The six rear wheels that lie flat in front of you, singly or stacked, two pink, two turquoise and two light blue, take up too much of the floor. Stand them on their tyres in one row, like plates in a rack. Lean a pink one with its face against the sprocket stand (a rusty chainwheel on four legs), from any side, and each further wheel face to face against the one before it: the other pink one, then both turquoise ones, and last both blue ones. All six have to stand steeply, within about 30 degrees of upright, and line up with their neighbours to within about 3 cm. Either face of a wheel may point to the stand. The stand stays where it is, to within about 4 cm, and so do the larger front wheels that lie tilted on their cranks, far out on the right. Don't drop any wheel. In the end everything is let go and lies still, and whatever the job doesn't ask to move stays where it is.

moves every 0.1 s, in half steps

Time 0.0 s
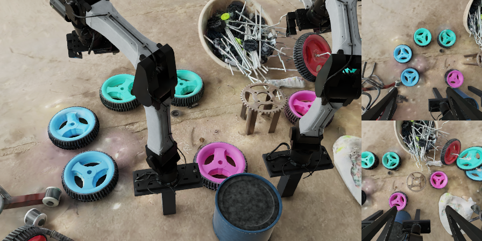C550 R593675485492589545599501514095 L437676460496589544599497514094

L526516505497498500470
L548534510493494499470
L570544513490492499484
L554524509494490503500
L547520508497486506500
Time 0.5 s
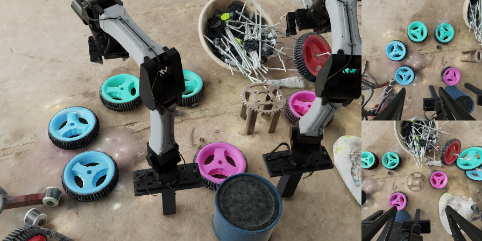C550 R593675485492589545599501514095 L447683462498592538599496514065

L548528507496484507500
L561542508493486504500
L546530507496486504500
L538528506497484506500
L543532507497482506500
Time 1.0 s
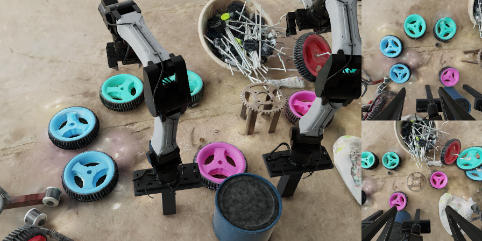C550 R593675485492589545599501514095 L459692464496594533598498518065

L560542506497484506500
L544530505499486504500
L540530504500484506500
L541534506500482506500
L557544504497484506500
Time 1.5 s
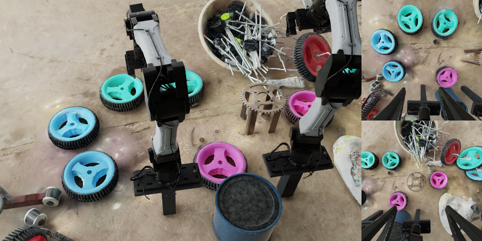C550 R593675485492589545599501514095 L471701465494596528598500521065

L543532501499486504500
L538532503500482506500
L541536503500482506500
L554546501500482506500
L541534500502484504500
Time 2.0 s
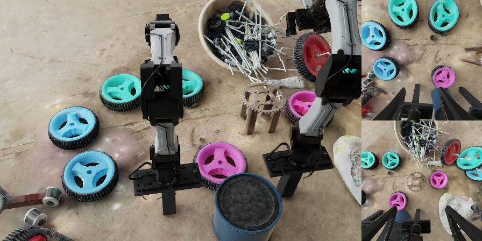C550 R593675485492589545599501514095 L484710465492597524597502524065

L538536500502482504500
L541540503500482506500
L555554499497484506500
L541546500497486506500
L538546500497484506500
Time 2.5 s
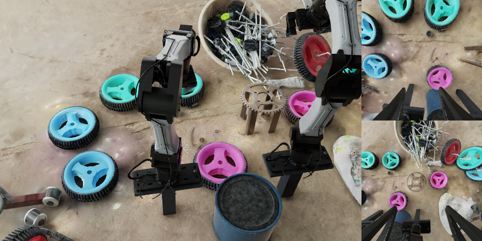C550 R593675485492589545599501514095 L495719465490597521596504528065

L541546500499484507500
L554556495499484507500
L539548493499486507500
L538546494499484507500
L541546497502484507500
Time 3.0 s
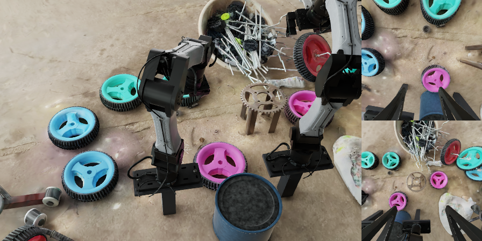C550 R593675485492589545599501514095 L505728464487597519595506532065

L554558492499484507500
L536548490499486507500
L535546492499484507500
L539548490500484508500
L552558485500486508500
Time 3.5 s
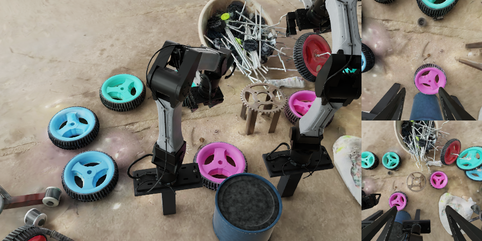C550 R593675485492589545599501514095 L517738463485597517593508536065

L536546487500488508500
L534544487502486507500
L536548487502486507500
L548558484500486508500
L536546487500490508500
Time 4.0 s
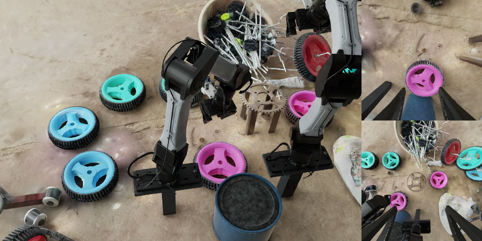C550 R593675485492589545599501514095 L528750459483597514591510539065

L539542493504488507500
L545540496506486505500
L555552491504488507500
L539542490503490508500
L536542490504488507500
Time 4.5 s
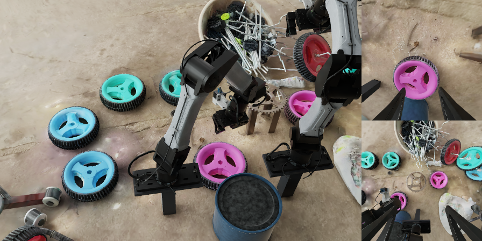C550 R593675485492589545599501514095 L538759456481597514590511543065

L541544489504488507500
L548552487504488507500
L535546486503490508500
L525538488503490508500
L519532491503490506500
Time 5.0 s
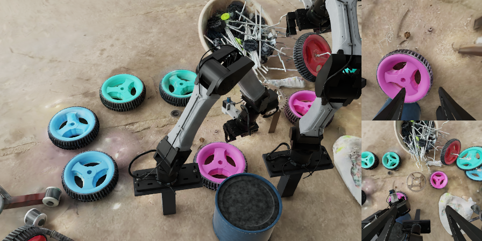C550 R593675485492589545599501514095 L548768454481597514588511547065

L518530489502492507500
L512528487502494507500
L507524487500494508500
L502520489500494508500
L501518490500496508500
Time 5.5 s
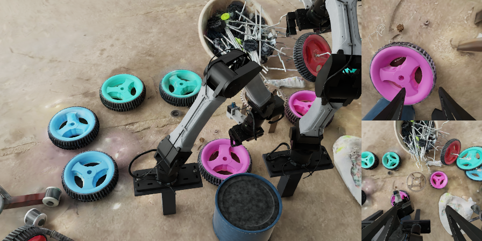C550 R593675485492589545599501514095 L553773453481597515586510549065

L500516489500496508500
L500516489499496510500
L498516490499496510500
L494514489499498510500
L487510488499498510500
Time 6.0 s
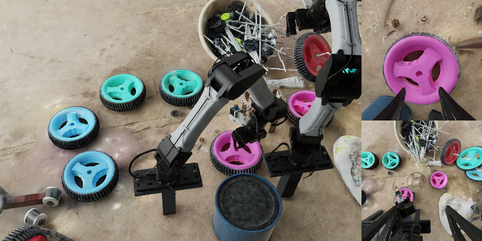C550 R593675485492589545599501514095 L556775453481597515586509551065

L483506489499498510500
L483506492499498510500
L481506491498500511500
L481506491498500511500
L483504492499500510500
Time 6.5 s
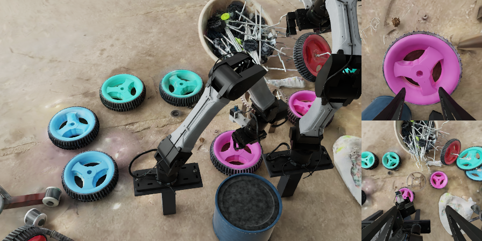C550 R593675485492589545599501514095 L555776452480597514585510551065

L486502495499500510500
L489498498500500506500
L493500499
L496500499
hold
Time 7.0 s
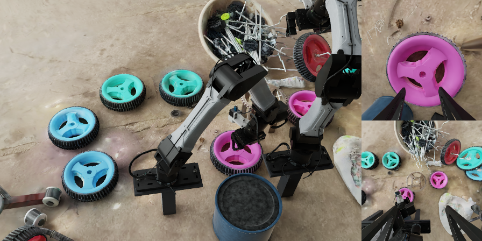C550 R593675485492589545599501514095 L554776452477596515585513551065

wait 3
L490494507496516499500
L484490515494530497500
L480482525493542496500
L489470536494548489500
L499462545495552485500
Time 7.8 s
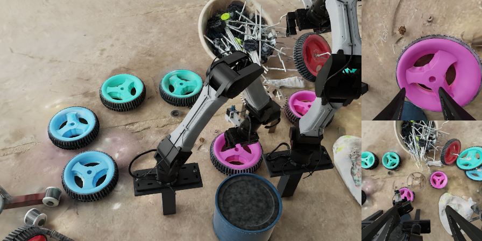C550 R593675485492589545599501514095 L547776452475596513592519534065

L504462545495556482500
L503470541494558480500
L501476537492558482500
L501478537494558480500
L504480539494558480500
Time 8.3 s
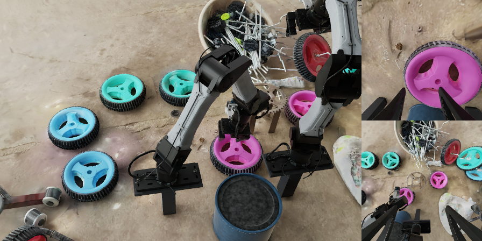C550 R593675485492589545599501514095 L543774457482598513598517507065

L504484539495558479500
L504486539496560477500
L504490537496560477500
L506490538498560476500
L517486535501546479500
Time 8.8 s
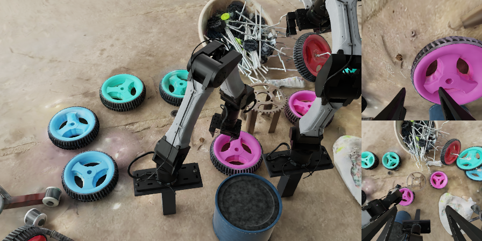C550 R593675485492589545599501514095 L537775460491599508595511472065

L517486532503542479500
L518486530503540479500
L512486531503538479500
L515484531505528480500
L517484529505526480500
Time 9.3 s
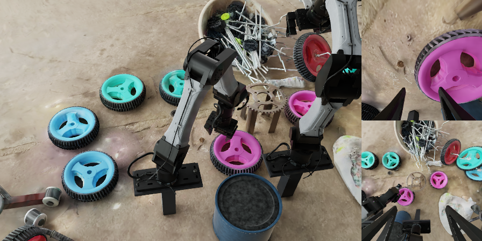C550 R593675485492589545599501514095 L534776462495600507589507455065

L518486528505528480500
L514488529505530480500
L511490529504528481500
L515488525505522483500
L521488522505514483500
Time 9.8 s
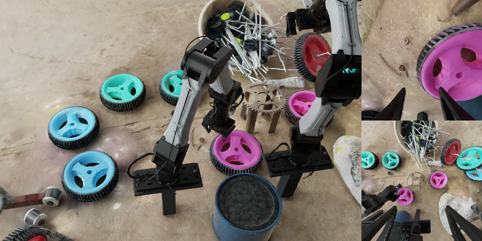C550 R593675485492589545599501514095 L533777464499600505582504442065

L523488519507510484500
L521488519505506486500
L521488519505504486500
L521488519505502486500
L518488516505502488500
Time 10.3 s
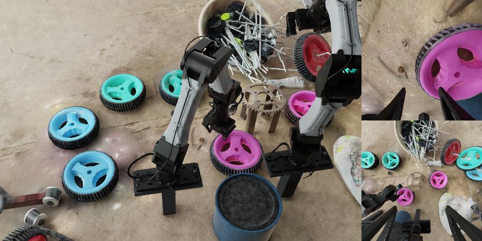C550 R593675485492589545599501514095 L534777464502600505580501440065

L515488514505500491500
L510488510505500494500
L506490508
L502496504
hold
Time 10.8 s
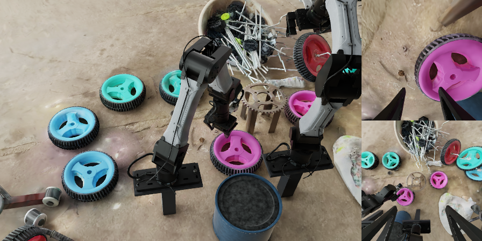C550 R593675485492589545599501514095 L536775466506600508580500440065

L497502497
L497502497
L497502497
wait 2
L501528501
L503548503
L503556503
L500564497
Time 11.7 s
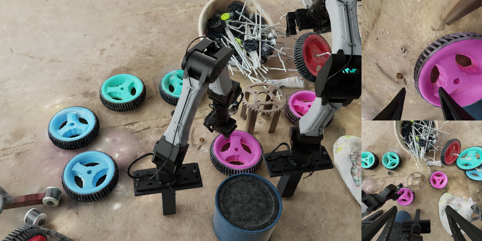C550 R593675485492589545599501514095 L536780466506600507580500440065

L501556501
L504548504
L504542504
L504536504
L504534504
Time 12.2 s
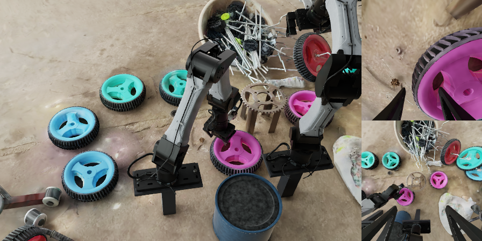C550 R593675485492589545599501514095 L536786466506600508580500440065

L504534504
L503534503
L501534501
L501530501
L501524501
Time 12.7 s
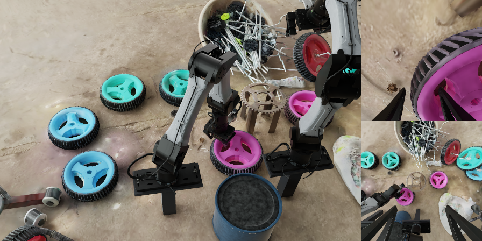C550 R593675485492589545599501514095 L536790466506599508580500440065

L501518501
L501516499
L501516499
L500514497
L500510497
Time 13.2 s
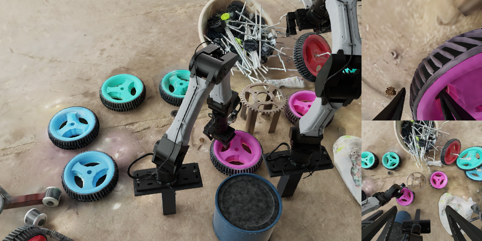C550 R593675485492589545599501514095 L536792466506600507580500440065

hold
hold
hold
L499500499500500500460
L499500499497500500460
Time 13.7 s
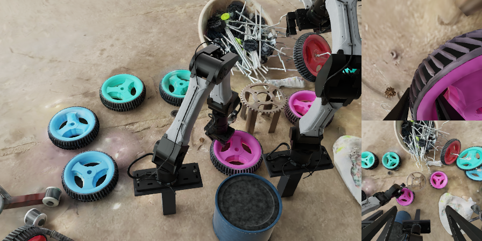C550 R593675485492589545599501514095 L536792467506600508580500440043

L499500499499502501460
L500500497499502501460
L501500499500502500460
L500500500500500500460
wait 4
L492470500503504494490
L486438501504508490490
L475422501512518478490
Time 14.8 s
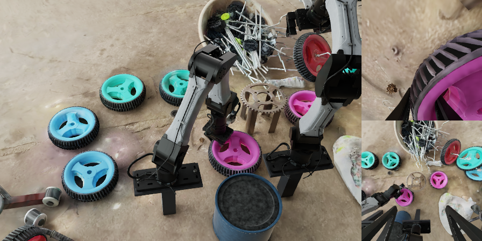C550 R593675485492589545599501514095 L533790465506600507579500439041

L471410514520522467490
L481416529528526458490
L494426538532530454490
L513432550538532451490
L523432557541532448490
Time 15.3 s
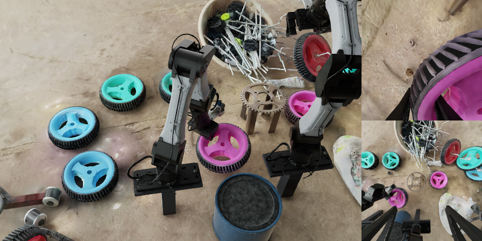C550 R593675485492589545599501514095 L523780466524596516572493431041

L534432570542532446490
L542428578545532443490
L550428582546532445490
L554430580546532445490
L556436574545532446490
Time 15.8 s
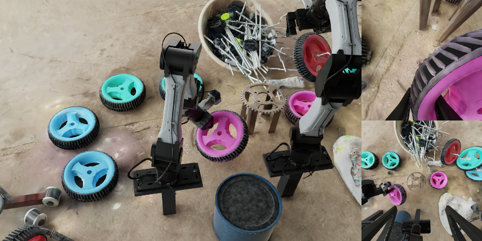C550 R593675485492589545599501514095 L525774478549582529561492421041

L558438573543532447490
L558436570546532447490
L558430570548532449490
L558430570550532449490
L558428570550532449490
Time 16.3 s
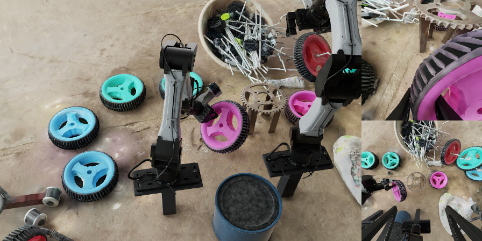C550 R593675485492589545599501514095 L532771490570562536549496413041

L555432570550532449490
L552434565548532452490
L541436547540526460490
L535438536537526463490
L531442531534524466490
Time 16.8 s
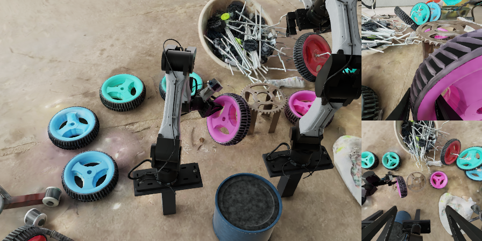C550 R593675485492589545599501514095 L538769500584540537538505408042

L528448532533524468490
L521452522527520474490
L517454514525520476490
L517454514525518476490
L517458514526518478490
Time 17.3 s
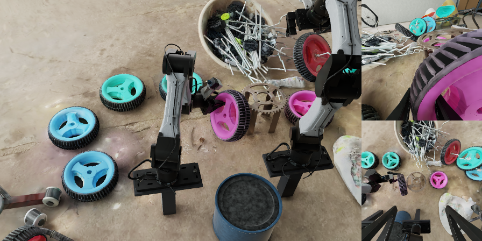C550 R593675485492589545599501514095 L541768505590527534532512406042

L516462512525518479490
L513464512523518481490
L509464508521516484490
L504466504517512488490
L500466500511508491490
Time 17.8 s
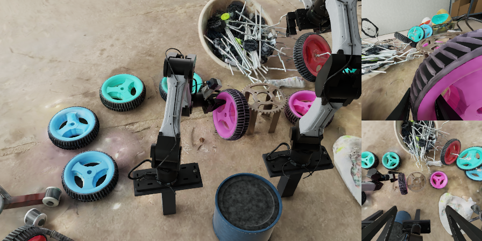C550 R593675485492589545599501514095 L543768507593519531527518405042

L501468499510506493490
L501468499510506493490
L501468499510506493490
L501472499507506493490
L501480499505504494490
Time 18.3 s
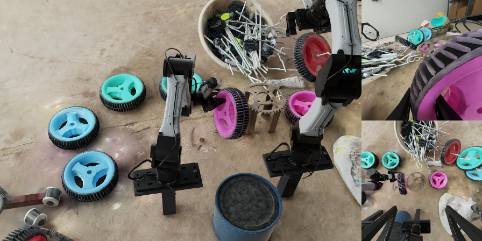C550 R593675485492589545599501514095 L543765507594515529526520405042

L500486500
L501492501
hold
hold
hold
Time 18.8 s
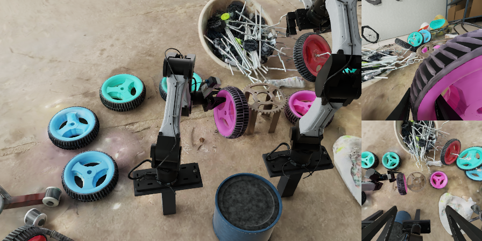C550 R593675485492589545599501514095 L543764507595513528525521405042

hold
L500508503
L502514504
L504520504500496500490
L506526503
L506532500
L506532503499494501490
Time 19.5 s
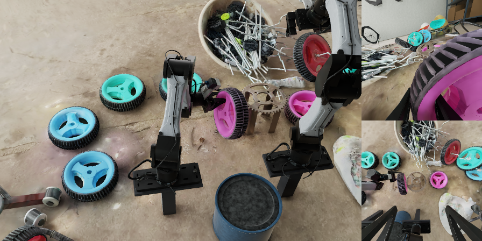C550 R593675485492589545599501514095 L543766507595513529526521406042

L506526505501494501490
L503518506501494501490
L504514504
L503516503
L504516501
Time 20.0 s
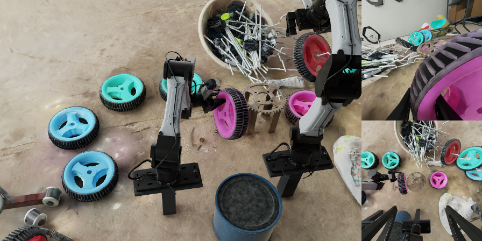C550 R593675485492589545599501514095 L543767507595512530527521406042

L504516501
L504516501
L504516501
L504514498
L504514498
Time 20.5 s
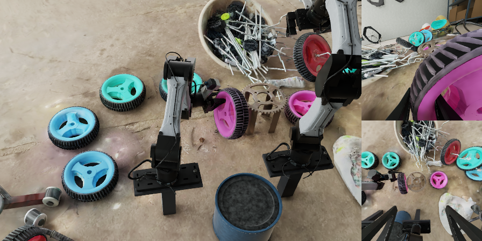C550 R593675485492589545599501514095 L543767508595511530527521406042

L504514498
L501506499
L500498500
L500498500500498503520
L500500500500498503520
L500500500500498503518
L497498497
L493498496
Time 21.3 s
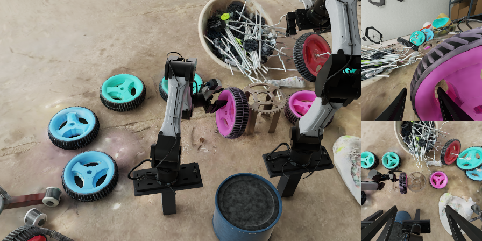C550 R593675485492589545599501514095 L544767509594512532529523407060

L493498496
L491500495
L490500496
L488496495
L484492493
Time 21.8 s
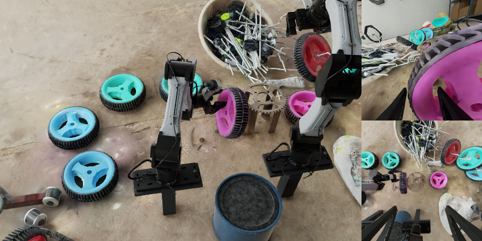C550 R593675485492589545599501514095 L544768508594513532529521407060

L477492492
L474488492
L477484495
L480480495
L481476496504504498500
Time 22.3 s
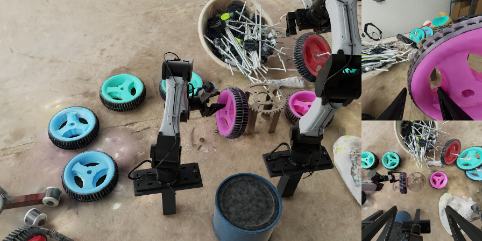C550 R593675485492589545599501514095 L540770506593514532529519406060

L480474498504504498500
L482470499504504498500
L487468505506506497500
L492466506506506497500
L496468507506506497500
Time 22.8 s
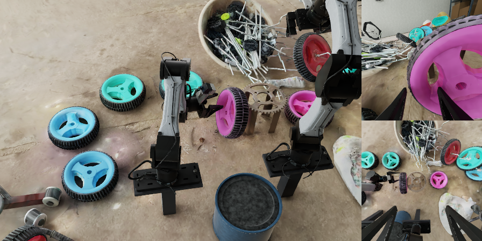C550 R593675485492589545599501514095 L538770504594515532529518406060

L496468507506504497500
L496468510507504498500
L496468510508504497500
L496472507507502498500
L497484506
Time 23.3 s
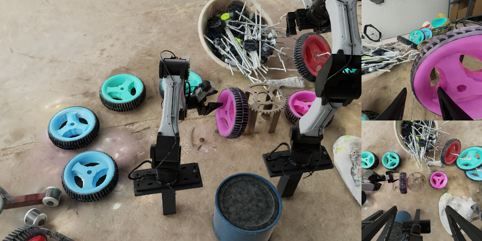C550 R593675485492589545599501514095 L537767505594513531528521406060

L499492501
hold
hold
hold
R516524509499502501470 L496500499
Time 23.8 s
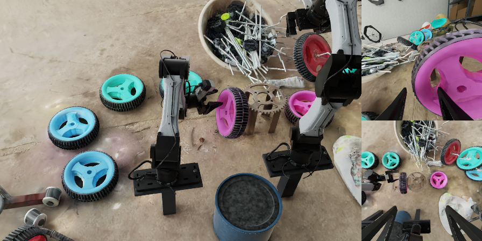C550 R593675485492589545599501514088 L537766506594513531528521406060

R532548519499506501470 L494500497
R545568525497508503484 L490498496
R532550524 L491498497
R528544529507500504500 L490496496
R529548533507500504500 L487496493
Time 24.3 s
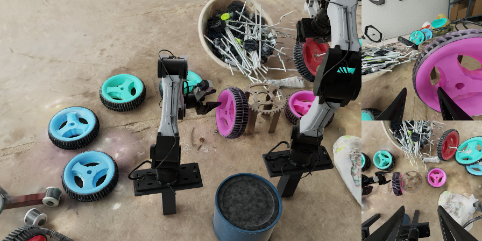C550 R601687488495591542600502507065 L535766505594513531528521406060

R538566533506502505500 L483496492
R529548530506500505500 L487498493
R529550533506500505500 L484498493
R531554534506500505500 L484500491
R538570533504502504500 L481500488
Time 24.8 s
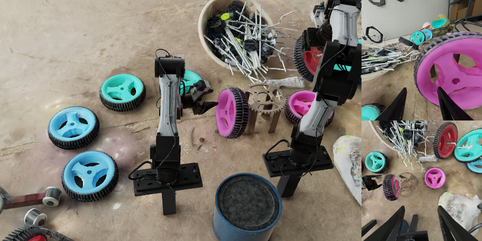C550 R608697491496591542600504502065 L532765504594513532528522407060

R529556527 L484500491
R531554529506498505500 L481498494494498500500
R535556530507500504500 L476498497490496502500
R541570530506502505500 L469496498487492502500
R528558523504500504500 L474498498490492502500
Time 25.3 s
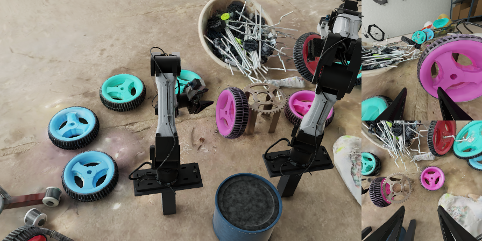C550 R617712494496591541600506496065 L527763504593514534531520407060

R529556524506500505500 L473502500489490503500
R532556527509500505500 L473504500485488505500
R541572527506502505500 L466502504480484506500
R529562519504500504500 L471502508485484505500
R528560520507500504500 L464504510482480508500
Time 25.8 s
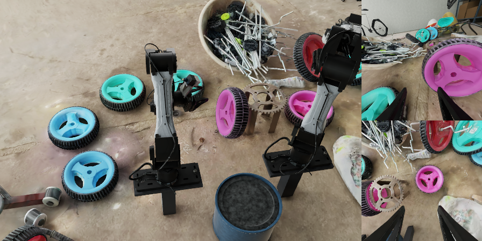C550 R625724497497591541599507492065 L521760505590517539537515408060

R532558521510500504500 L456508506479478508500
R540572524509502505500 L446504505475474509500
R530560517506500505500 L455504507479478508500
R529560519507500504500 L454506506479476508500
R530560520509500503500 L452510502476476508500
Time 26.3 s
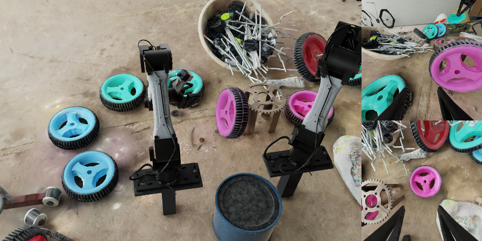C550 R633736499497590543599509488065 L512758506584525549548508413060

R537574518507502504500 L441508499472472510500
R527564512506502505500 L451506503478476506500
R527562512507502504500 L451504503478476506500
R529562516510502504500 L450510498475476507500
R535574516510502504500 L442508495471472508500
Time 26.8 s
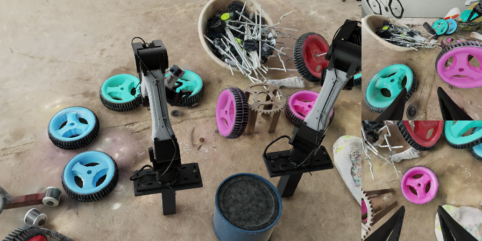C550 R641749501499589545598510483065 L502755507575533557560501420060

R524564509507500504500 L450508498475476507500
R524564509507500504500 L452508499475476507500
R529564513509502503500 L452512493473476505500
R534576513510504504500 L445510492470474505500
R529560510507502504500 L453508495476476505500
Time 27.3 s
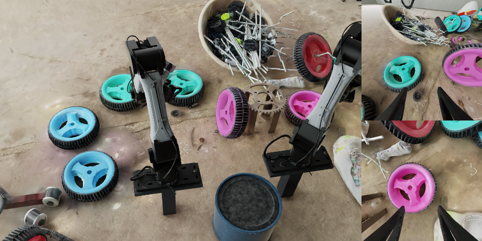C550 R647764501499589545597512479065 L492752508565542563571497430060

R532554516510502501500 L453508495475476507500
R538554521513502501500 L453508492473476505500
R542566523514504499500 L443504491470472505500
R530558514511502502500 L450504495476476505500
R516530512510500501500 L439498495472472507500
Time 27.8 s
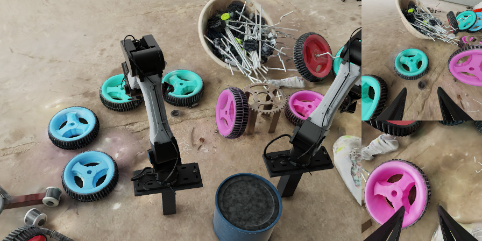C550 R653777501501588547596513475065 L483750507555551566580492440060

R506504517510496501500 L428496496469466507500
R505494518508496500500 L436496495472470507500
R501496514507496501500 L428492493471466508500
R495500509506496503500 L425494490468464508500
R495502506504496504500 L434498488470468505500
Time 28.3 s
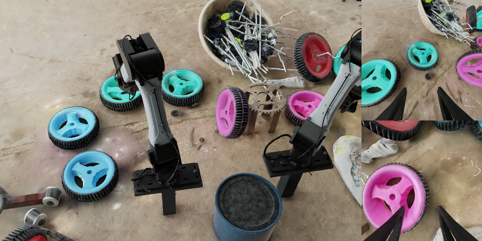C550 R655776503502587550596513475065 L470746506540562568590490457060

R493502504 L429492488472468507500
R496504502 L434494485472468507500
R497504500 L437494485472470507500
R499504499 L453496489477476504500
R500504497 L460498490480480504500
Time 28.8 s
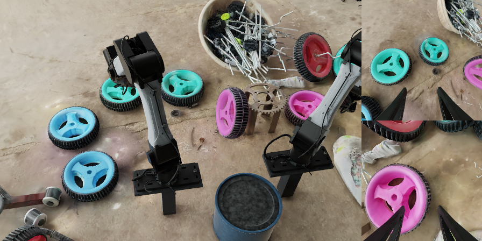C550 R654776503499586551596514477065 L459743505527571565596489473060

L464502489480482504500
L466498490482482505500
L466494493485482505500
L470494494487484505500
L471494493489486503500
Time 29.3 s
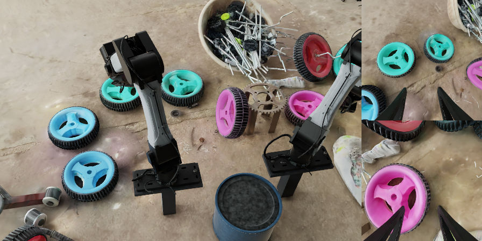C550 R654776503499586551596514477065 L455742504521576561598489481060

L472494495489486503500
L472492495490486505500
L474492498492488503500
L482494499493490504500
L486496501494492503500
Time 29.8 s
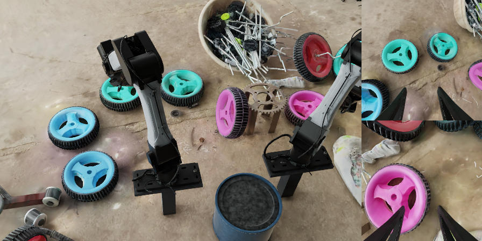C550 R654776503499586551596514477065 L452741503517578560598489486060

L489498500496494502500
L490496502497496503500
L492496503
L492496503
L496498502
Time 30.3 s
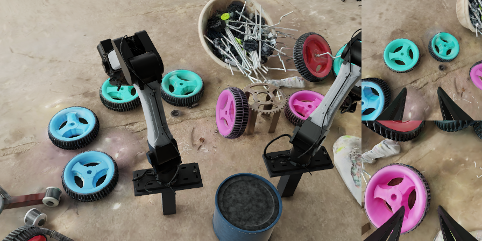C550 R654776503499586551596514477065 L451741503515579559599490488060

hold
hold
hold
hold
R502526504500502500500
R503548508
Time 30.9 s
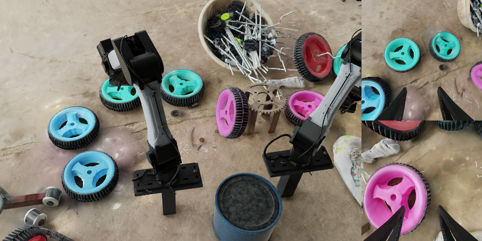C550 R654778503499586550596515477065 L451741503515580559599490488060

R503554508500504500500
R503546511
R508528518504504496500
R512520525505504494500
R508518524504504493500
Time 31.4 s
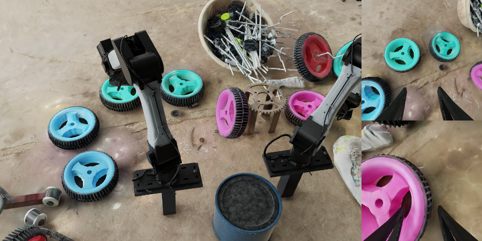C550 R654788504498587549596516476065 L451741503515580559599490488060

R505516518503504494500
R502516515
R505514515
R506514514
R503514514
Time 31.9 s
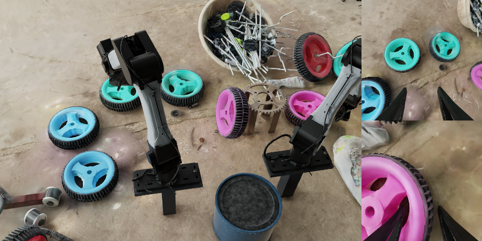C550 R654792505499587550596515476065 L451741503515580559599490488060

R503510511
R502504510
R502500507
R503498508
R502498507
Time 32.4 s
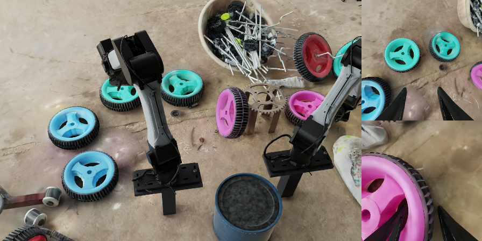C550 R654793506500587550596515475065 L451741503515580559599490488060

R502498507
R500500506
hold
hold
hold
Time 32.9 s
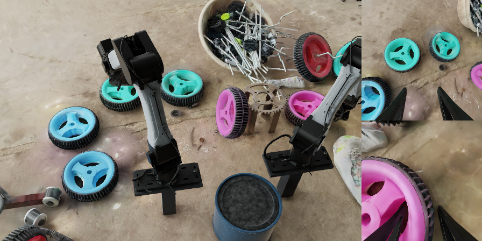C550 R655793507501586551596513474065 L451741503515580559599490488060

R498502496
R497502497
R497502497
R497502497
R497502497
R497502497
R497502497
R497502497
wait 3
R499500499500498500460
R500500500500498500460
R500500500500500500460
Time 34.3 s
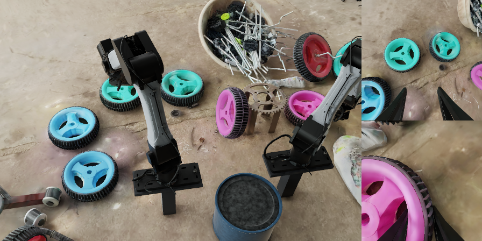C550 R655793507502586550596513474042 L451741503515580559599490488060

R500500500501498501460
R499500499501498501460
R499500499501498501460
hold
hold
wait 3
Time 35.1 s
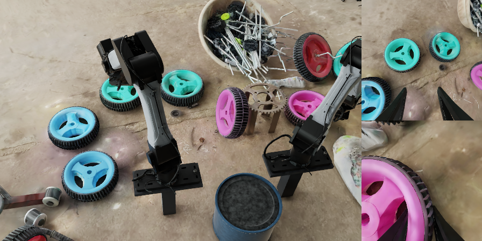C550 R654793507501586551596513475042 L450741503515580559599490488060

hold
hold
hold
hold
R507466487496500502490
R513432474496498502490
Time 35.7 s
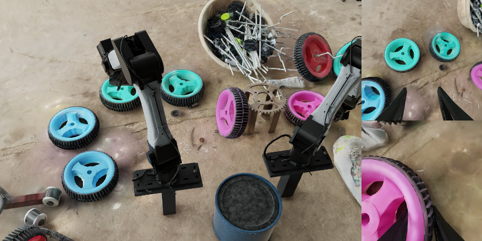C550 R654793506500587550596514476043 L450741503515580559599490488060

R528396452493492502490
R547360443494486497490
R552332456501482493490
R538322462503478491490
R505324474501476493490
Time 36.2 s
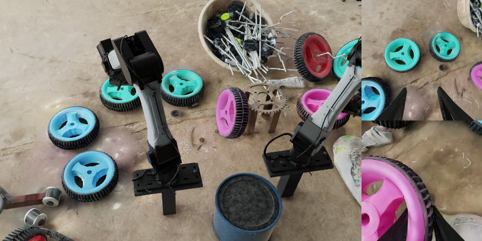C550 R661772492498590544597512481043 L451741503515580559599490488060

R478328482500474494490
R453330497500476494490
R439332509498480493490
R420340524497482489490
R409352530495484487490
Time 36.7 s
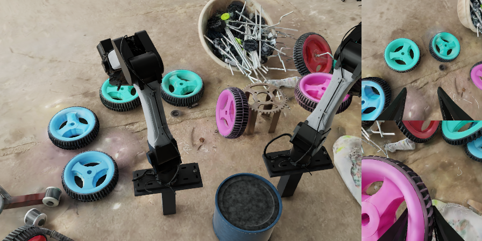C550 R650745493494591541600508498043 L451741503515580559599490488060

R403368528494490483490
R402378526495496482490
R414396521496500480490
R427410517498504482490
R438422514499508483490
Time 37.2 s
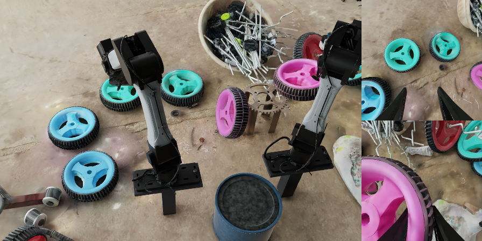C550 R628730498495593536599501510043 L451741503515580559599490488060

R466434510501510484490
R464430513505510483490
R457426517509508481490
R444418522512506478490
R457422523514506483490
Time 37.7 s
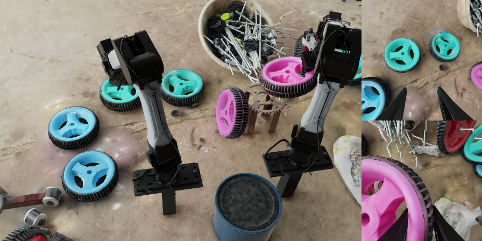C550 R613726499499595532599496515043 L451741503515580559599490488060

R460426520514506483490
R457428520515508481490
R444424522515506478490
R455426521516506482490
R458426521519506482490
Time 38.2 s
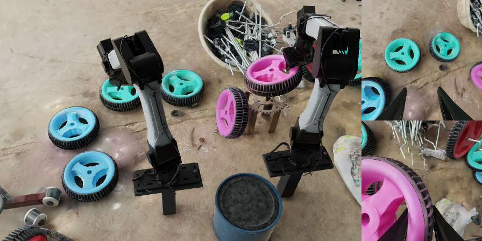C550 R599723500504595530597490522043 L451741503515580559599490488060

R457428517521508481490
R441426519519504479490
R451428520521504484490
R455430521522506482490
R453438519521506481490
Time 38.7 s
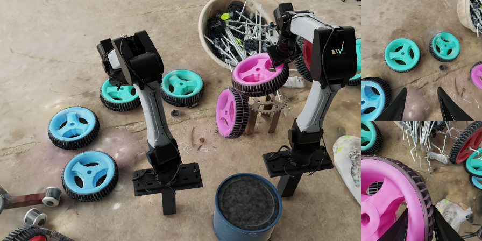C550 R586720500510595531594481528043 L451741503515580559599490488060

R440440518519504477490
R451446520518506484490
R455454521518506481490
R455458519518506478490
R440458518519504474490
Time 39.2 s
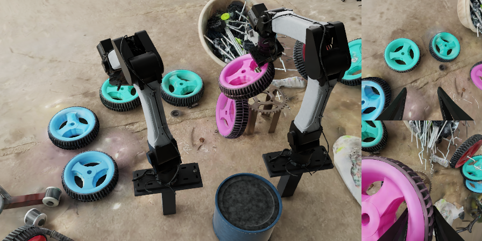C550 R572719500517593532589471535043 L451741503515580559599490488060

R450456519521504481490
R455460519522506479490
R455464519523506475490
R443468520524502471490
R450466519523502478490
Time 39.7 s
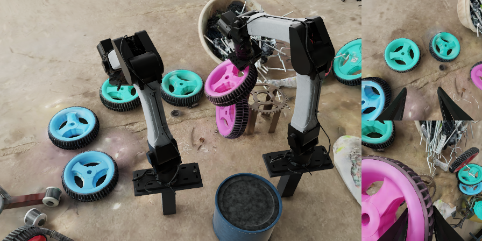C550 R556722499527590534582460542042 L451741503515580559599490488060

R455470519525502476490
R457472520526502472490
R446480520527500468490
R458476518526500475490
R465480514527500474490
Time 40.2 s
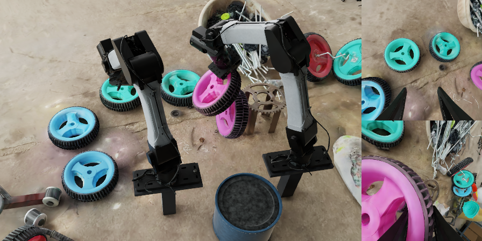C550 R543728497536585537572449547042 L451741503515580559599490488060

R468482514529498469490
R461488518531496466490
R455504513530492462490
R461510507530490459490
R476496514531492463490
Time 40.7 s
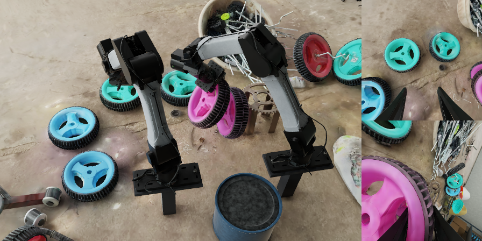C550 R533740495549576543557434549042 L451741503515580559599490488060

R486498515531490463490
R492492517531490463490
R492492520531490463490
R497476521527492471490
R502470521526490475490
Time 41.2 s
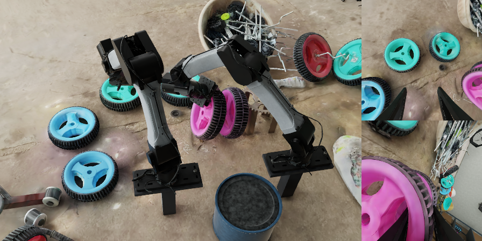C550 R531751493559565548544425549042 L451741503515580559599490488060

R504462523526490475490
R502464524526490475490
R502470521523490475490
R502468518522490477490
R501460520522490479490
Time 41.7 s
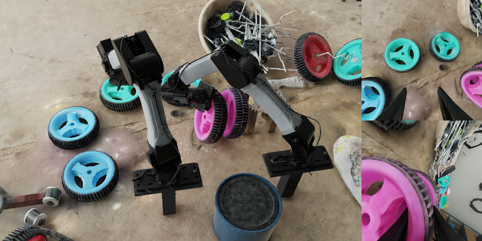C550 R532755493563559550536420548042 L451741503515580559599490488060

R499456521522488479490
R499458521522488479490
R499458521522488479490
R497454521519490482490
R499454521519490482490
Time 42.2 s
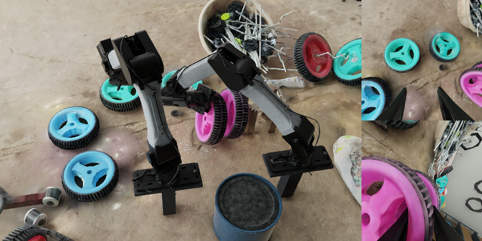C550 R532757493564556553532418548042 L451741503515580559599490488060

R501454523519492485490
R502454521519492485490
R502456521519492485490
R502456521518492487490
R502456521517490488490
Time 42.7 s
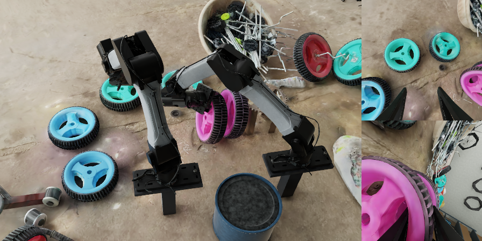C550 R532756493566553554530416546042 L451741503515580559599490488060

R501460520514492488490
R499466516511492491490
R498474511508494494490
R497484509506496497490
R497490503
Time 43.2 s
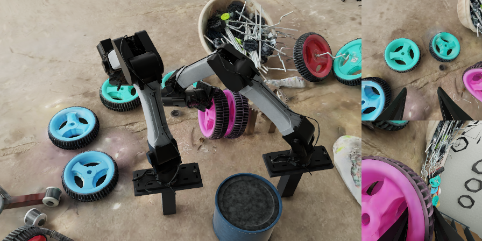C550 R533752496566546559524413542042 L451741503515580559599490488060

R496492502
R497494500
R497496500
R496496499
R497496500
R497496500
R497496500
R497496500
R497496500
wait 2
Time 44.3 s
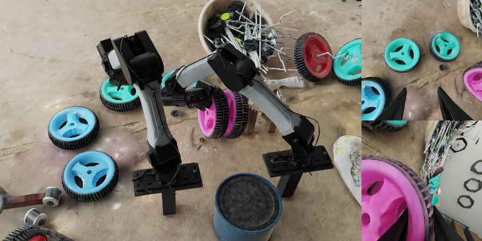C550 R532751496566546559524412542042 L451741503515580559599490488060

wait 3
R506506500
R510508501499504501490
R517510502
R517510502
R520510502
R524510503
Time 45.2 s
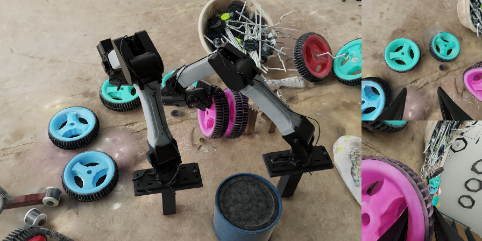C550 R533751496566546559525412541042 L451741503515580559599490488060

R526510505
R524508506
R521508506
R523508505
R524508506
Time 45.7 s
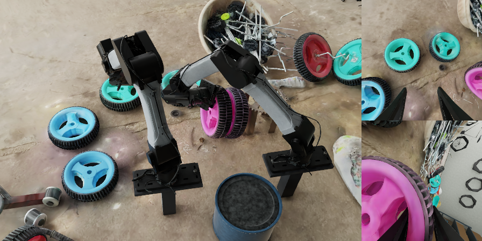C550 R536751496566547559526413541042 L451741503515580559599490488060

R526508508
R524508509
R520508508
R514508505
R510508504
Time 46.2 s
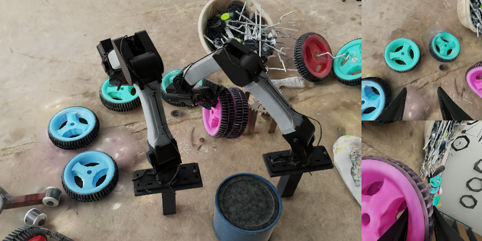C550 R538751497566548558526413542042 L451741503515580559599490488060

R510508504
R511506502
R511506502
R510506504
R509504505
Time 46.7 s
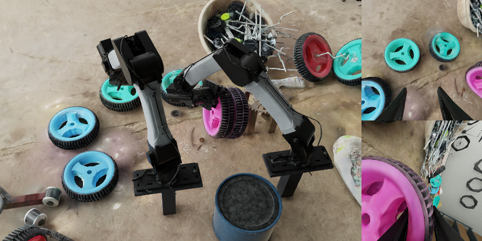C550 R538752497566548558526413542042 L451741503515580559599490488060

R507502504
R507500501
R506500500
R500500500500500500490
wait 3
R499506499
R497512500
R496518499500500497490
R494522497
R491528497
R491530497
R493530496
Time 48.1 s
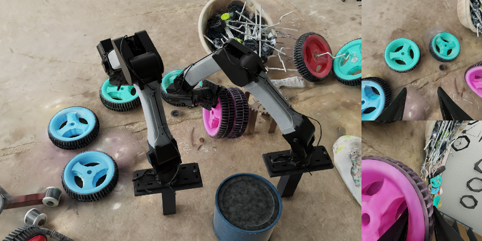C550 R538753497566548558526413542042 L451741503515580559599490488060

R494526495
R494524495
R494524495
R494524495
R496520496
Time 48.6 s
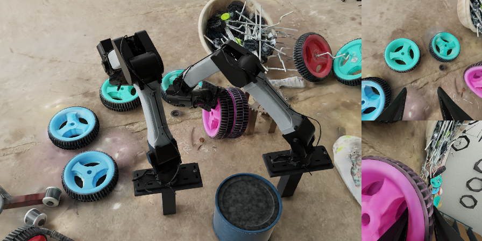C550 R538754497566547558526413542042 L451741503515580559599490488060

R498514496
R500508497
R500504497
R500504497
R501504499
hold
hold
hold
hold
R500504497
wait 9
R501502499499500499520
R501502499499500499520
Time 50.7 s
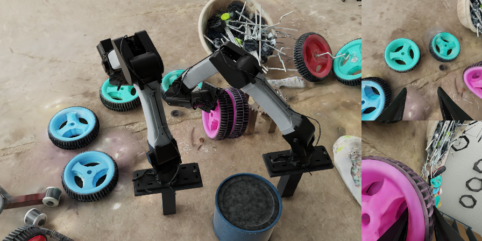C550 R538756497566547558525413542051 L451741503515580559599490488060

R501502499499500499518
R499496501
R497490503
R496490502
R494490500
R493488499
R489486498
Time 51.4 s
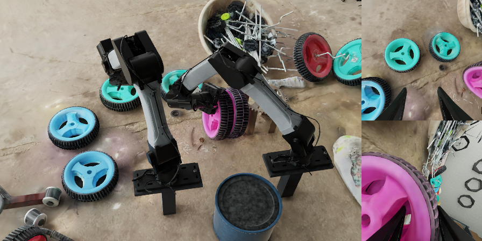C550 R538757496567546558523413543061 L451741503515580559599490488060

R486484495
R477482492
R476484488
R478488488
R484492488
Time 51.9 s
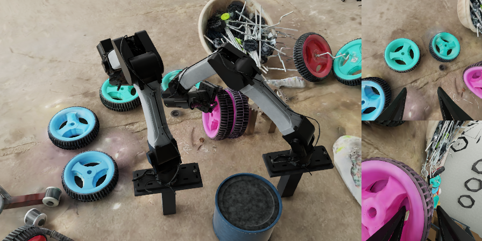C550 R535754496566546559524412542061 L451741503515580559599490488060

R487494488
R485496486
R488500486
R492504488
R498510490
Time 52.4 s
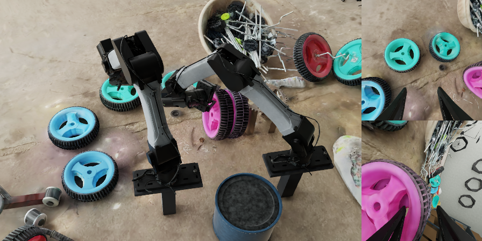C550 R533751495566546559525412541061 L451741503515580559599490488060

R500510492
R498512493
R498512493
R500512494
R498506496
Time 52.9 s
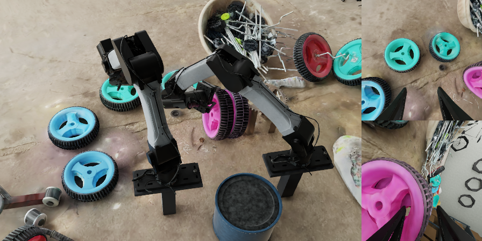C550 R533752494567547558525413542061 L451741503515580559599490488060

hold
hold
hold
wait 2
R496498499
R491496495
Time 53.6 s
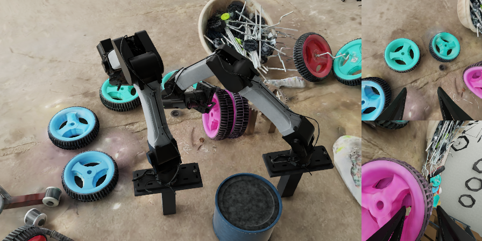C550 R532753493567547558525413542061 L451741503515580559599490488060

R484492491
R480488487
R475484482
R475482480
R482464481499504504500
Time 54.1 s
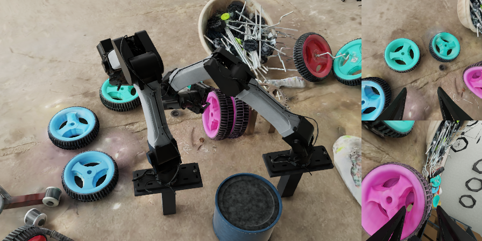C550 R526750491565547559526413541061 L451741503515580559599490488060

R491448483499504510500
R504432484498506520500
R508414488498506534500
R512410490500504547500
R510424495503502555500
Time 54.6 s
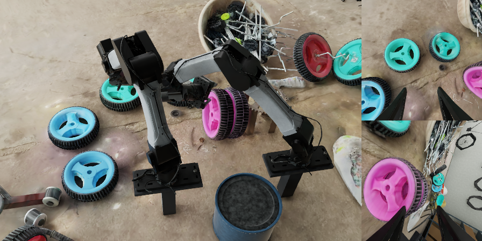C550 R528739487560557556538418542061 L451741503515580559599490488060

R508450500503500552500 L499518524494494503500
R507470507503500549500 L500538547489490506500
R503480508503500544500 L498550564485486508500
R502474510504500545500 L500570568481482509500
R503466511506500546500 L498578561478478509500
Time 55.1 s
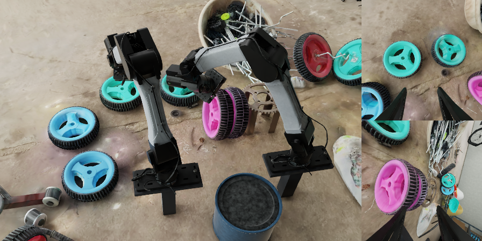C550 R532734485548568555555428542061 L452744512511582556599493491060

R505460513507500545500 L492576555479476511500
R508458512509498546500 L492578555479476511500
R506462511509498546500 L495580553478476512500
R507468510509496544500 L496582548478476512500
R505470513507496545500 L500586544476474514500
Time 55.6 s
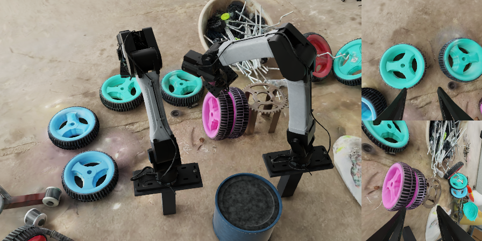C550 R538728484531577555572443540061 L453756528499587550600500502060

R503472514509496544500 L501588540476474514500
R502474515509496544500 L500586535478474512500
R493476516510496536500 L496570516481480509500
R488476516511496532500 L495566506482482511500
R488478516511496529500 L494562500483482509500
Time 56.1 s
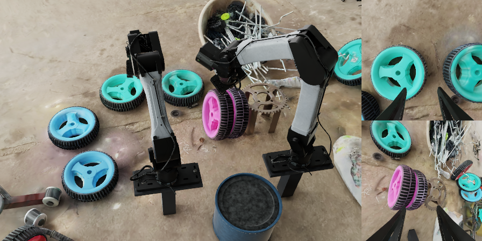C550 R542727484518581555580455540061 L454765537490589544599505511060

R492478514510496528500 L496560507485484510500
R495474514511498526500 L503560503485486508500
R491474516511498524500 L503558497485488508500
R491476516512496522500 L498552493486490506500
R492478514511496521500 L497550492488490508500
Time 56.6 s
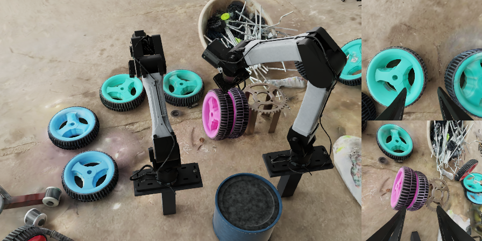C550 R543726484512582556584461539061 L455770541486590541598509516060

R495478514512498519500 L496550493488490508500
R491474516512498519500 L500550494488490508500
R491474516512498519500 L501550493486492506500
R491476516510498515500 L501546487487494505500
R491478516510498515500 L499540483487494505500
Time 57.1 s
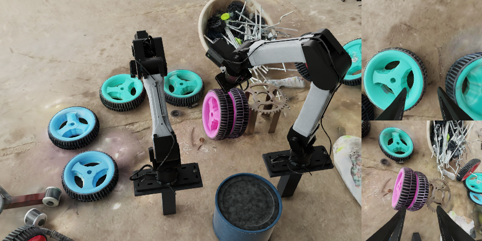C550 R543726484509582556585465539061 L455772543483590539598510518060

R489478515510498512500 L496538480489494503500
R491478516510498512500 L495536482490494505500
R491478516510498512500 L497536483490496505500
R491480513509498511500 L497536483490496505500
R490488510507498507500 L498532487492496503500
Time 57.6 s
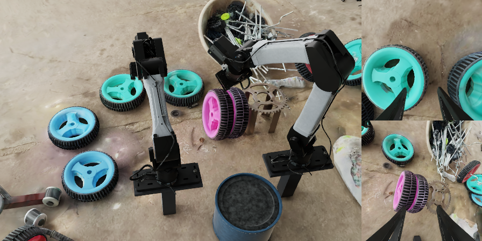C550 R543723485505581558586467538061 L455774542482591537597512519060

R493496504504498504500 L500522489494498503500
L500506497
hold
L499496501
L499496501
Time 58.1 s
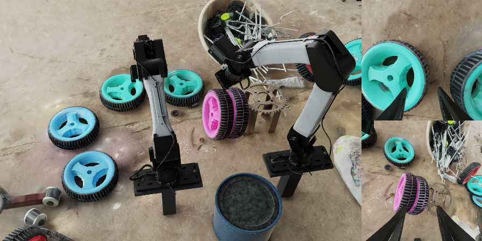C550 R542723486503580560586468538061 L455777540480592534597514520060

L500496503
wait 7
L496518504
L492538509
L493540507
L490552505
L492552500
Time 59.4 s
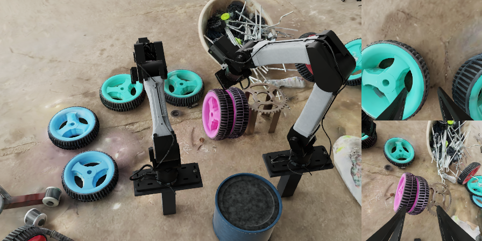C550 R542723486503580560586468538061 L455782541480592535597514520060

L490546505
L492540506
L493534504
L492532503
L492530503
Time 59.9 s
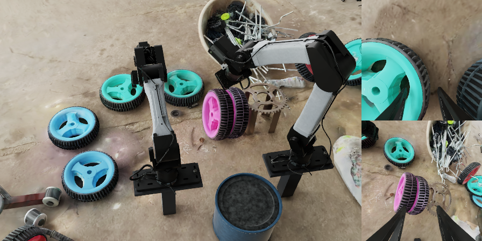C550 R542723486503580560586468538061 L454787542480592535597514520060

L492532500
L492532500
L490528499
L490522499
L491518497
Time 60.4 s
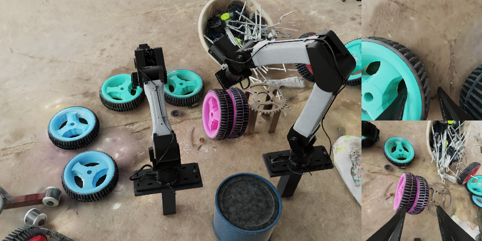C550 R542723486503580560586468538061 L454790543480591535597514520060

L491514497
L491514497
L493514496
L494512495
L497506497
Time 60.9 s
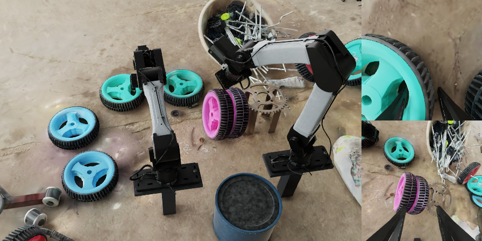C550 R542723486503580560586468538061 L453791542480592534597514520060

hold
hold
hold
hold
L501500501499500499460
L503500500499500499460
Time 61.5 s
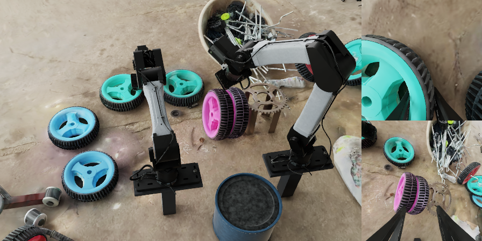C550 R542723486503580560586468538061 L453791543480592535597514520041

L501500499499500499460
L503500497500498500460
L503500497500498500460
L501500496500500500460
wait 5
L501500496
L501500496
L503500497
L500464489498498496490
L498428482500496492490
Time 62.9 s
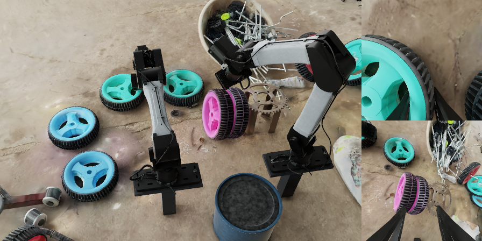C550 R542723486503580560586468538061 L453791543480592535597514520041

L511400461501490476490
L524372451507484463490
L548358452512480454490
L567352464518480454490
L574362485524484460490
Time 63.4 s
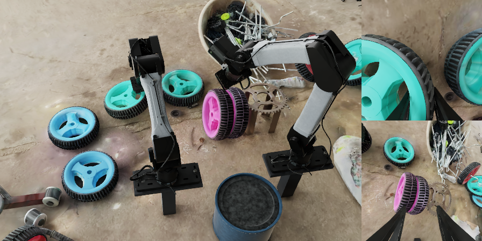C550 R542723486503580560586468538061 L461778525501596529595490529041

L575378496524486465490
L574394500524488468490
L554416515520492478490
L555416508522492477490
L555412505522490474490
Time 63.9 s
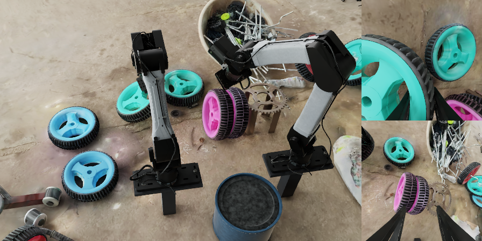C550 R542723486503580560586468538061 L472770520515593533590473534041

L559408492520490472490
L565400495521490468490
L569398496526490467490
L562406498524490468490
L563408493524490465490
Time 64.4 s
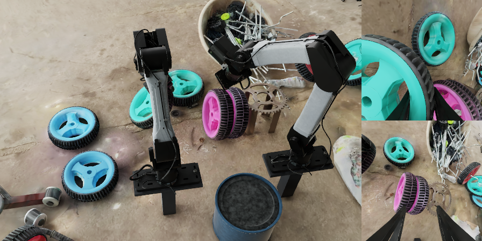C550 R542723486503580560586468538061 L484761509531587537579455541041

L566408493524490462490
L562412495524492465490
L569412496523494464490
L575412496523494461490
L571416497523494464490
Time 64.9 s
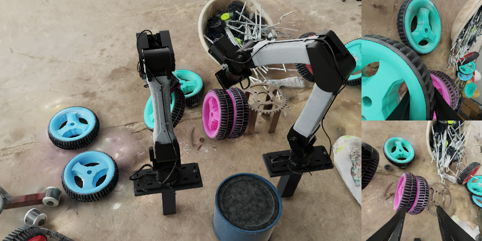C550 R542723486503580560586468538061 L495755501545578543565438545041

L578422493521494460490
L580424493522494455490
L571430500523496461490
L567436502521498460490
L560440509524500460490
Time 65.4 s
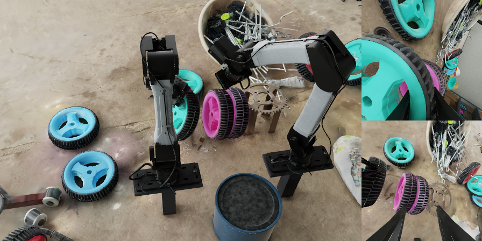C550 R542723486503580560586468538061 L506752494557567547548426547041

L555442508525500461490
L546444512523502469490
L540450516522504474490
L536456514520504475490
L533466509518504475490
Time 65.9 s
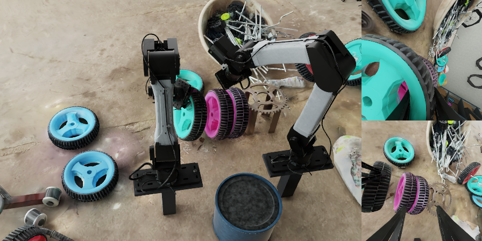C550 R542723486503580560586468538061 L512750493565556552535418544041

L533474500513506477490
L531476502513506480490
L530472503515506481490
L531472505515506481490
L528472505515506481490
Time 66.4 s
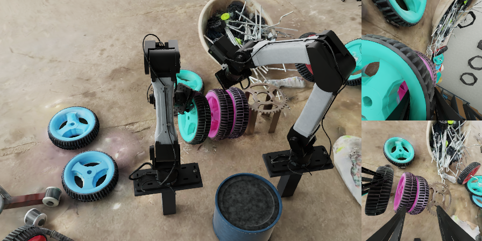C550 R542723486503580560586468538061 L514752490568551553529415545041

L524470506515508484490
L519468509514508488490
L517466511514508491490
L516468512512508492490
L515470511512508492490
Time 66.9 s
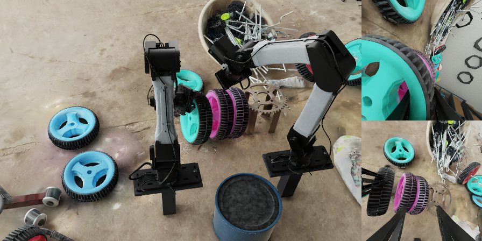C550 R542723486503580560586468538061 L515751490570547553525414544041

L516470509512508492490
L513474509511506494490
L509480508508504497490
L504486507507502498490
L502490507
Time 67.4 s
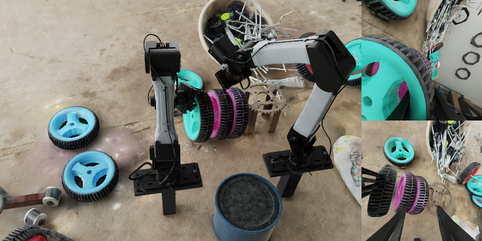C550 R542723486503580560586468538061 L517749491573543553524411539041

L500492506
L499496504
L500496503
L499498501
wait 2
L504500504
L510502507500502500490
L513504509
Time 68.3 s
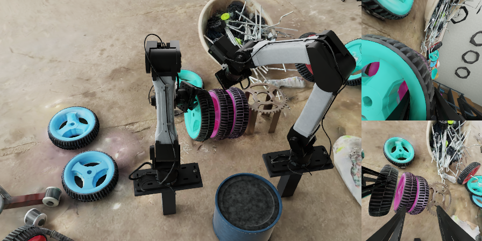C550 R542723486503580560586468538061 L519748491574542553524410538041

L513506509499502499490
L509512505
L510518501
L511520500
L511520500
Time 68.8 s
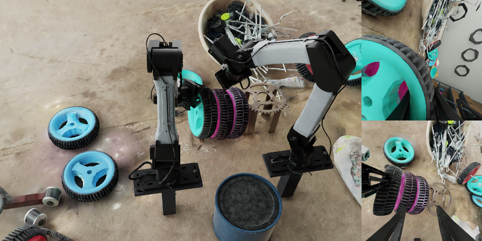C550 R542723486503580560586468538061 L522747493576540551524410536041

L509518503
L509518505
L507518507496496502490
L507520507497494503490
L500500500500500500490
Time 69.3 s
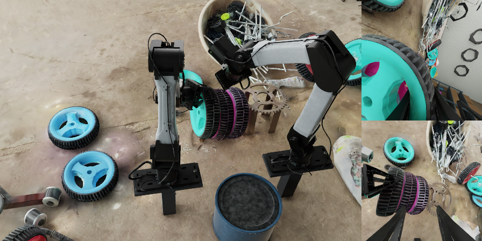C550 R542723486503580560586468538061 L523747493576540551523410537041

L500500500
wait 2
L499512499499500501490
L496520499
L494526500
L493532499499498501490
L493536499
L493542499496496504490
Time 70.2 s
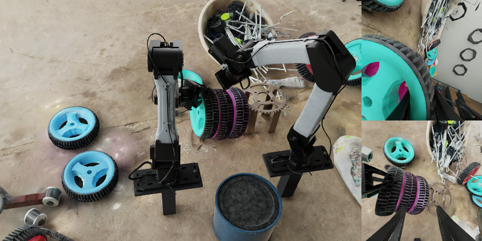C550 R542723486503580560586468538061 L522747493577538551521409537041

L494548497496496507490
L494550497496496507490
L496550496496496510490
L496550496495496512490
L496550496495496512490
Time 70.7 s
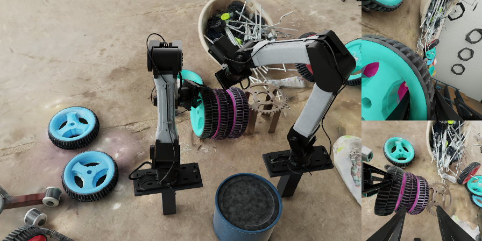C550 R542723486503580560586468538061 L522747493578536551519409536041

L496550496495496512490
L496550496493496513490
L496550496493496513490
L496550496493496513490
L496550496493496513490
L490550493493496513490
L486550492493496513490
L486550492493496513490
L486550492493496513490
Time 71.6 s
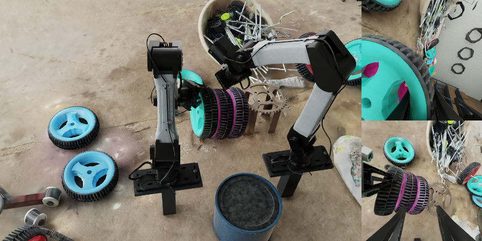C550 R542723486503580560586468538061 L522747493578536551519408535041

L486550492493494513490
L484550493492494512490
L484550493492494512490
L484550493492494512490
L486550495491492513490
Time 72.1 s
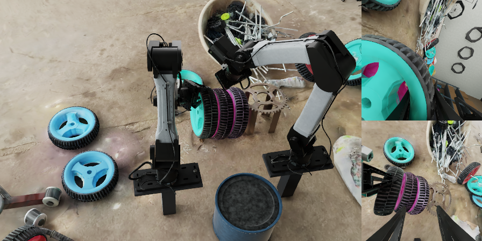C550 R542723486503580560586468538061 L522747493579535551519408534041

L486550495491492513490
L486550495491492513490
L480550492491492513490
L474550490491492513490
L476550491491492513490
L480550489491494513490
L478548491491492513490
L480548489490492510490
L481540491490492507490
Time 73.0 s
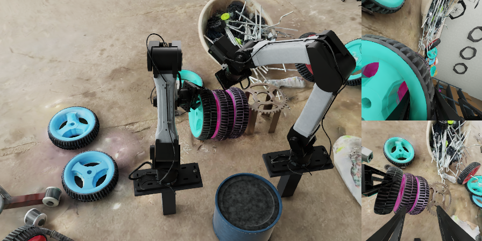C550 R542723486503580560586468538061 L521749493577538551522409534041

L484536491490494507490
L486528492492494506490
L491518492494496503490
L497510494
L498506496
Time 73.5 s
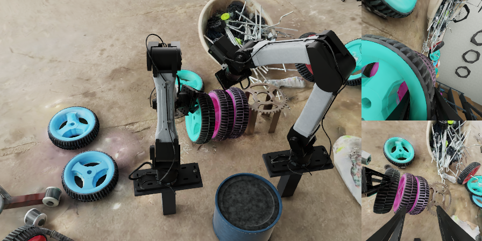C550 R542723486503580560586468538061 L519753492575542552524411538041

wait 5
L500502500
L500506500
L500504500
L500504500
L503504500
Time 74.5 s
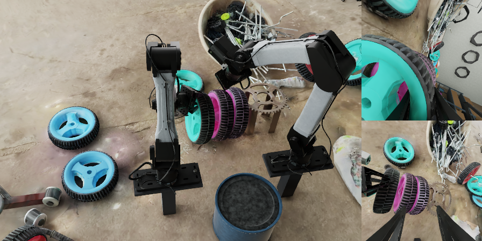C550 R542723486503580560586468538061 L519753492575542552523411539041

L503504500
L503504500
L503504500
L503504500
L503504500
L503504500
L501502499
L500498500
L501498499501502501520
L503498500501502501520
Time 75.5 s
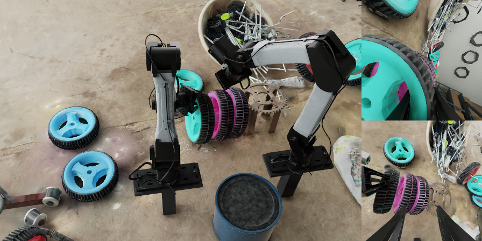C550 R542723486503580560586468538061 L519753492575541552523411539051

L503498500501502501519
hold
L503502497
L503502497
L501500496
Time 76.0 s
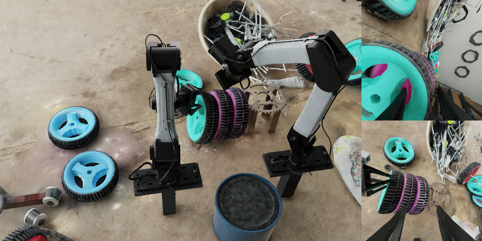C550 R542723486503580560586468538061 L519753492575541552523410537060

L498500493
L494498492
L491494489
L483492486
L480488487
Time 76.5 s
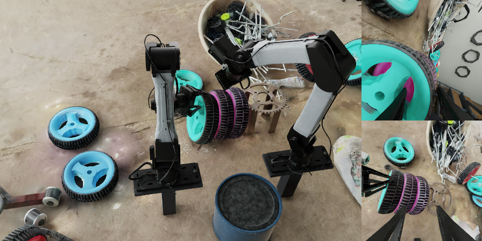C550 R542723486503580560586468538061 L518754491575542551523411538060

L481484488
L484480491
L485482489
L484484488
L485486489
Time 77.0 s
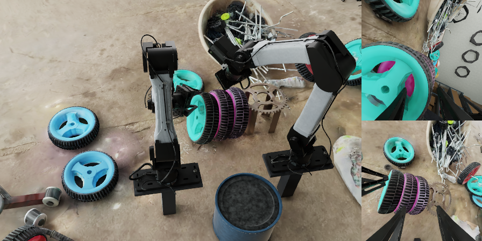C550 R542723486503580560586468538061 L514752490575542552523410538060

L490488490
L496488493
L497488494
L498488496
L498488496
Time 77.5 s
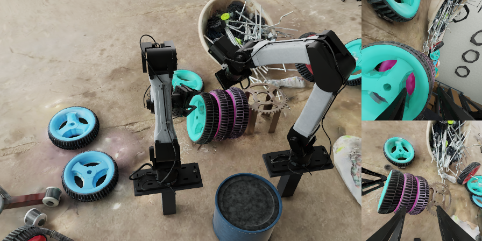C550 R542723486503580560586468538061 L514752489575542551524411538060

L497488497
L497490497
L499496499
hold
hold
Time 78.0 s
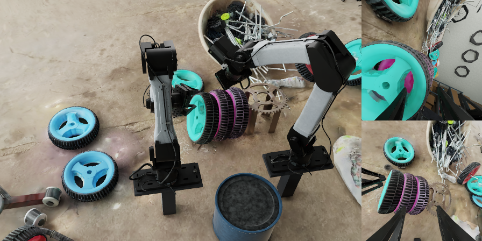C550 R542723486503580560586468538061 L513750489575541552523410538060

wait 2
L494498497
L490496496
L483492492
L477488490
L473486485
L470486483
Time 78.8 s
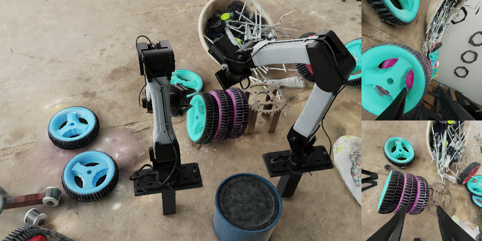C550 R542723486503580560586468538061 L509748488574541553523410538060

L470496500500504508500
L471506517501508517500
L472518545504512528500
L467528562506512535500
L463546566502512542500
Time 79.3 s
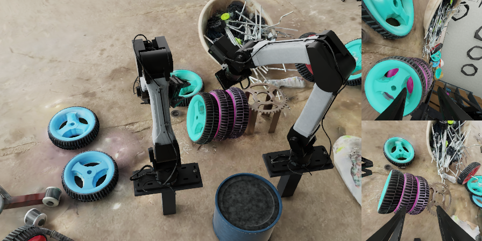C550 R542723486503580560586468538061 L503746496572546552535411530060

L461568559495512547500
L469568539490510540500
L469566539492510541500
L465566544492512544500
L469560542493512540500
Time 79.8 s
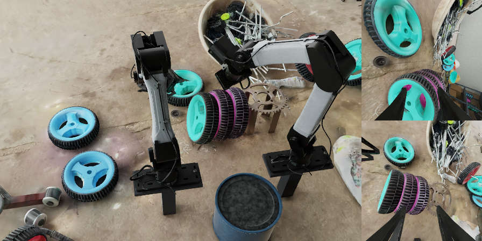C550 R542723486503580560586468538061 L495752509562561549557422526060

L471560546493514543500
L469564545493514546500
L475560539491512539500
L469562542492514541500
L465562547492516544500
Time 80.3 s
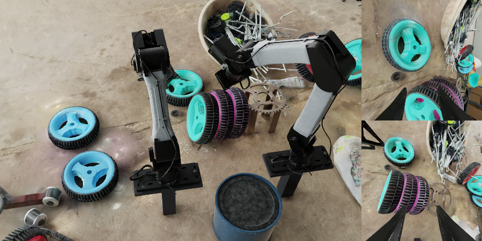C550 R542723486503580560586468538061 L489758520551573546575436519060

L470556538491514539500
L469558539492514541500
L466564539490516546500
L472560536491514539500
L470562535492514541500
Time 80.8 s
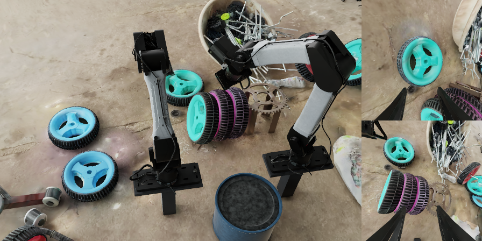C550 R542723486503580560586468538061 L483763532537582544588454511060

L471564528490512540500
L471562534491512539500
L481556518491510530500
L485554510490508526500
L488552508491508524500
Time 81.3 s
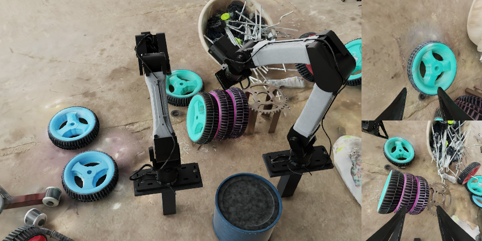C550 R542723486503580560586468538061 L479768539526587541595470505060

L489550515492506523500
L492550512492506520500
L493546507491506519500
L495544506492504517500
L493544504492504517500
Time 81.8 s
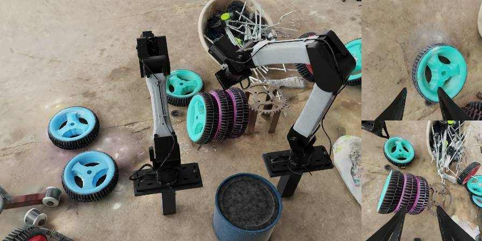C550 R542723486503580560586468538061 L477771542519589540598478501060

L496544504493504516500
L497542503493504516500
L499540499492502512500
L500534497493500510500
L501532496493500507500
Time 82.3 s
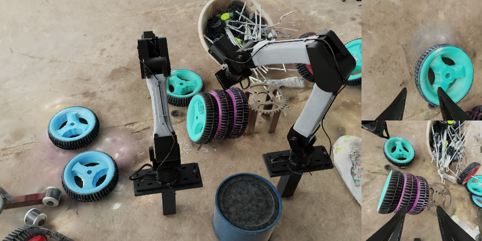C550 R542723486503580560586468538061 L476773544516590540598482500060

L503532494493500507500
L503532494495500506500
L504532496495500506500
L504528496496500504500
L503518497
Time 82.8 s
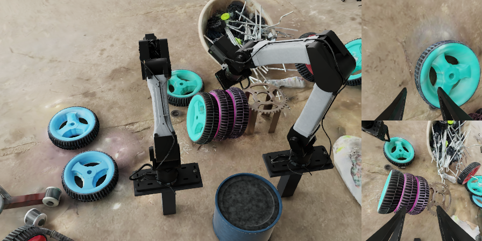C550 R542723486503580560586468538061 L477777542514592537599485500060

L500504500
L496496504
L496496504
L497494503
L497496503
L497496503
L497496503
L499496501
L500496503
hold
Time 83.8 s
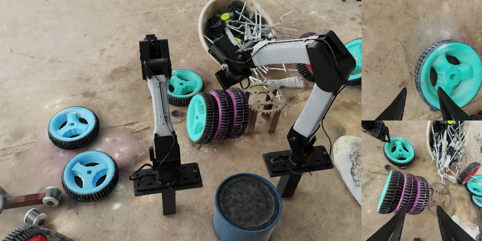C550 R542723486503580560586468538061 L477777543514592538599485500060

hold
L506520505
L512538511
L509540511
L512552505
L513550501
L514546505
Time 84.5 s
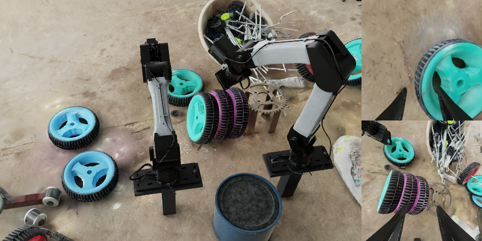C550 R542723486503580560586468538061 L477783544514591538599485500060

L514538505
L510532504
L509530503
L507528504
L509530503
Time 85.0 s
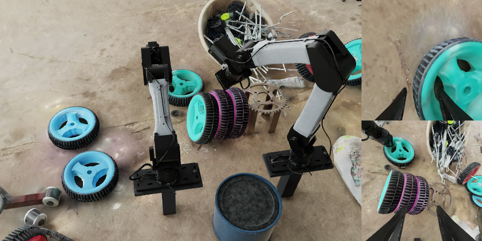C550 R542723486503580560586468538061 L478788546514591539599485499060

L510532501
L510528498
L508522497
L508516497
L507512498
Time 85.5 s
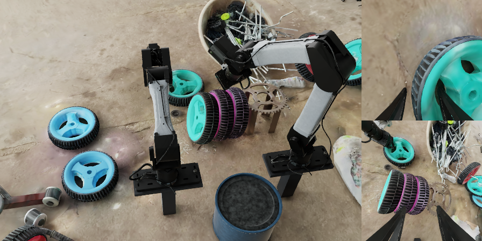C550 R542723486503580560586468538061 L478790546514591538599485499060

L506512497
L506514497
L506512497
L503510497
L501506499
hold
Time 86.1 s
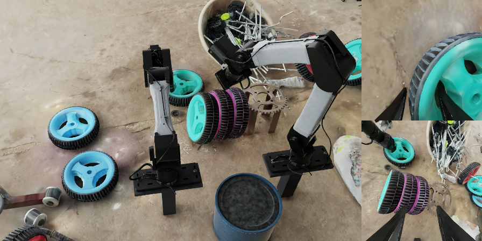C550 R542723486503580560586468538061 L479792545514592538599485500060

hold
hold
hold
hold
L500500497497500500460
L499500499497500500460
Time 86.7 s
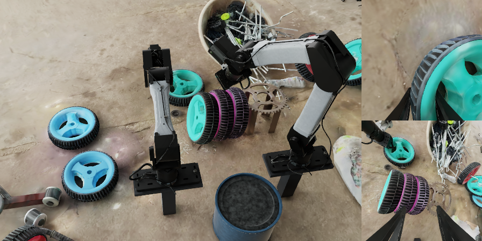C550 R542723486503580560586468538061 L479791546513592538599486500041

L500500497497500500460
L500500497499500499460
L500500497500500500460
L500502497500500500460
hold
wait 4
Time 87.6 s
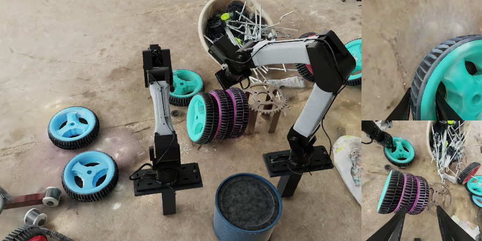C550 R542723486503580560586468538061 L479791546513592538599485500041

hold
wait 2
L500472492497496494490
L497446486494490492490
L494438478489478482490
L493430475489468474490
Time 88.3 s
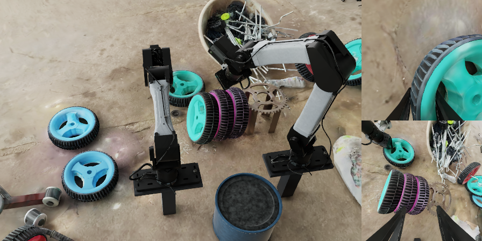C550 R542723486503580560586468538061 L479791542514593534598483506041

L492424476489462468490
L489420479490458464490
L488412486494456462490
L491408489496456461490
L497402489497456459490
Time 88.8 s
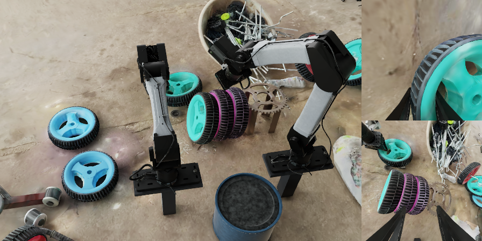C550 R542723486503580560586468538061 L477789532521595525589471534041

L501396493500458459490
L507394487500458456490
L507396484500460456490
L509400478500460456490
L512404476498460458490
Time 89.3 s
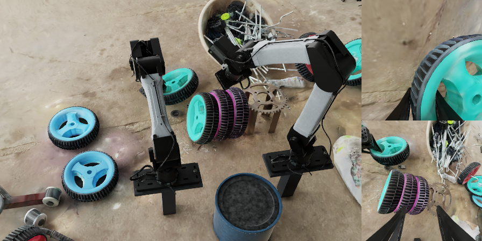C550 R542723486503580560586468538061 L476783520533592521570461560041

L517406472498460458490
L520408475501462457490
L523410475501462457490
L523412472501460457490
L526416472500460459490
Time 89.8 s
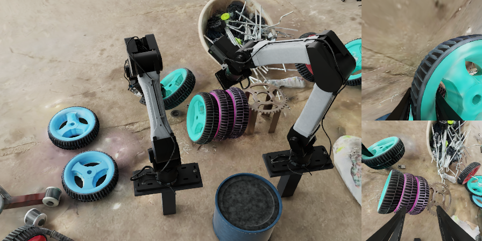C550 R542723486503580560586468538061 L479778507544588519546460579041

L527420471500460459490
L530422471501460460490
L531424469501460460490
L534428466500460459490
L536430468500460459490
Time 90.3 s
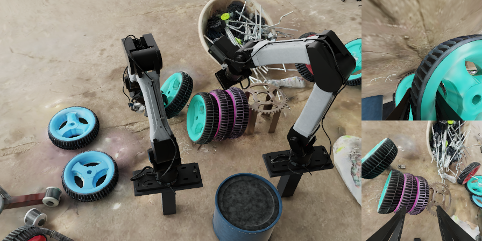C550 R542723486503580560586468538061 L485774490555581521513467593041

L525436493507472469490
L529438492506472470490
L532440489506472470490
L529442489506476473490
L533446482503476470490
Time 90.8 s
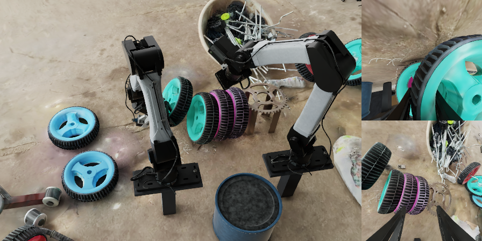C550 R542723486503580560586468538061 L491771478561576524492476597041

L536452479502474472490
L533452485503478473490
L539456479500478473490
L542462484500478473490
L543464483500480473490
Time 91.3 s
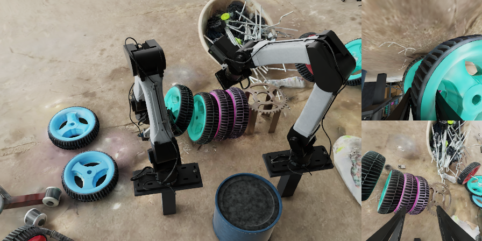C550 R542723486503580560586468538061 L497771467564572526474489596041

L541466489501484476490
L535468500503488479490
L527466509508490483490
L524468512511492483490
L523468513512494484490
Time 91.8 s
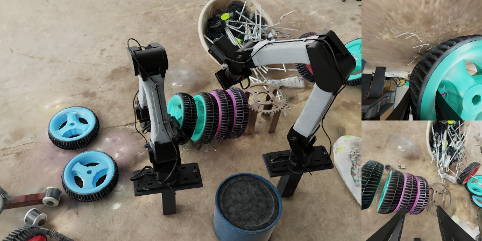C550 R542723486503580560586468538061 L502772460566570526465499594041

L522468515511496485490
L522468515511498485490
L522470512511498485490
L522470509511498485490
L520470511511500485490
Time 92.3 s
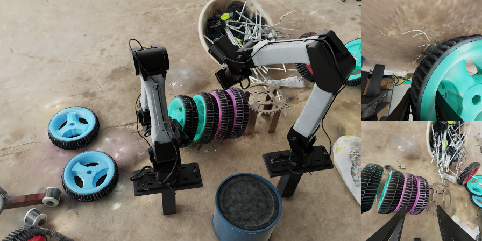C550 R542723486503580560586468538061 L504772458567569527461502592041

L516470518512502487490
L512470522514502488490
L512470522514504488490
L512470519514504488490
L512470519514504488490
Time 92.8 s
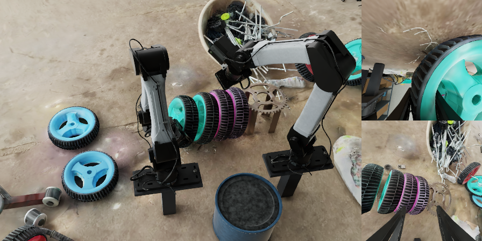C550 R542723486503580560586468538061 L505771458568568527460503592041

L511474518514504491490
L506478517511504494490
L505486513508502497490
L502494507
hold
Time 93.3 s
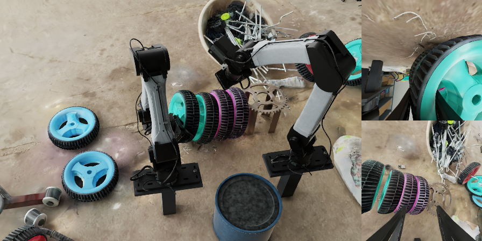C550 R542723486503580560586468538061 L506768461571564530462499592041

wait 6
L500502497
L500502497
L500502497
hold
hold
hold
L504504498
L510506501500498497490
L513508504
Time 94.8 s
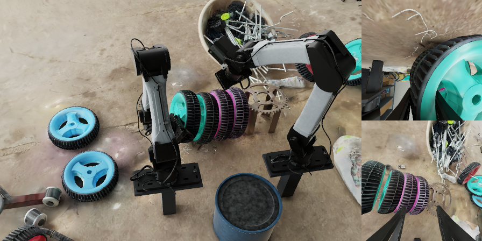C550 R542723486503580560586468538061 L507768461571563531462498593041

L509508505
L512510505
L514510502496496496490
L514510499494496497490
L513508501494496497490
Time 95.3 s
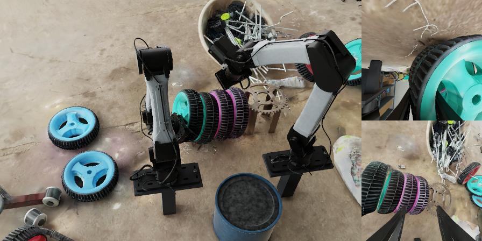C550 R542723486503580560586468538061 L510768462572562531462497593041

L511508502496496499490
L511508502
L511510502
L514508505
L500500500500500500490
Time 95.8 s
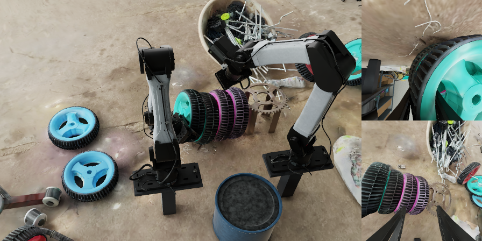C550 R542723486503580560586468538061 L511768462572562532461498592041

L500500500
L497500500
hold
hold
L494508500
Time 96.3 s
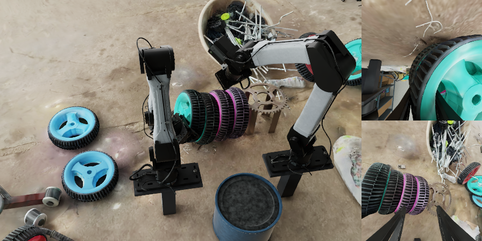C550 R542723486503580560586468538061 L512768461572563531462498592041

L493516502499498499490
L492522500
L492526500
L492526500
L492522503
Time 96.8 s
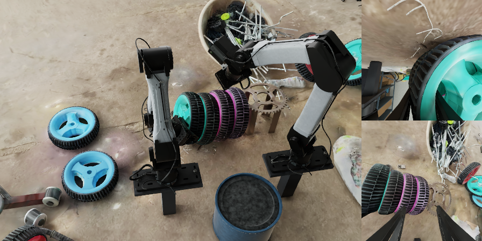C550 R542723486503580560586468538061 L511771461572563531462499592041

L492522503
L492518503
L494512503
L496508502
L497504503
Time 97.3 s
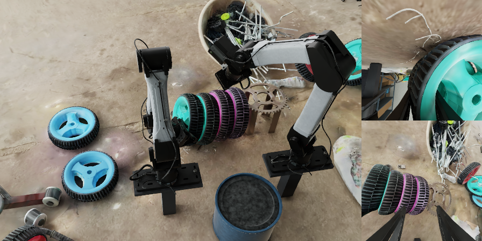C550 R542723486503580560586468538061 L510773461571563530462498593041

L497504503
L496506502
L497504500
hold
hold
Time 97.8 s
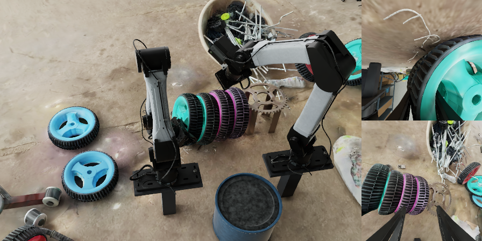C550 R542723486503580560586468538061 L510773462572562531462498592041

hold
hold
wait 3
L501502499497500500520
L501502499497500500520
L500502497497500500519
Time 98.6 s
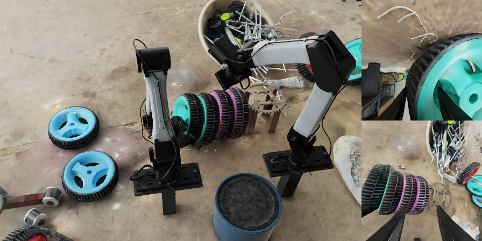C550 R542723486503580560586468538061 L509773463572561532462496592060

L500504492
L501506487493498502500
L501506487493498502500
L500502489
L496500493
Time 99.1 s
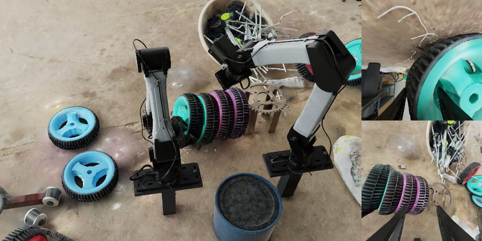C550 R542723486503580560586468538061 L510773462572561532462497592060

L491496495
L486492495
L480488495
L477484498
L482482499
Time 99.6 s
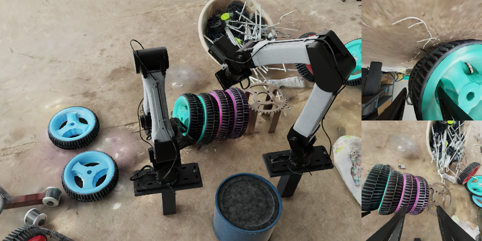C550 R542723486503580560586468538061 L507773460572562531461500592060

L484484499
L484484499
L482482499
L483482501
L489484503
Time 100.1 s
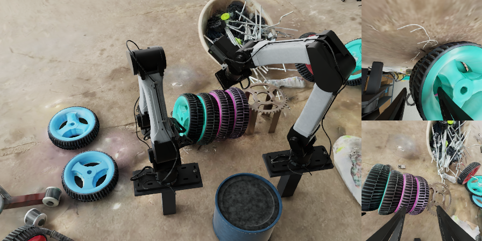C550 R542723486503580560586468538061 L505772459571563531460500592060

L496486504
L497488506
L497486509
L497486509
L497488509
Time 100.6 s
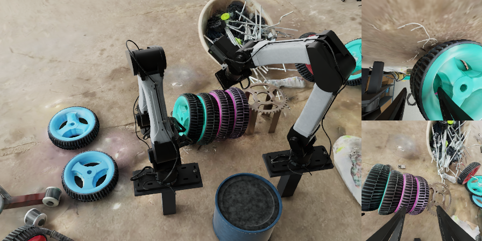C550 R542723486503580560586468538061 L504770459571563531461499592060

L497494506
hold
hold
hold
hold
L496498499
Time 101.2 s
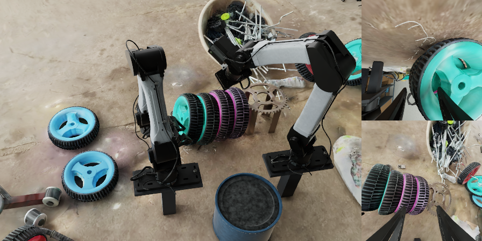C550 R542723486503580560586468538061 L504770459572562531461498592060

L490494496
L483490492
L478486491
L475484485
L475482480
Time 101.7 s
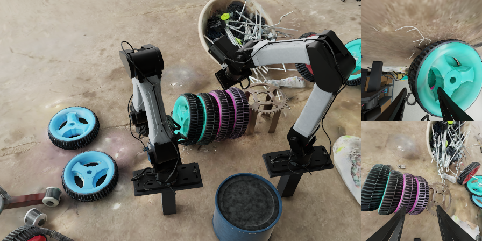C550 R542723486503580560586468538061 L499768459571562534459497591060

L466488487499510504500
L459494497499514513500
L445504512499520521500
L437514515495524531500
L428520515493528537500
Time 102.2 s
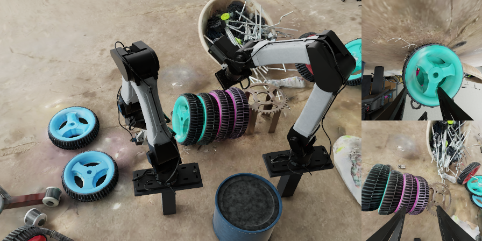C550 R542723486503580560586468538061 L488765466566568533467487593060

L427526511490530540500
L443530496487526532500
L443534491483526530500
L437534491481526532500
L439530495484524529500
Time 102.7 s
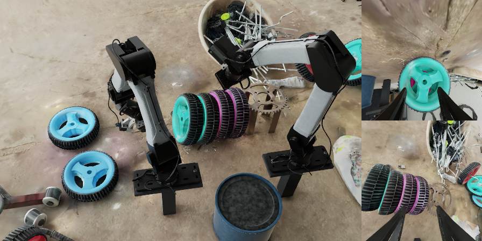C550 R542723486503580560586468538061 L475766473555580525484481597060

L432528502487524532500
L429530500486526533500
L433530498486524530500
L427528503486526533500
L422528504486526533500
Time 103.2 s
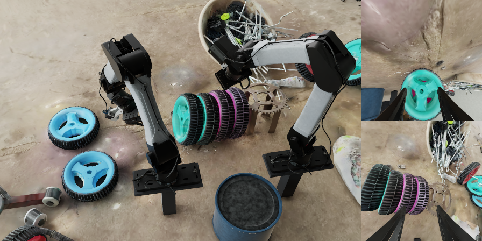C550 R542723486503580560586468538061 L461767479542589519500479598060

L428528504486526530500
L425528507486526533500
L424528506486528533500
L429528503484524532500
L422526507486526533500
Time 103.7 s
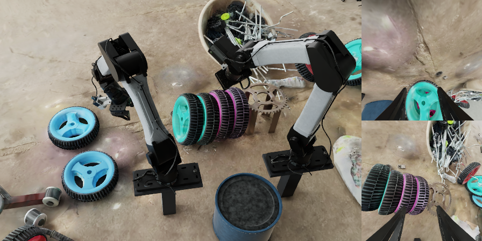C550 R542723486503580560586468538061 L447768486527595514518481597060

L417526507484526535500
L422526507487524532500
L418524509486526533500
L415524509486526533500
L420524510486524533500
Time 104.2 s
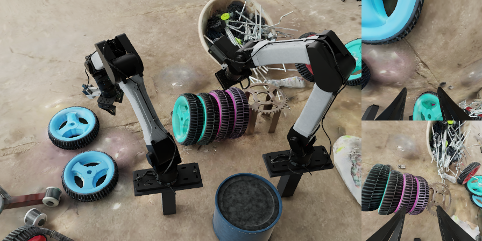C550 R542723486503580560586468538061 L433768493512599510534486593060

L417524513487524534500
L414524513486526536500
L416524514487524534500
L411528516486524536500
L414530513486524536500
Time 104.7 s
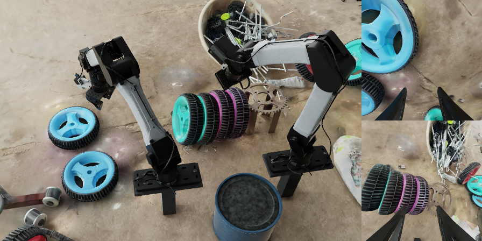C550 R542723486503580560586468538061 L419768499495599509549494587060

L417532516487524534500
L441530505487518526500
L446530505488514524500
L451532506490512523500
L449532507491510522500
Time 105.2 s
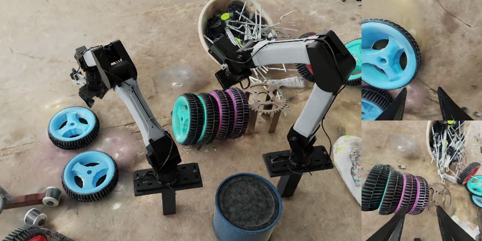C550 R542723486503580560586468538061 L410771502485599508558503581060

L455534504492510520500
L459530503492508520500
L462528503494506519500
L461526507494506519500
L462526508495504517500
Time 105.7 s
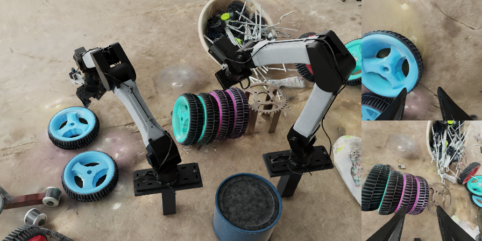C550 R542723486503580560586468538061 L407773504480598507562507578060

L462526506495504517500
L466526501495502517500
L470524500495502514500
L476522499496500513500
L477520501496500513500
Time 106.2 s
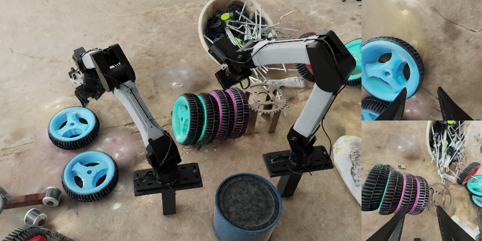C550 R542723486503580560586468538061 L405773505478597507564509576060

L479520499495498512500
L480520498495498512500
L483518498496498510500
L490512496497498506500
L494504500
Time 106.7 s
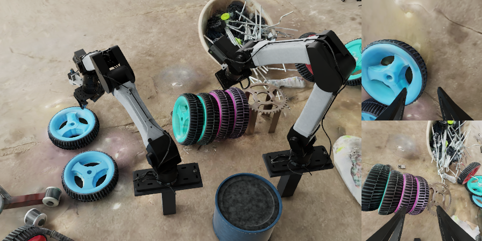C550 R542723486503580560586468538061 L402776504473596505563513577060

hold
hold
hold
hold
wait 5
L496524496
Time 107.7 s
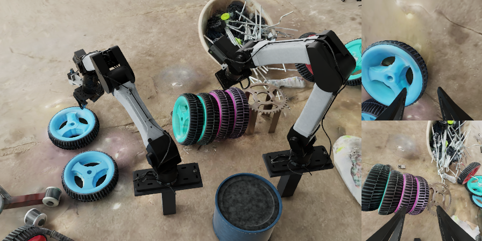C550 R542723486503580560586468538061 L402776504473596505563514577060

L490544490501498499500
L490546490
L490546490
L491538495
L494534497
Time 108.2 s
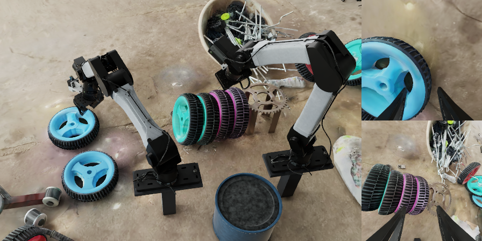C550 R542723486503580560586468538061 L400784503473596504561514578060

L496530499
L496526499
L496522499
L496520499
L497520500
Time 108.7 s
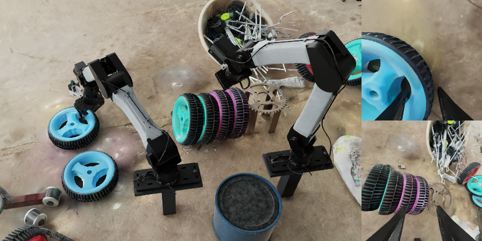C550 R542723486503580560586468538061 L400790502473596504562514578060

L496518502
L496514502
L496506502
L496500502
L494498503
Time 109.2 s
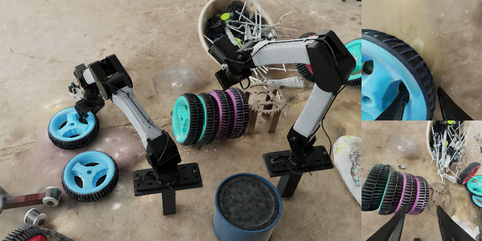C550 R542723486503580560586468538061 L400792502473596504562514578060

L496498502
hold
hold
hold
hold
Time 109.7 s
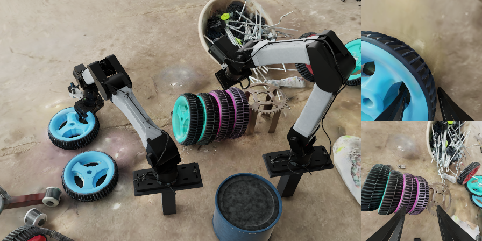C550 R542723486503580560586468538061 L399792502473596505562513578060

hold
L501500501500500500460
L501500501500500500460
L501500499499500501460
L500500497499500501460
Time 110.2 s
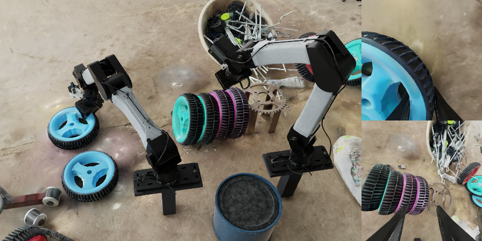C550 R542723486503580560586468538061 L400792502474596506562512577041

L501498499499500501460
L500500497499500501460
L500500497
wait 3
L511466502500498497490
L523434505501498493490
L560412512502498480490
L587390524507494469490
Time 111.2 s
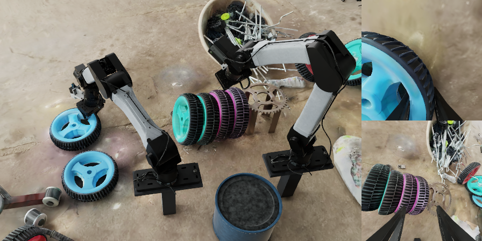C550 R542723486503580560586468538061 L404790500479598503562510578041

L598382536512494467490
L598384542514492467490
L592394533513492468490
L590408518511488464490
L592416507509488461490
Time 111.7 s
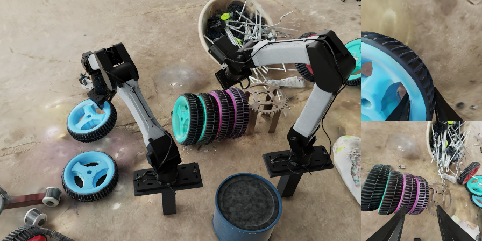C550 R542723486503580560586468538061 L421777504499600508560494580041

L586420504507488463490
L591418505509488461490
L595416506510488460490
L587420507509490464490
L589420504510488463490
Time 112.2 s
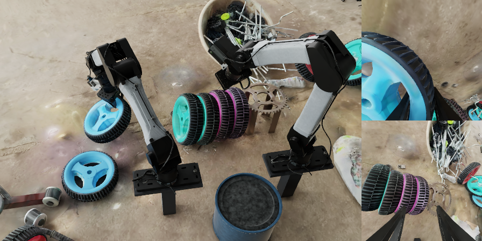C550 R542723486503580560586468538061 L435771502519598510552482583041

L593420502510488460490
L586424501507488463490
L589422507509488461490
L594420505508488459490
L588424502507488460490
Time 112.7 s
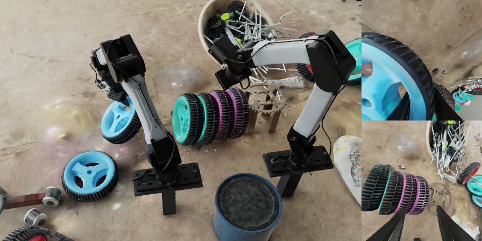C550 R542723486503580560586468538061 L448767500535593512544472585041

L592422501508488456490
L598420501508486453490
L586424501507488457490
L592428504510488454490
L597432508511488450490
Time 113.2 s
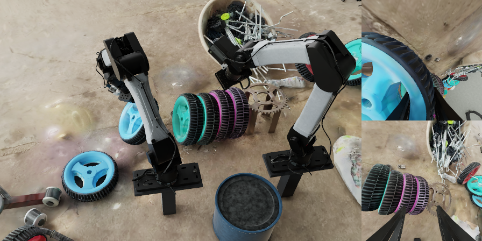C550 R542723486503580560586468538061 L463762497554583516532462587041

L581436507510488457490
L578444510508488456490
L570448513511488456490
L568450512511488456490
L556448514510492463490
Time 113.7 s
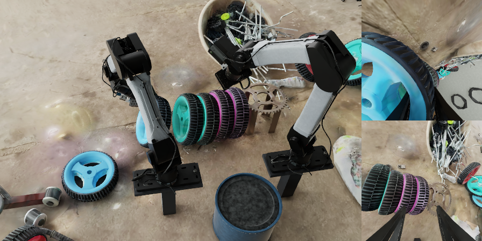C550 R542723486503580560586468538061 L473762495567572520521457588041

L550450514510492466490
L546454515509492467490
L546458510506492467490
L543458510505492469490
L541460511505494469490
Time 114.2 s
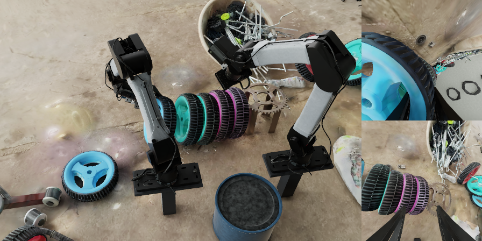C550 R542723486503580560586468538061 L478762495573565523515452586041

L540462510503494470490
L540464507502494469490
L540468504500494467490
L535468503499494472490
L530468503498494473490
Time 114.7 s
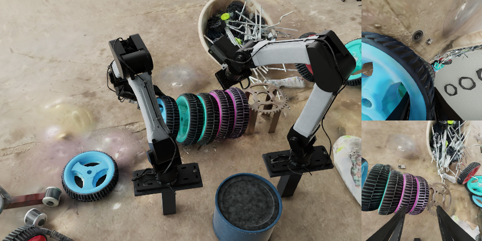C550 R542723486503580560586468538061 L481762495576560526512448585041

L527470503496494475490
L524468503498494476490
L524470503496494477490
L524470503496496477490
L521470503496496480490
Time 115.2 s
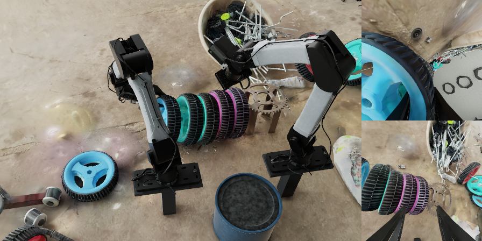C550 R542723486503580560586468538061 L483761495578557527509448585041

L517474502498498482490
L510480504498498487490
L504486504500498492490
L502492504
hold
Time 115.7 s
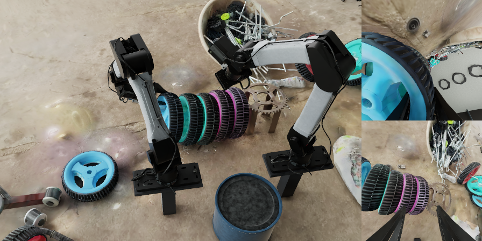C550 R542723486503580560586468538061 L485758496581552527504449586041

hold
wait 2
L503502503501500499490
L510502504503500494490
L516502507504500493490
L514504505504500493490
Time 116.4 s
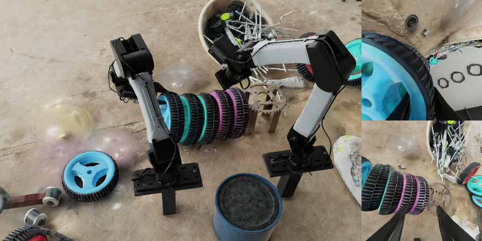C550 R542723486503580560586468538061 L486757496582550527503448585041

L516506504503500494490
L516508504
L514508502
L517510502
L517510499
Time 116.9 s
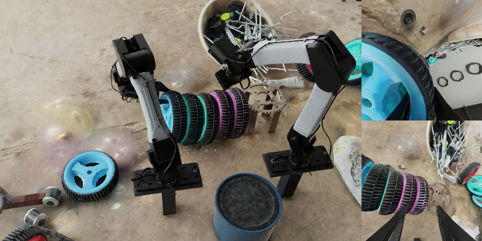C550 R542723486503580560586468538061 L488757497583548528502448585041

L518508501
L521506503
L524504503
L500500500500500500490
L500500500
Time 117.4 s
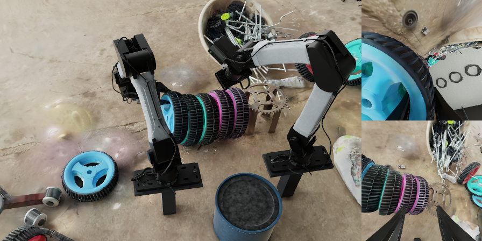C550 R542723486503580560586468538061 L488758497583549528500450587041

hold
hold
hold
L499508499
L497514497
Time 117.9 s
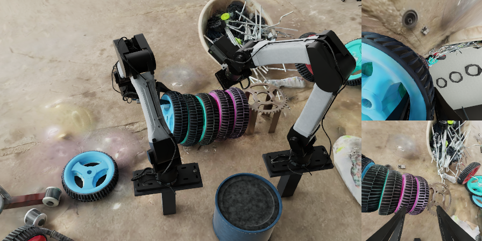C550 R542723486503580560586468538061 L488758497583549528501450586041

L496518496504502501490
L494522495
L493524496506502500490
L493530493507502501490
L494530495507502501490
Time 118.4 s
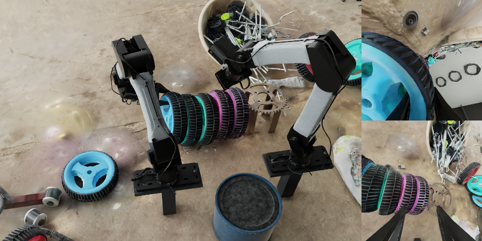C550 R542723486503580560586468538061 L488759497584547528499449586041

L497528494507504504490
L498528496506504505490
L498528496506504505490
L498528496506504505490
L498528496506504505490
L501528496507504507490
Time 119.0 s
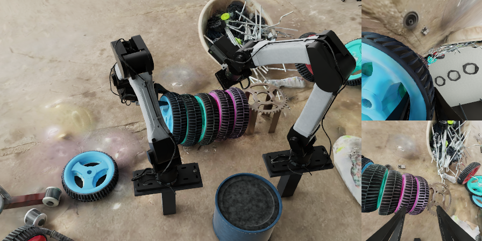C550 R542723486503580560586468538061 L487759497584546529498449586041

L501526496506504508490
L501526496506504508490
L498528496506504508490
L494528495506504508490
L494528495506504508490
L494526495506506508490
L496528496506506508490
L496526496506506508490
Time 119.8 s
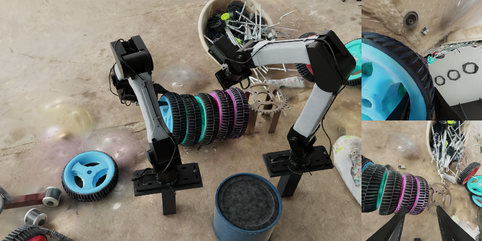C550 R542723486503580560586468538061 L487759497585545529498449586041

L496526496505504510490
L497526494505504510490
L496526496505504510490
L497526494505504510490
L493526493505504510490
L491526492503504508490
L491526492503504508490
L493526493503504511490
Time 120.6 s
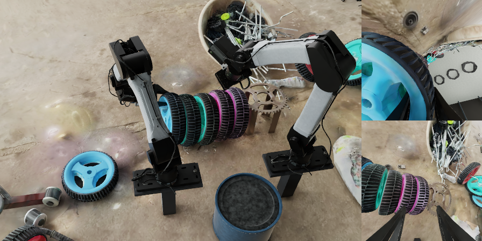C550 R542723486503580560586468538061 L486759497585544529497448585041

L494526495503504511490
L494526495502506513490
L494526495502506513490
L496526496502506513490
L496526496502504513490
L496526496502504513490
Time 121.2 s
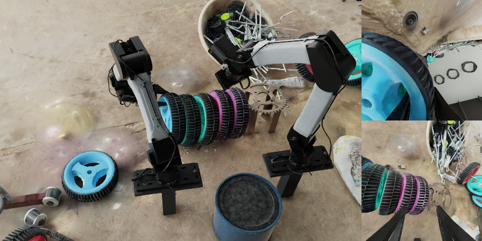C550 R542723486503580560586468538061 L486759497585544529497448585041

L491526495502504513490
L488524492502504513490
L491506492496500504490
L491506492496500504490
L491506492496500504490
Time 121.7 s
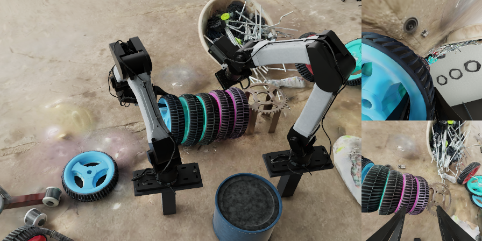C550 R542723486503580560586468538061 L486761497584545529501445584041

L494506492496500504490
L494506492496500504490
L494506492495500506490
L494506492496500504490
L496506493496502504490
L498502496496500504490
L501500501
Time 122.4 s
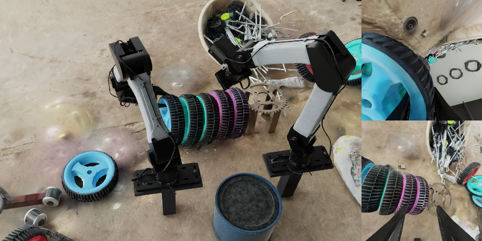C550 R542723486503580560586468538061 L486761497584545529501445583041

L501500501494500503520
L500500500494500503520
L496500502496498504518
L499492504
L502490504
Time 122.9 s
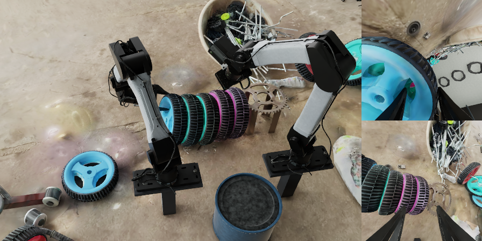C550 R542723486503580560586468538061 L485763496583548528504445584060

L502490504
L500490503
L499488501
L492486500
L487484499
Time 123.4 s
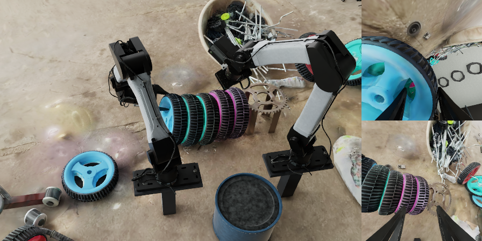C550 R542723486503580560586468538061 L485763496583548528503447584060

L483482498
L477482498
L476482499
L476482502
L479482502
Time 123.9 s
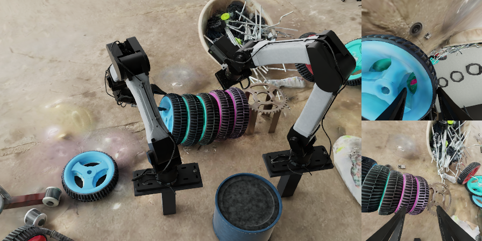C550 R542723486503580560586468538061 L482761495583549527502448585060

L479482502
L479484502
L485488502
L490492502
L494494503
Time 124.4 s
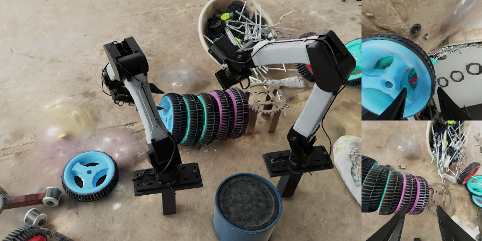C550 R542723486503580560586468538061 L480760495583549527503448585060

L496494504
L495494506
L495494506
L496496504
L497498503
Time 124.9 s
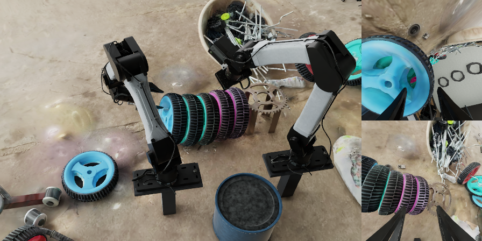C550 R542723486503580560586468538061 L480759495583549528503447585060

hold
hold
hold
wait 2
L494494500
L490494499
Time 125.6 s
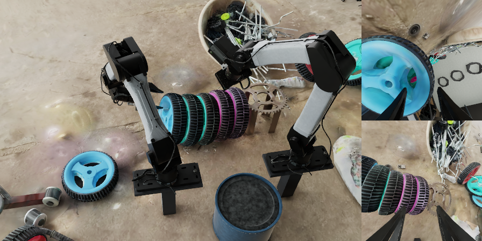C550 R542723486503580560586468538061 L479759495583548528503447585060

L481490496
L476490494
L471486490
L468486487
L464494477493500504505
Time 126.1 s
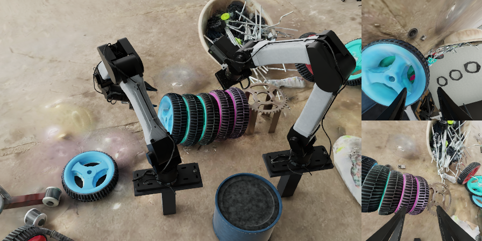C550 R542723486503580560586468538061 L473757495583547530501445584061

L458502469486500512505
L452514458480498522500
L443520453477496531500
L433522449475492539500
L424518446472490548500
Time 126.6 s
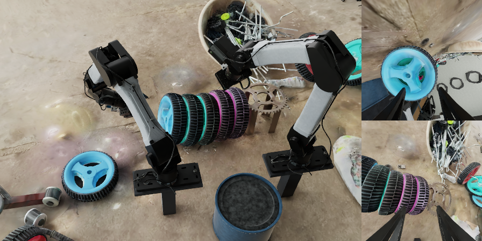C550 R542723486503580560586468538061 L463761487576558527502456590064

L438504467483494542500
L431504471483492544500
L425510466480490547500
L416516452474488552500
L406516448472486556500
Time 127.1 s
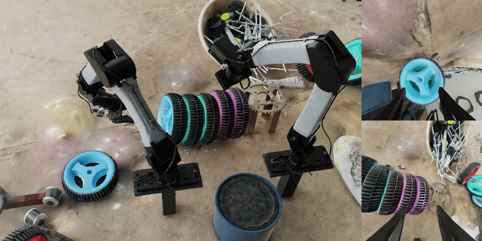C550 R542723486503580560586468538061 L452764479560577522505469595064

L402516450472484559500
L400516448474484560500
L399514447474484560500
L395512449473482562500
L393508450473482562500
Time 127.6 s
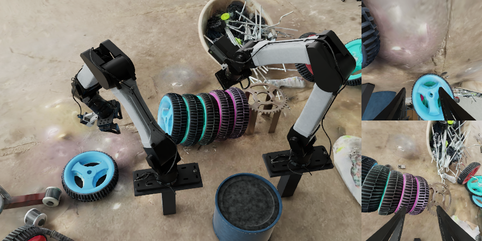C550 R542723486503580560586468538061 L438769469535593512503487599064

L392506449474482563500
L392504449474482563500
L391502447474482563500
L412494465482486552500
L417492469483486550500
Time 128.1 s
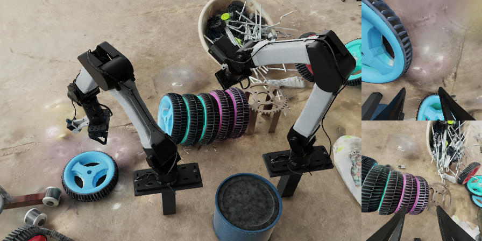C550 R542723486503580560586468538061 L426774460511599499496502600064

L421492470485486549500
L421492470485486549500
L434488477487488540500
L438488481490490537500
L446490482490490534500
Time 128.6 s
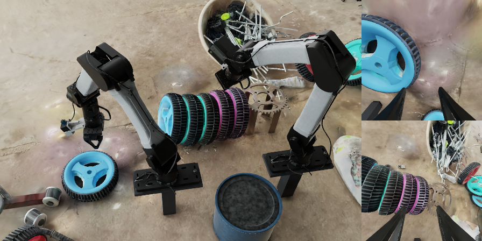C550 R542723486503580560586468538061 L418775456495600492491508599064

L450492481490490532500
L454494479491490530500
L457496479491490527500
L461498477490492526500
L461498480490492526500
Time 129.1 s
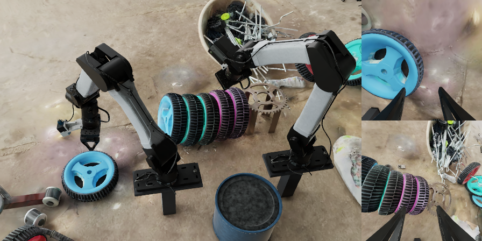C550 R542723486503580560586468538061 L414776454487598489488510599064

L464500480490492526500
L471500481491492522500
L477500484492492517500
L480500487493494516500
L480498487495494514500
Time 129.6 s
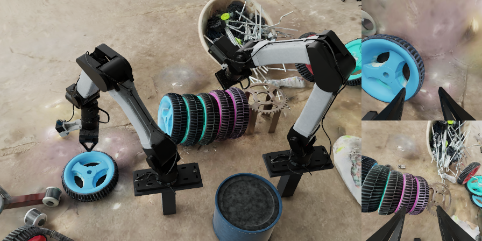C550 R542723486503580560586468538061 L412776453483598487486511598064

L481498488495494514500
L483498486493494513500
L485498489495496512500
L488496492496498507500
L494498495
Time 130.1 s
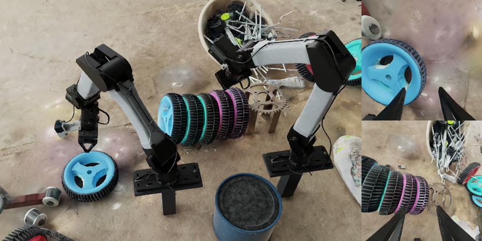C550 R542723486503580560586468538061 L410776451478596484484512598064

L496498499
hold
hold
hold
L501524493500498500500
L501544484500494500500
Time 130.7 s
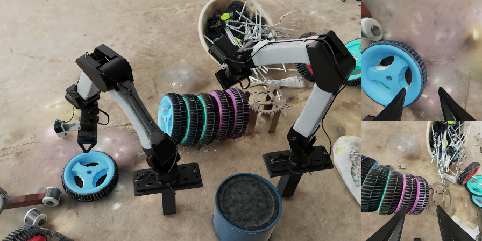C550 R542723486503580560586468538061 L409777451477596484483512598064

L504552481500494500500
L504552484
L500540494
L493534502
L496528502
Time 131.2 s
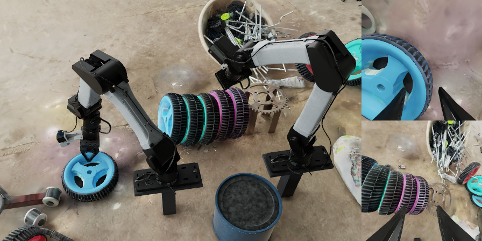C550 R542723486503580560586468538061 L410786448479596483481513597064

L497526500
L499522499
L500520497
L500520497
L500520497
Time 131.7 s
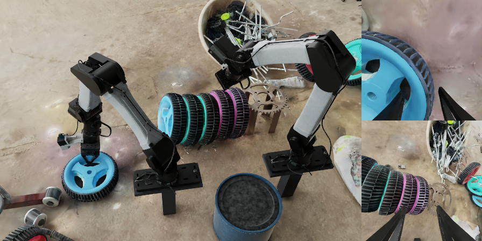C550 R542723486503580560586468538061 L410790448478596483480512597064

L503518497
L501512499
L500506500
hold
hold
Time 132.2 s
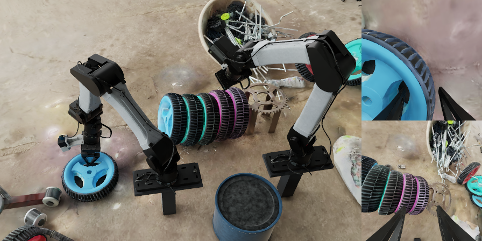C550 R542723486503580560586468538061 L410792448478596483480512597064

hold
L501502499
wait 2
L501500499499502499460
L503500500499500499460
L503500500499500499460
L501500499499500499460
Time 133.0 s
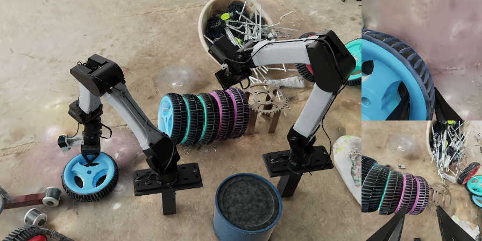C550 R542723486503580560586468538061 L410792448478596484480512597041

L501500499499500499460
L501500499499500499460
hold
hold
hold
hold
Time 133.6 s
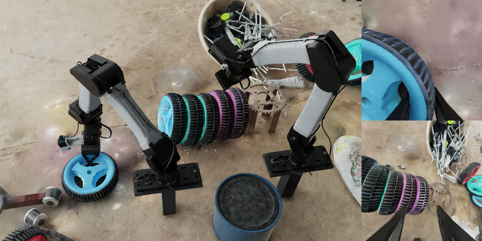C550 R542723486503580560586468538061 L410792448478596483480512597041

L514468508503502494490
L525436518505504488490
L552414541512510473490
L569398564520512464490
L579394585527516459490
L587398594531518455490
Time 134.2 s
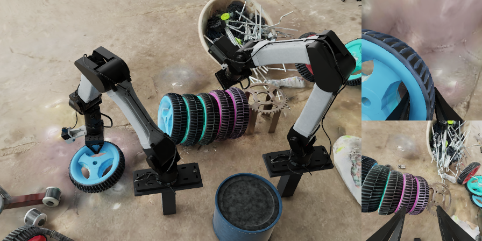C550 R542723486503580560586468538061 L419781454495599490487510599041

L591410584531516455490
L589418575528514455490
L576430560524512462490
L573430562526512464490
L573428568527512462490
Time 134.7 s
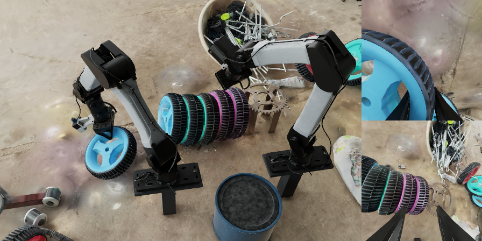C550 R542723486503580560586468538061 L432774464519598500496501600041

L562432563527510468490
L566430567529510466490
L575430567528510461490
L569434558524508465490
L574434564527510462490
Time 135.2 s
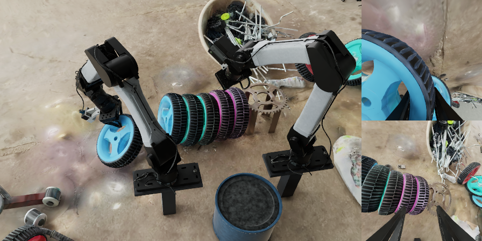C550 R542723486503580560586468538061 L441767474536593510502489599041

L584438562527510457490
L575444551523508461490
L581450556525508455490
L587456556525508450490
L575462548521506457490
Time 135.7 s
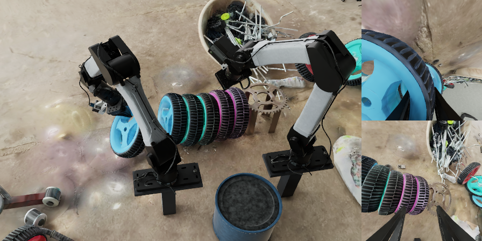C550 R542723486503580560586468538061 L451762483553583517506476597041

L575464548522506455490
L572464545523506458490
L568466547523506458490
L558468538519502465490
L554468533517500467490
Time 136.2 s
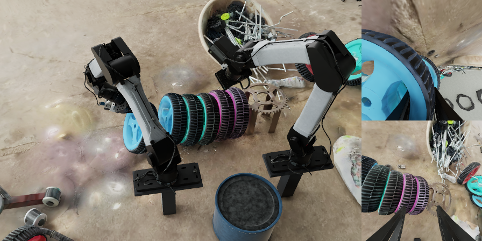C550 R542723486503580560586468538061 L460763488566572520507467594041

L548466531516500468490
L545470531516500468490
L544470530514500470490
L543468527513498471490
L541466527513498471490
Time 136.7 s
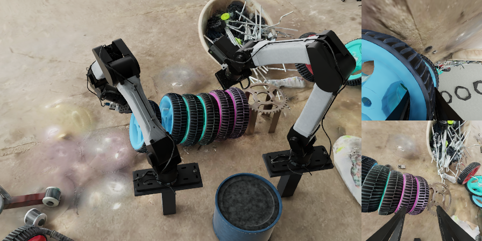C550 R542723486503580560586468538061 L464764491572566522507462592041

L541466527513498471490
L538466527512496473490
L532464521509496476490
L529462519508494477490
L525462518506494479490
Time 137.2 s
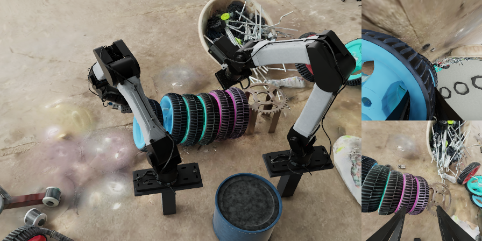C550 R542723486503580560586468538061 L465764493575562523506458591041

L525464515505494480490
L525464515505494480490
L525464515504494481490
L522466515504496481490
L516472512504496487490
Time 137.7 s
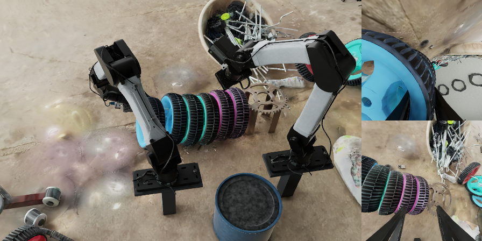C550 R542723486503580560586468538061 L468762494578558524504457590041

L507478510504496490490
L503488506503496494490
L501492501
L499496501
hold
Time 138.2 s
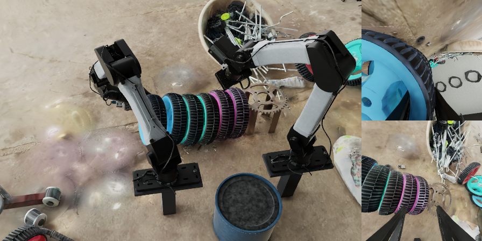C550 R542723486503580560586468538061 L469760495580554526501456590041

hold
hold
L503502500
L509504503
L510504507502498504490
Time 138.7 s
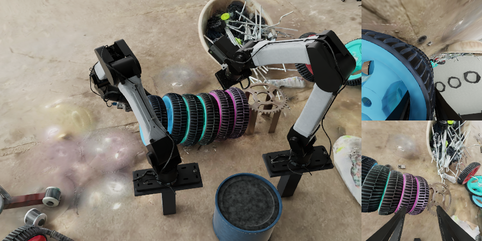C550 R542723486503580560586468538061 L470761494580554525499458591041

L513502512504498504490
L513496515506500505490
L506490520509500505490
L504484523510500507490
L505484521510500507490
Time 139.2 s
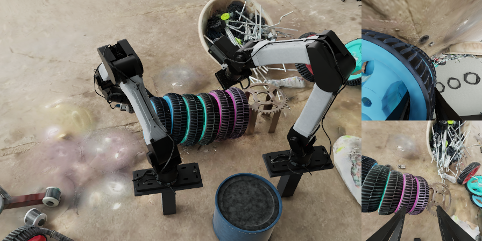C550 R542723486503580560586468538061 L473763494580554525499460592041

L509484519509500505490
L512486519509500505490
L511486521510500504490
L511486521510500504490
L500500500500500500490
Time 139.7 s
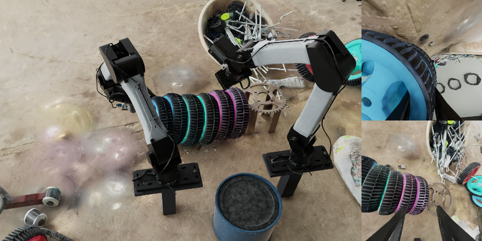C550 R542723486503580560586468538061 L474762494580555525499460592041

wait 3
L499504504503500500490
L495508506
L490512510504500501490
L488516513507500501490
L488520513509502503490
L490522510507502501490
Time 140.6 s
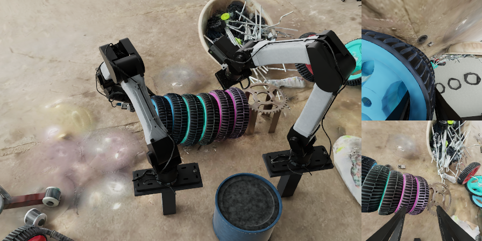C550 R542723486503580560586468538061 L473762495580555525499459591041

L493520510507502501490
L493518507509502503490
L493518507509502503490
L493516507509502503490
L493518507507502504490
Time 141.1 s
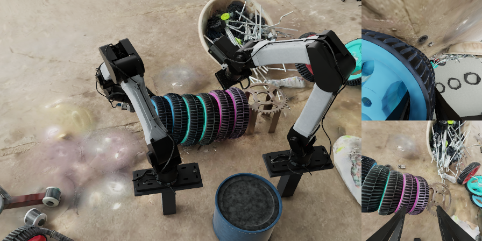C550 R542723486503580560586468538061 L473763495580554525499459591041

L495516509507502504490
L495514509507502504490
L496508507506500503490
L496506507506500503490
L496506507506500503490
L496506507506500503490
L497506506
L499504504
L500502503
L501498501
L501498501503500503520
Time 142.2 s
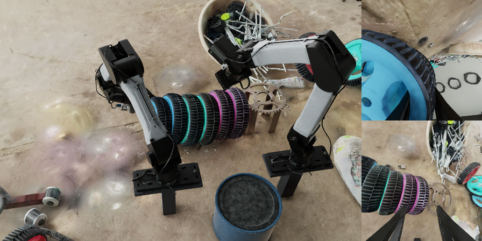C550 R542723486503580560586468538061 L473764495580554526499459591041

L500498500503500503520
L499498501503500503518
L504496487494502500500
L506496481490502499500
L508496480487502499500
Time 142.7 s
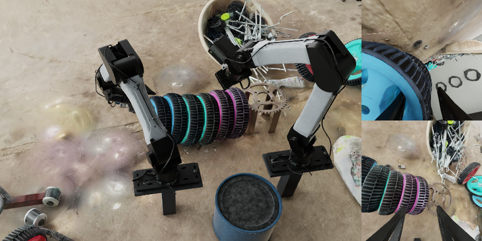C550 R542723486503580560586468538061 L472764498579554530500451587060

L506494479486500498500
L503492479487500499500
L496490480490500499500
L487488488493502502500
L480484492
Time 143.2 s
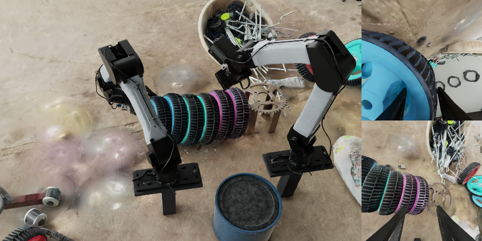C550 R542723486503580560586468538061 L473764495581553527499456590060

L474484495
L473488494
L474490492
L474492492
L474492492
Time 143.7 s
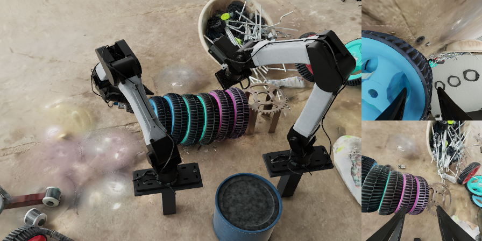C550 R542723486503580560586468538061 L470761495581553527499455589060

L477494492
L483498492
L487500493496500504500
L490502493
L491504495
L491504495
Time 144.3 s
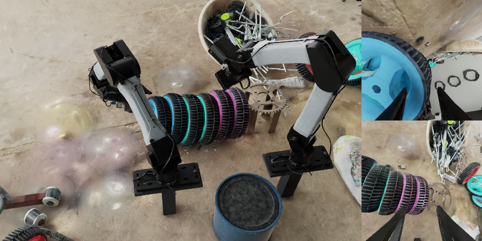C550 R542723486503580560586468538061 L468760495580553527499455589060

L490504493
L491502495
L494502497
hold
hold
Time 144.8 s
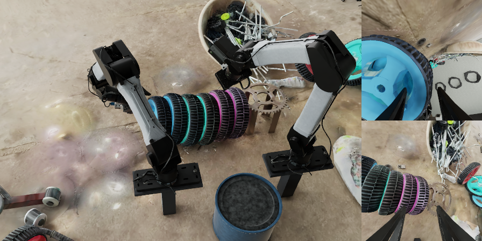C550 R542723486503580560586468538061 L467761494579555527500456590060

hold
L500496503
L500496503
L500496503
L500496503
L500496503
L500496503
L500498503
L500498503
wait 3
L494496500
L487492499
L481488496
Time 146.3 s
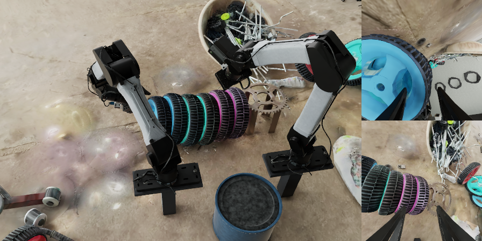C550 R542723486503580560586468538061 L467760494579555527500456590060

L474488492
L467488486
L464488483
L468476487503504503500
L476466494506504505500
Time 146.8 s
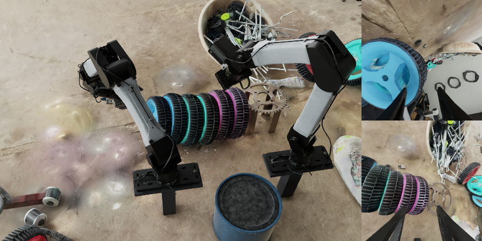C550 R542723486503580560586468538061 L459755495578555529499454589060

L482442505513504512500
L481414518522504518500
L474380531532504524500
L472364536538502530500
L481404526529502522500
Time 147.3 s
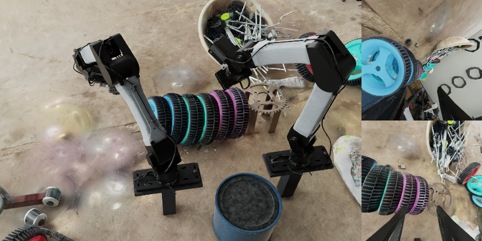C550 R542723486503580560586468538061 L456737499572559537506442581060

L491450513516502512500
L496490504506502505500
L499506501
L499508501
L499508501
L497506500
L497506500
L499506501
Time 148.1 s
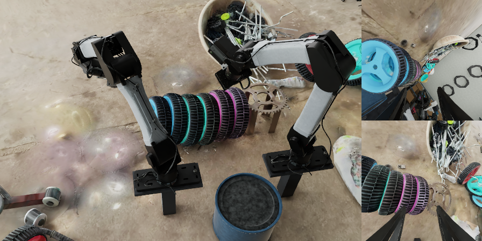C550 R542723486503580560586468538061 L455733500570560539508439579060

L499506501
L499506501
L499506501
L499504501
L500504500
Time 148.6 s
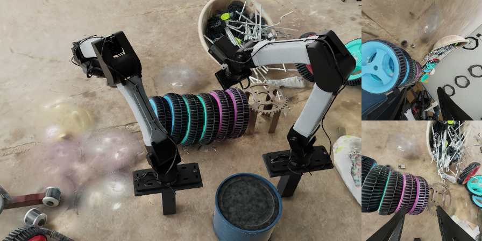C550 R542723486503580560586468538061 L455733500570560539509438578060

L500504500
L500504500
L501504499
hold
hold
hold
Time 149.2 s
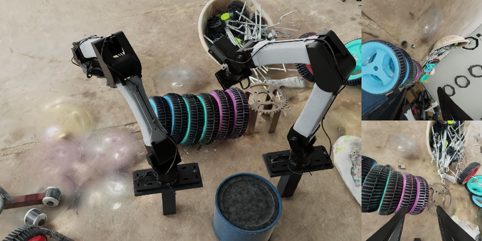C550 R542723486503580560586468538061 L455733500570560539509438578060

hold
hold
hold
hold
hold
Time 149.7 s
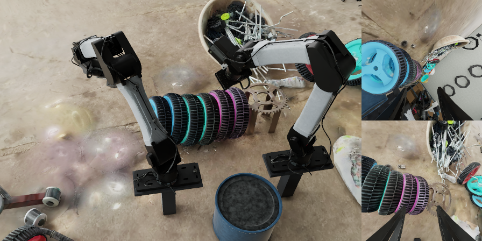C550 R542723486503580560586468538061 L455733500570560539509438578060

hold
hold
hold
hold
hold
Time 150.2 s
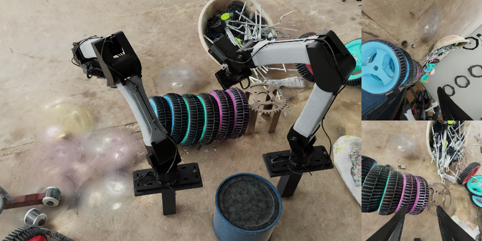C550 R542723486503580560586468538061 L455733500570560539509438578060

done
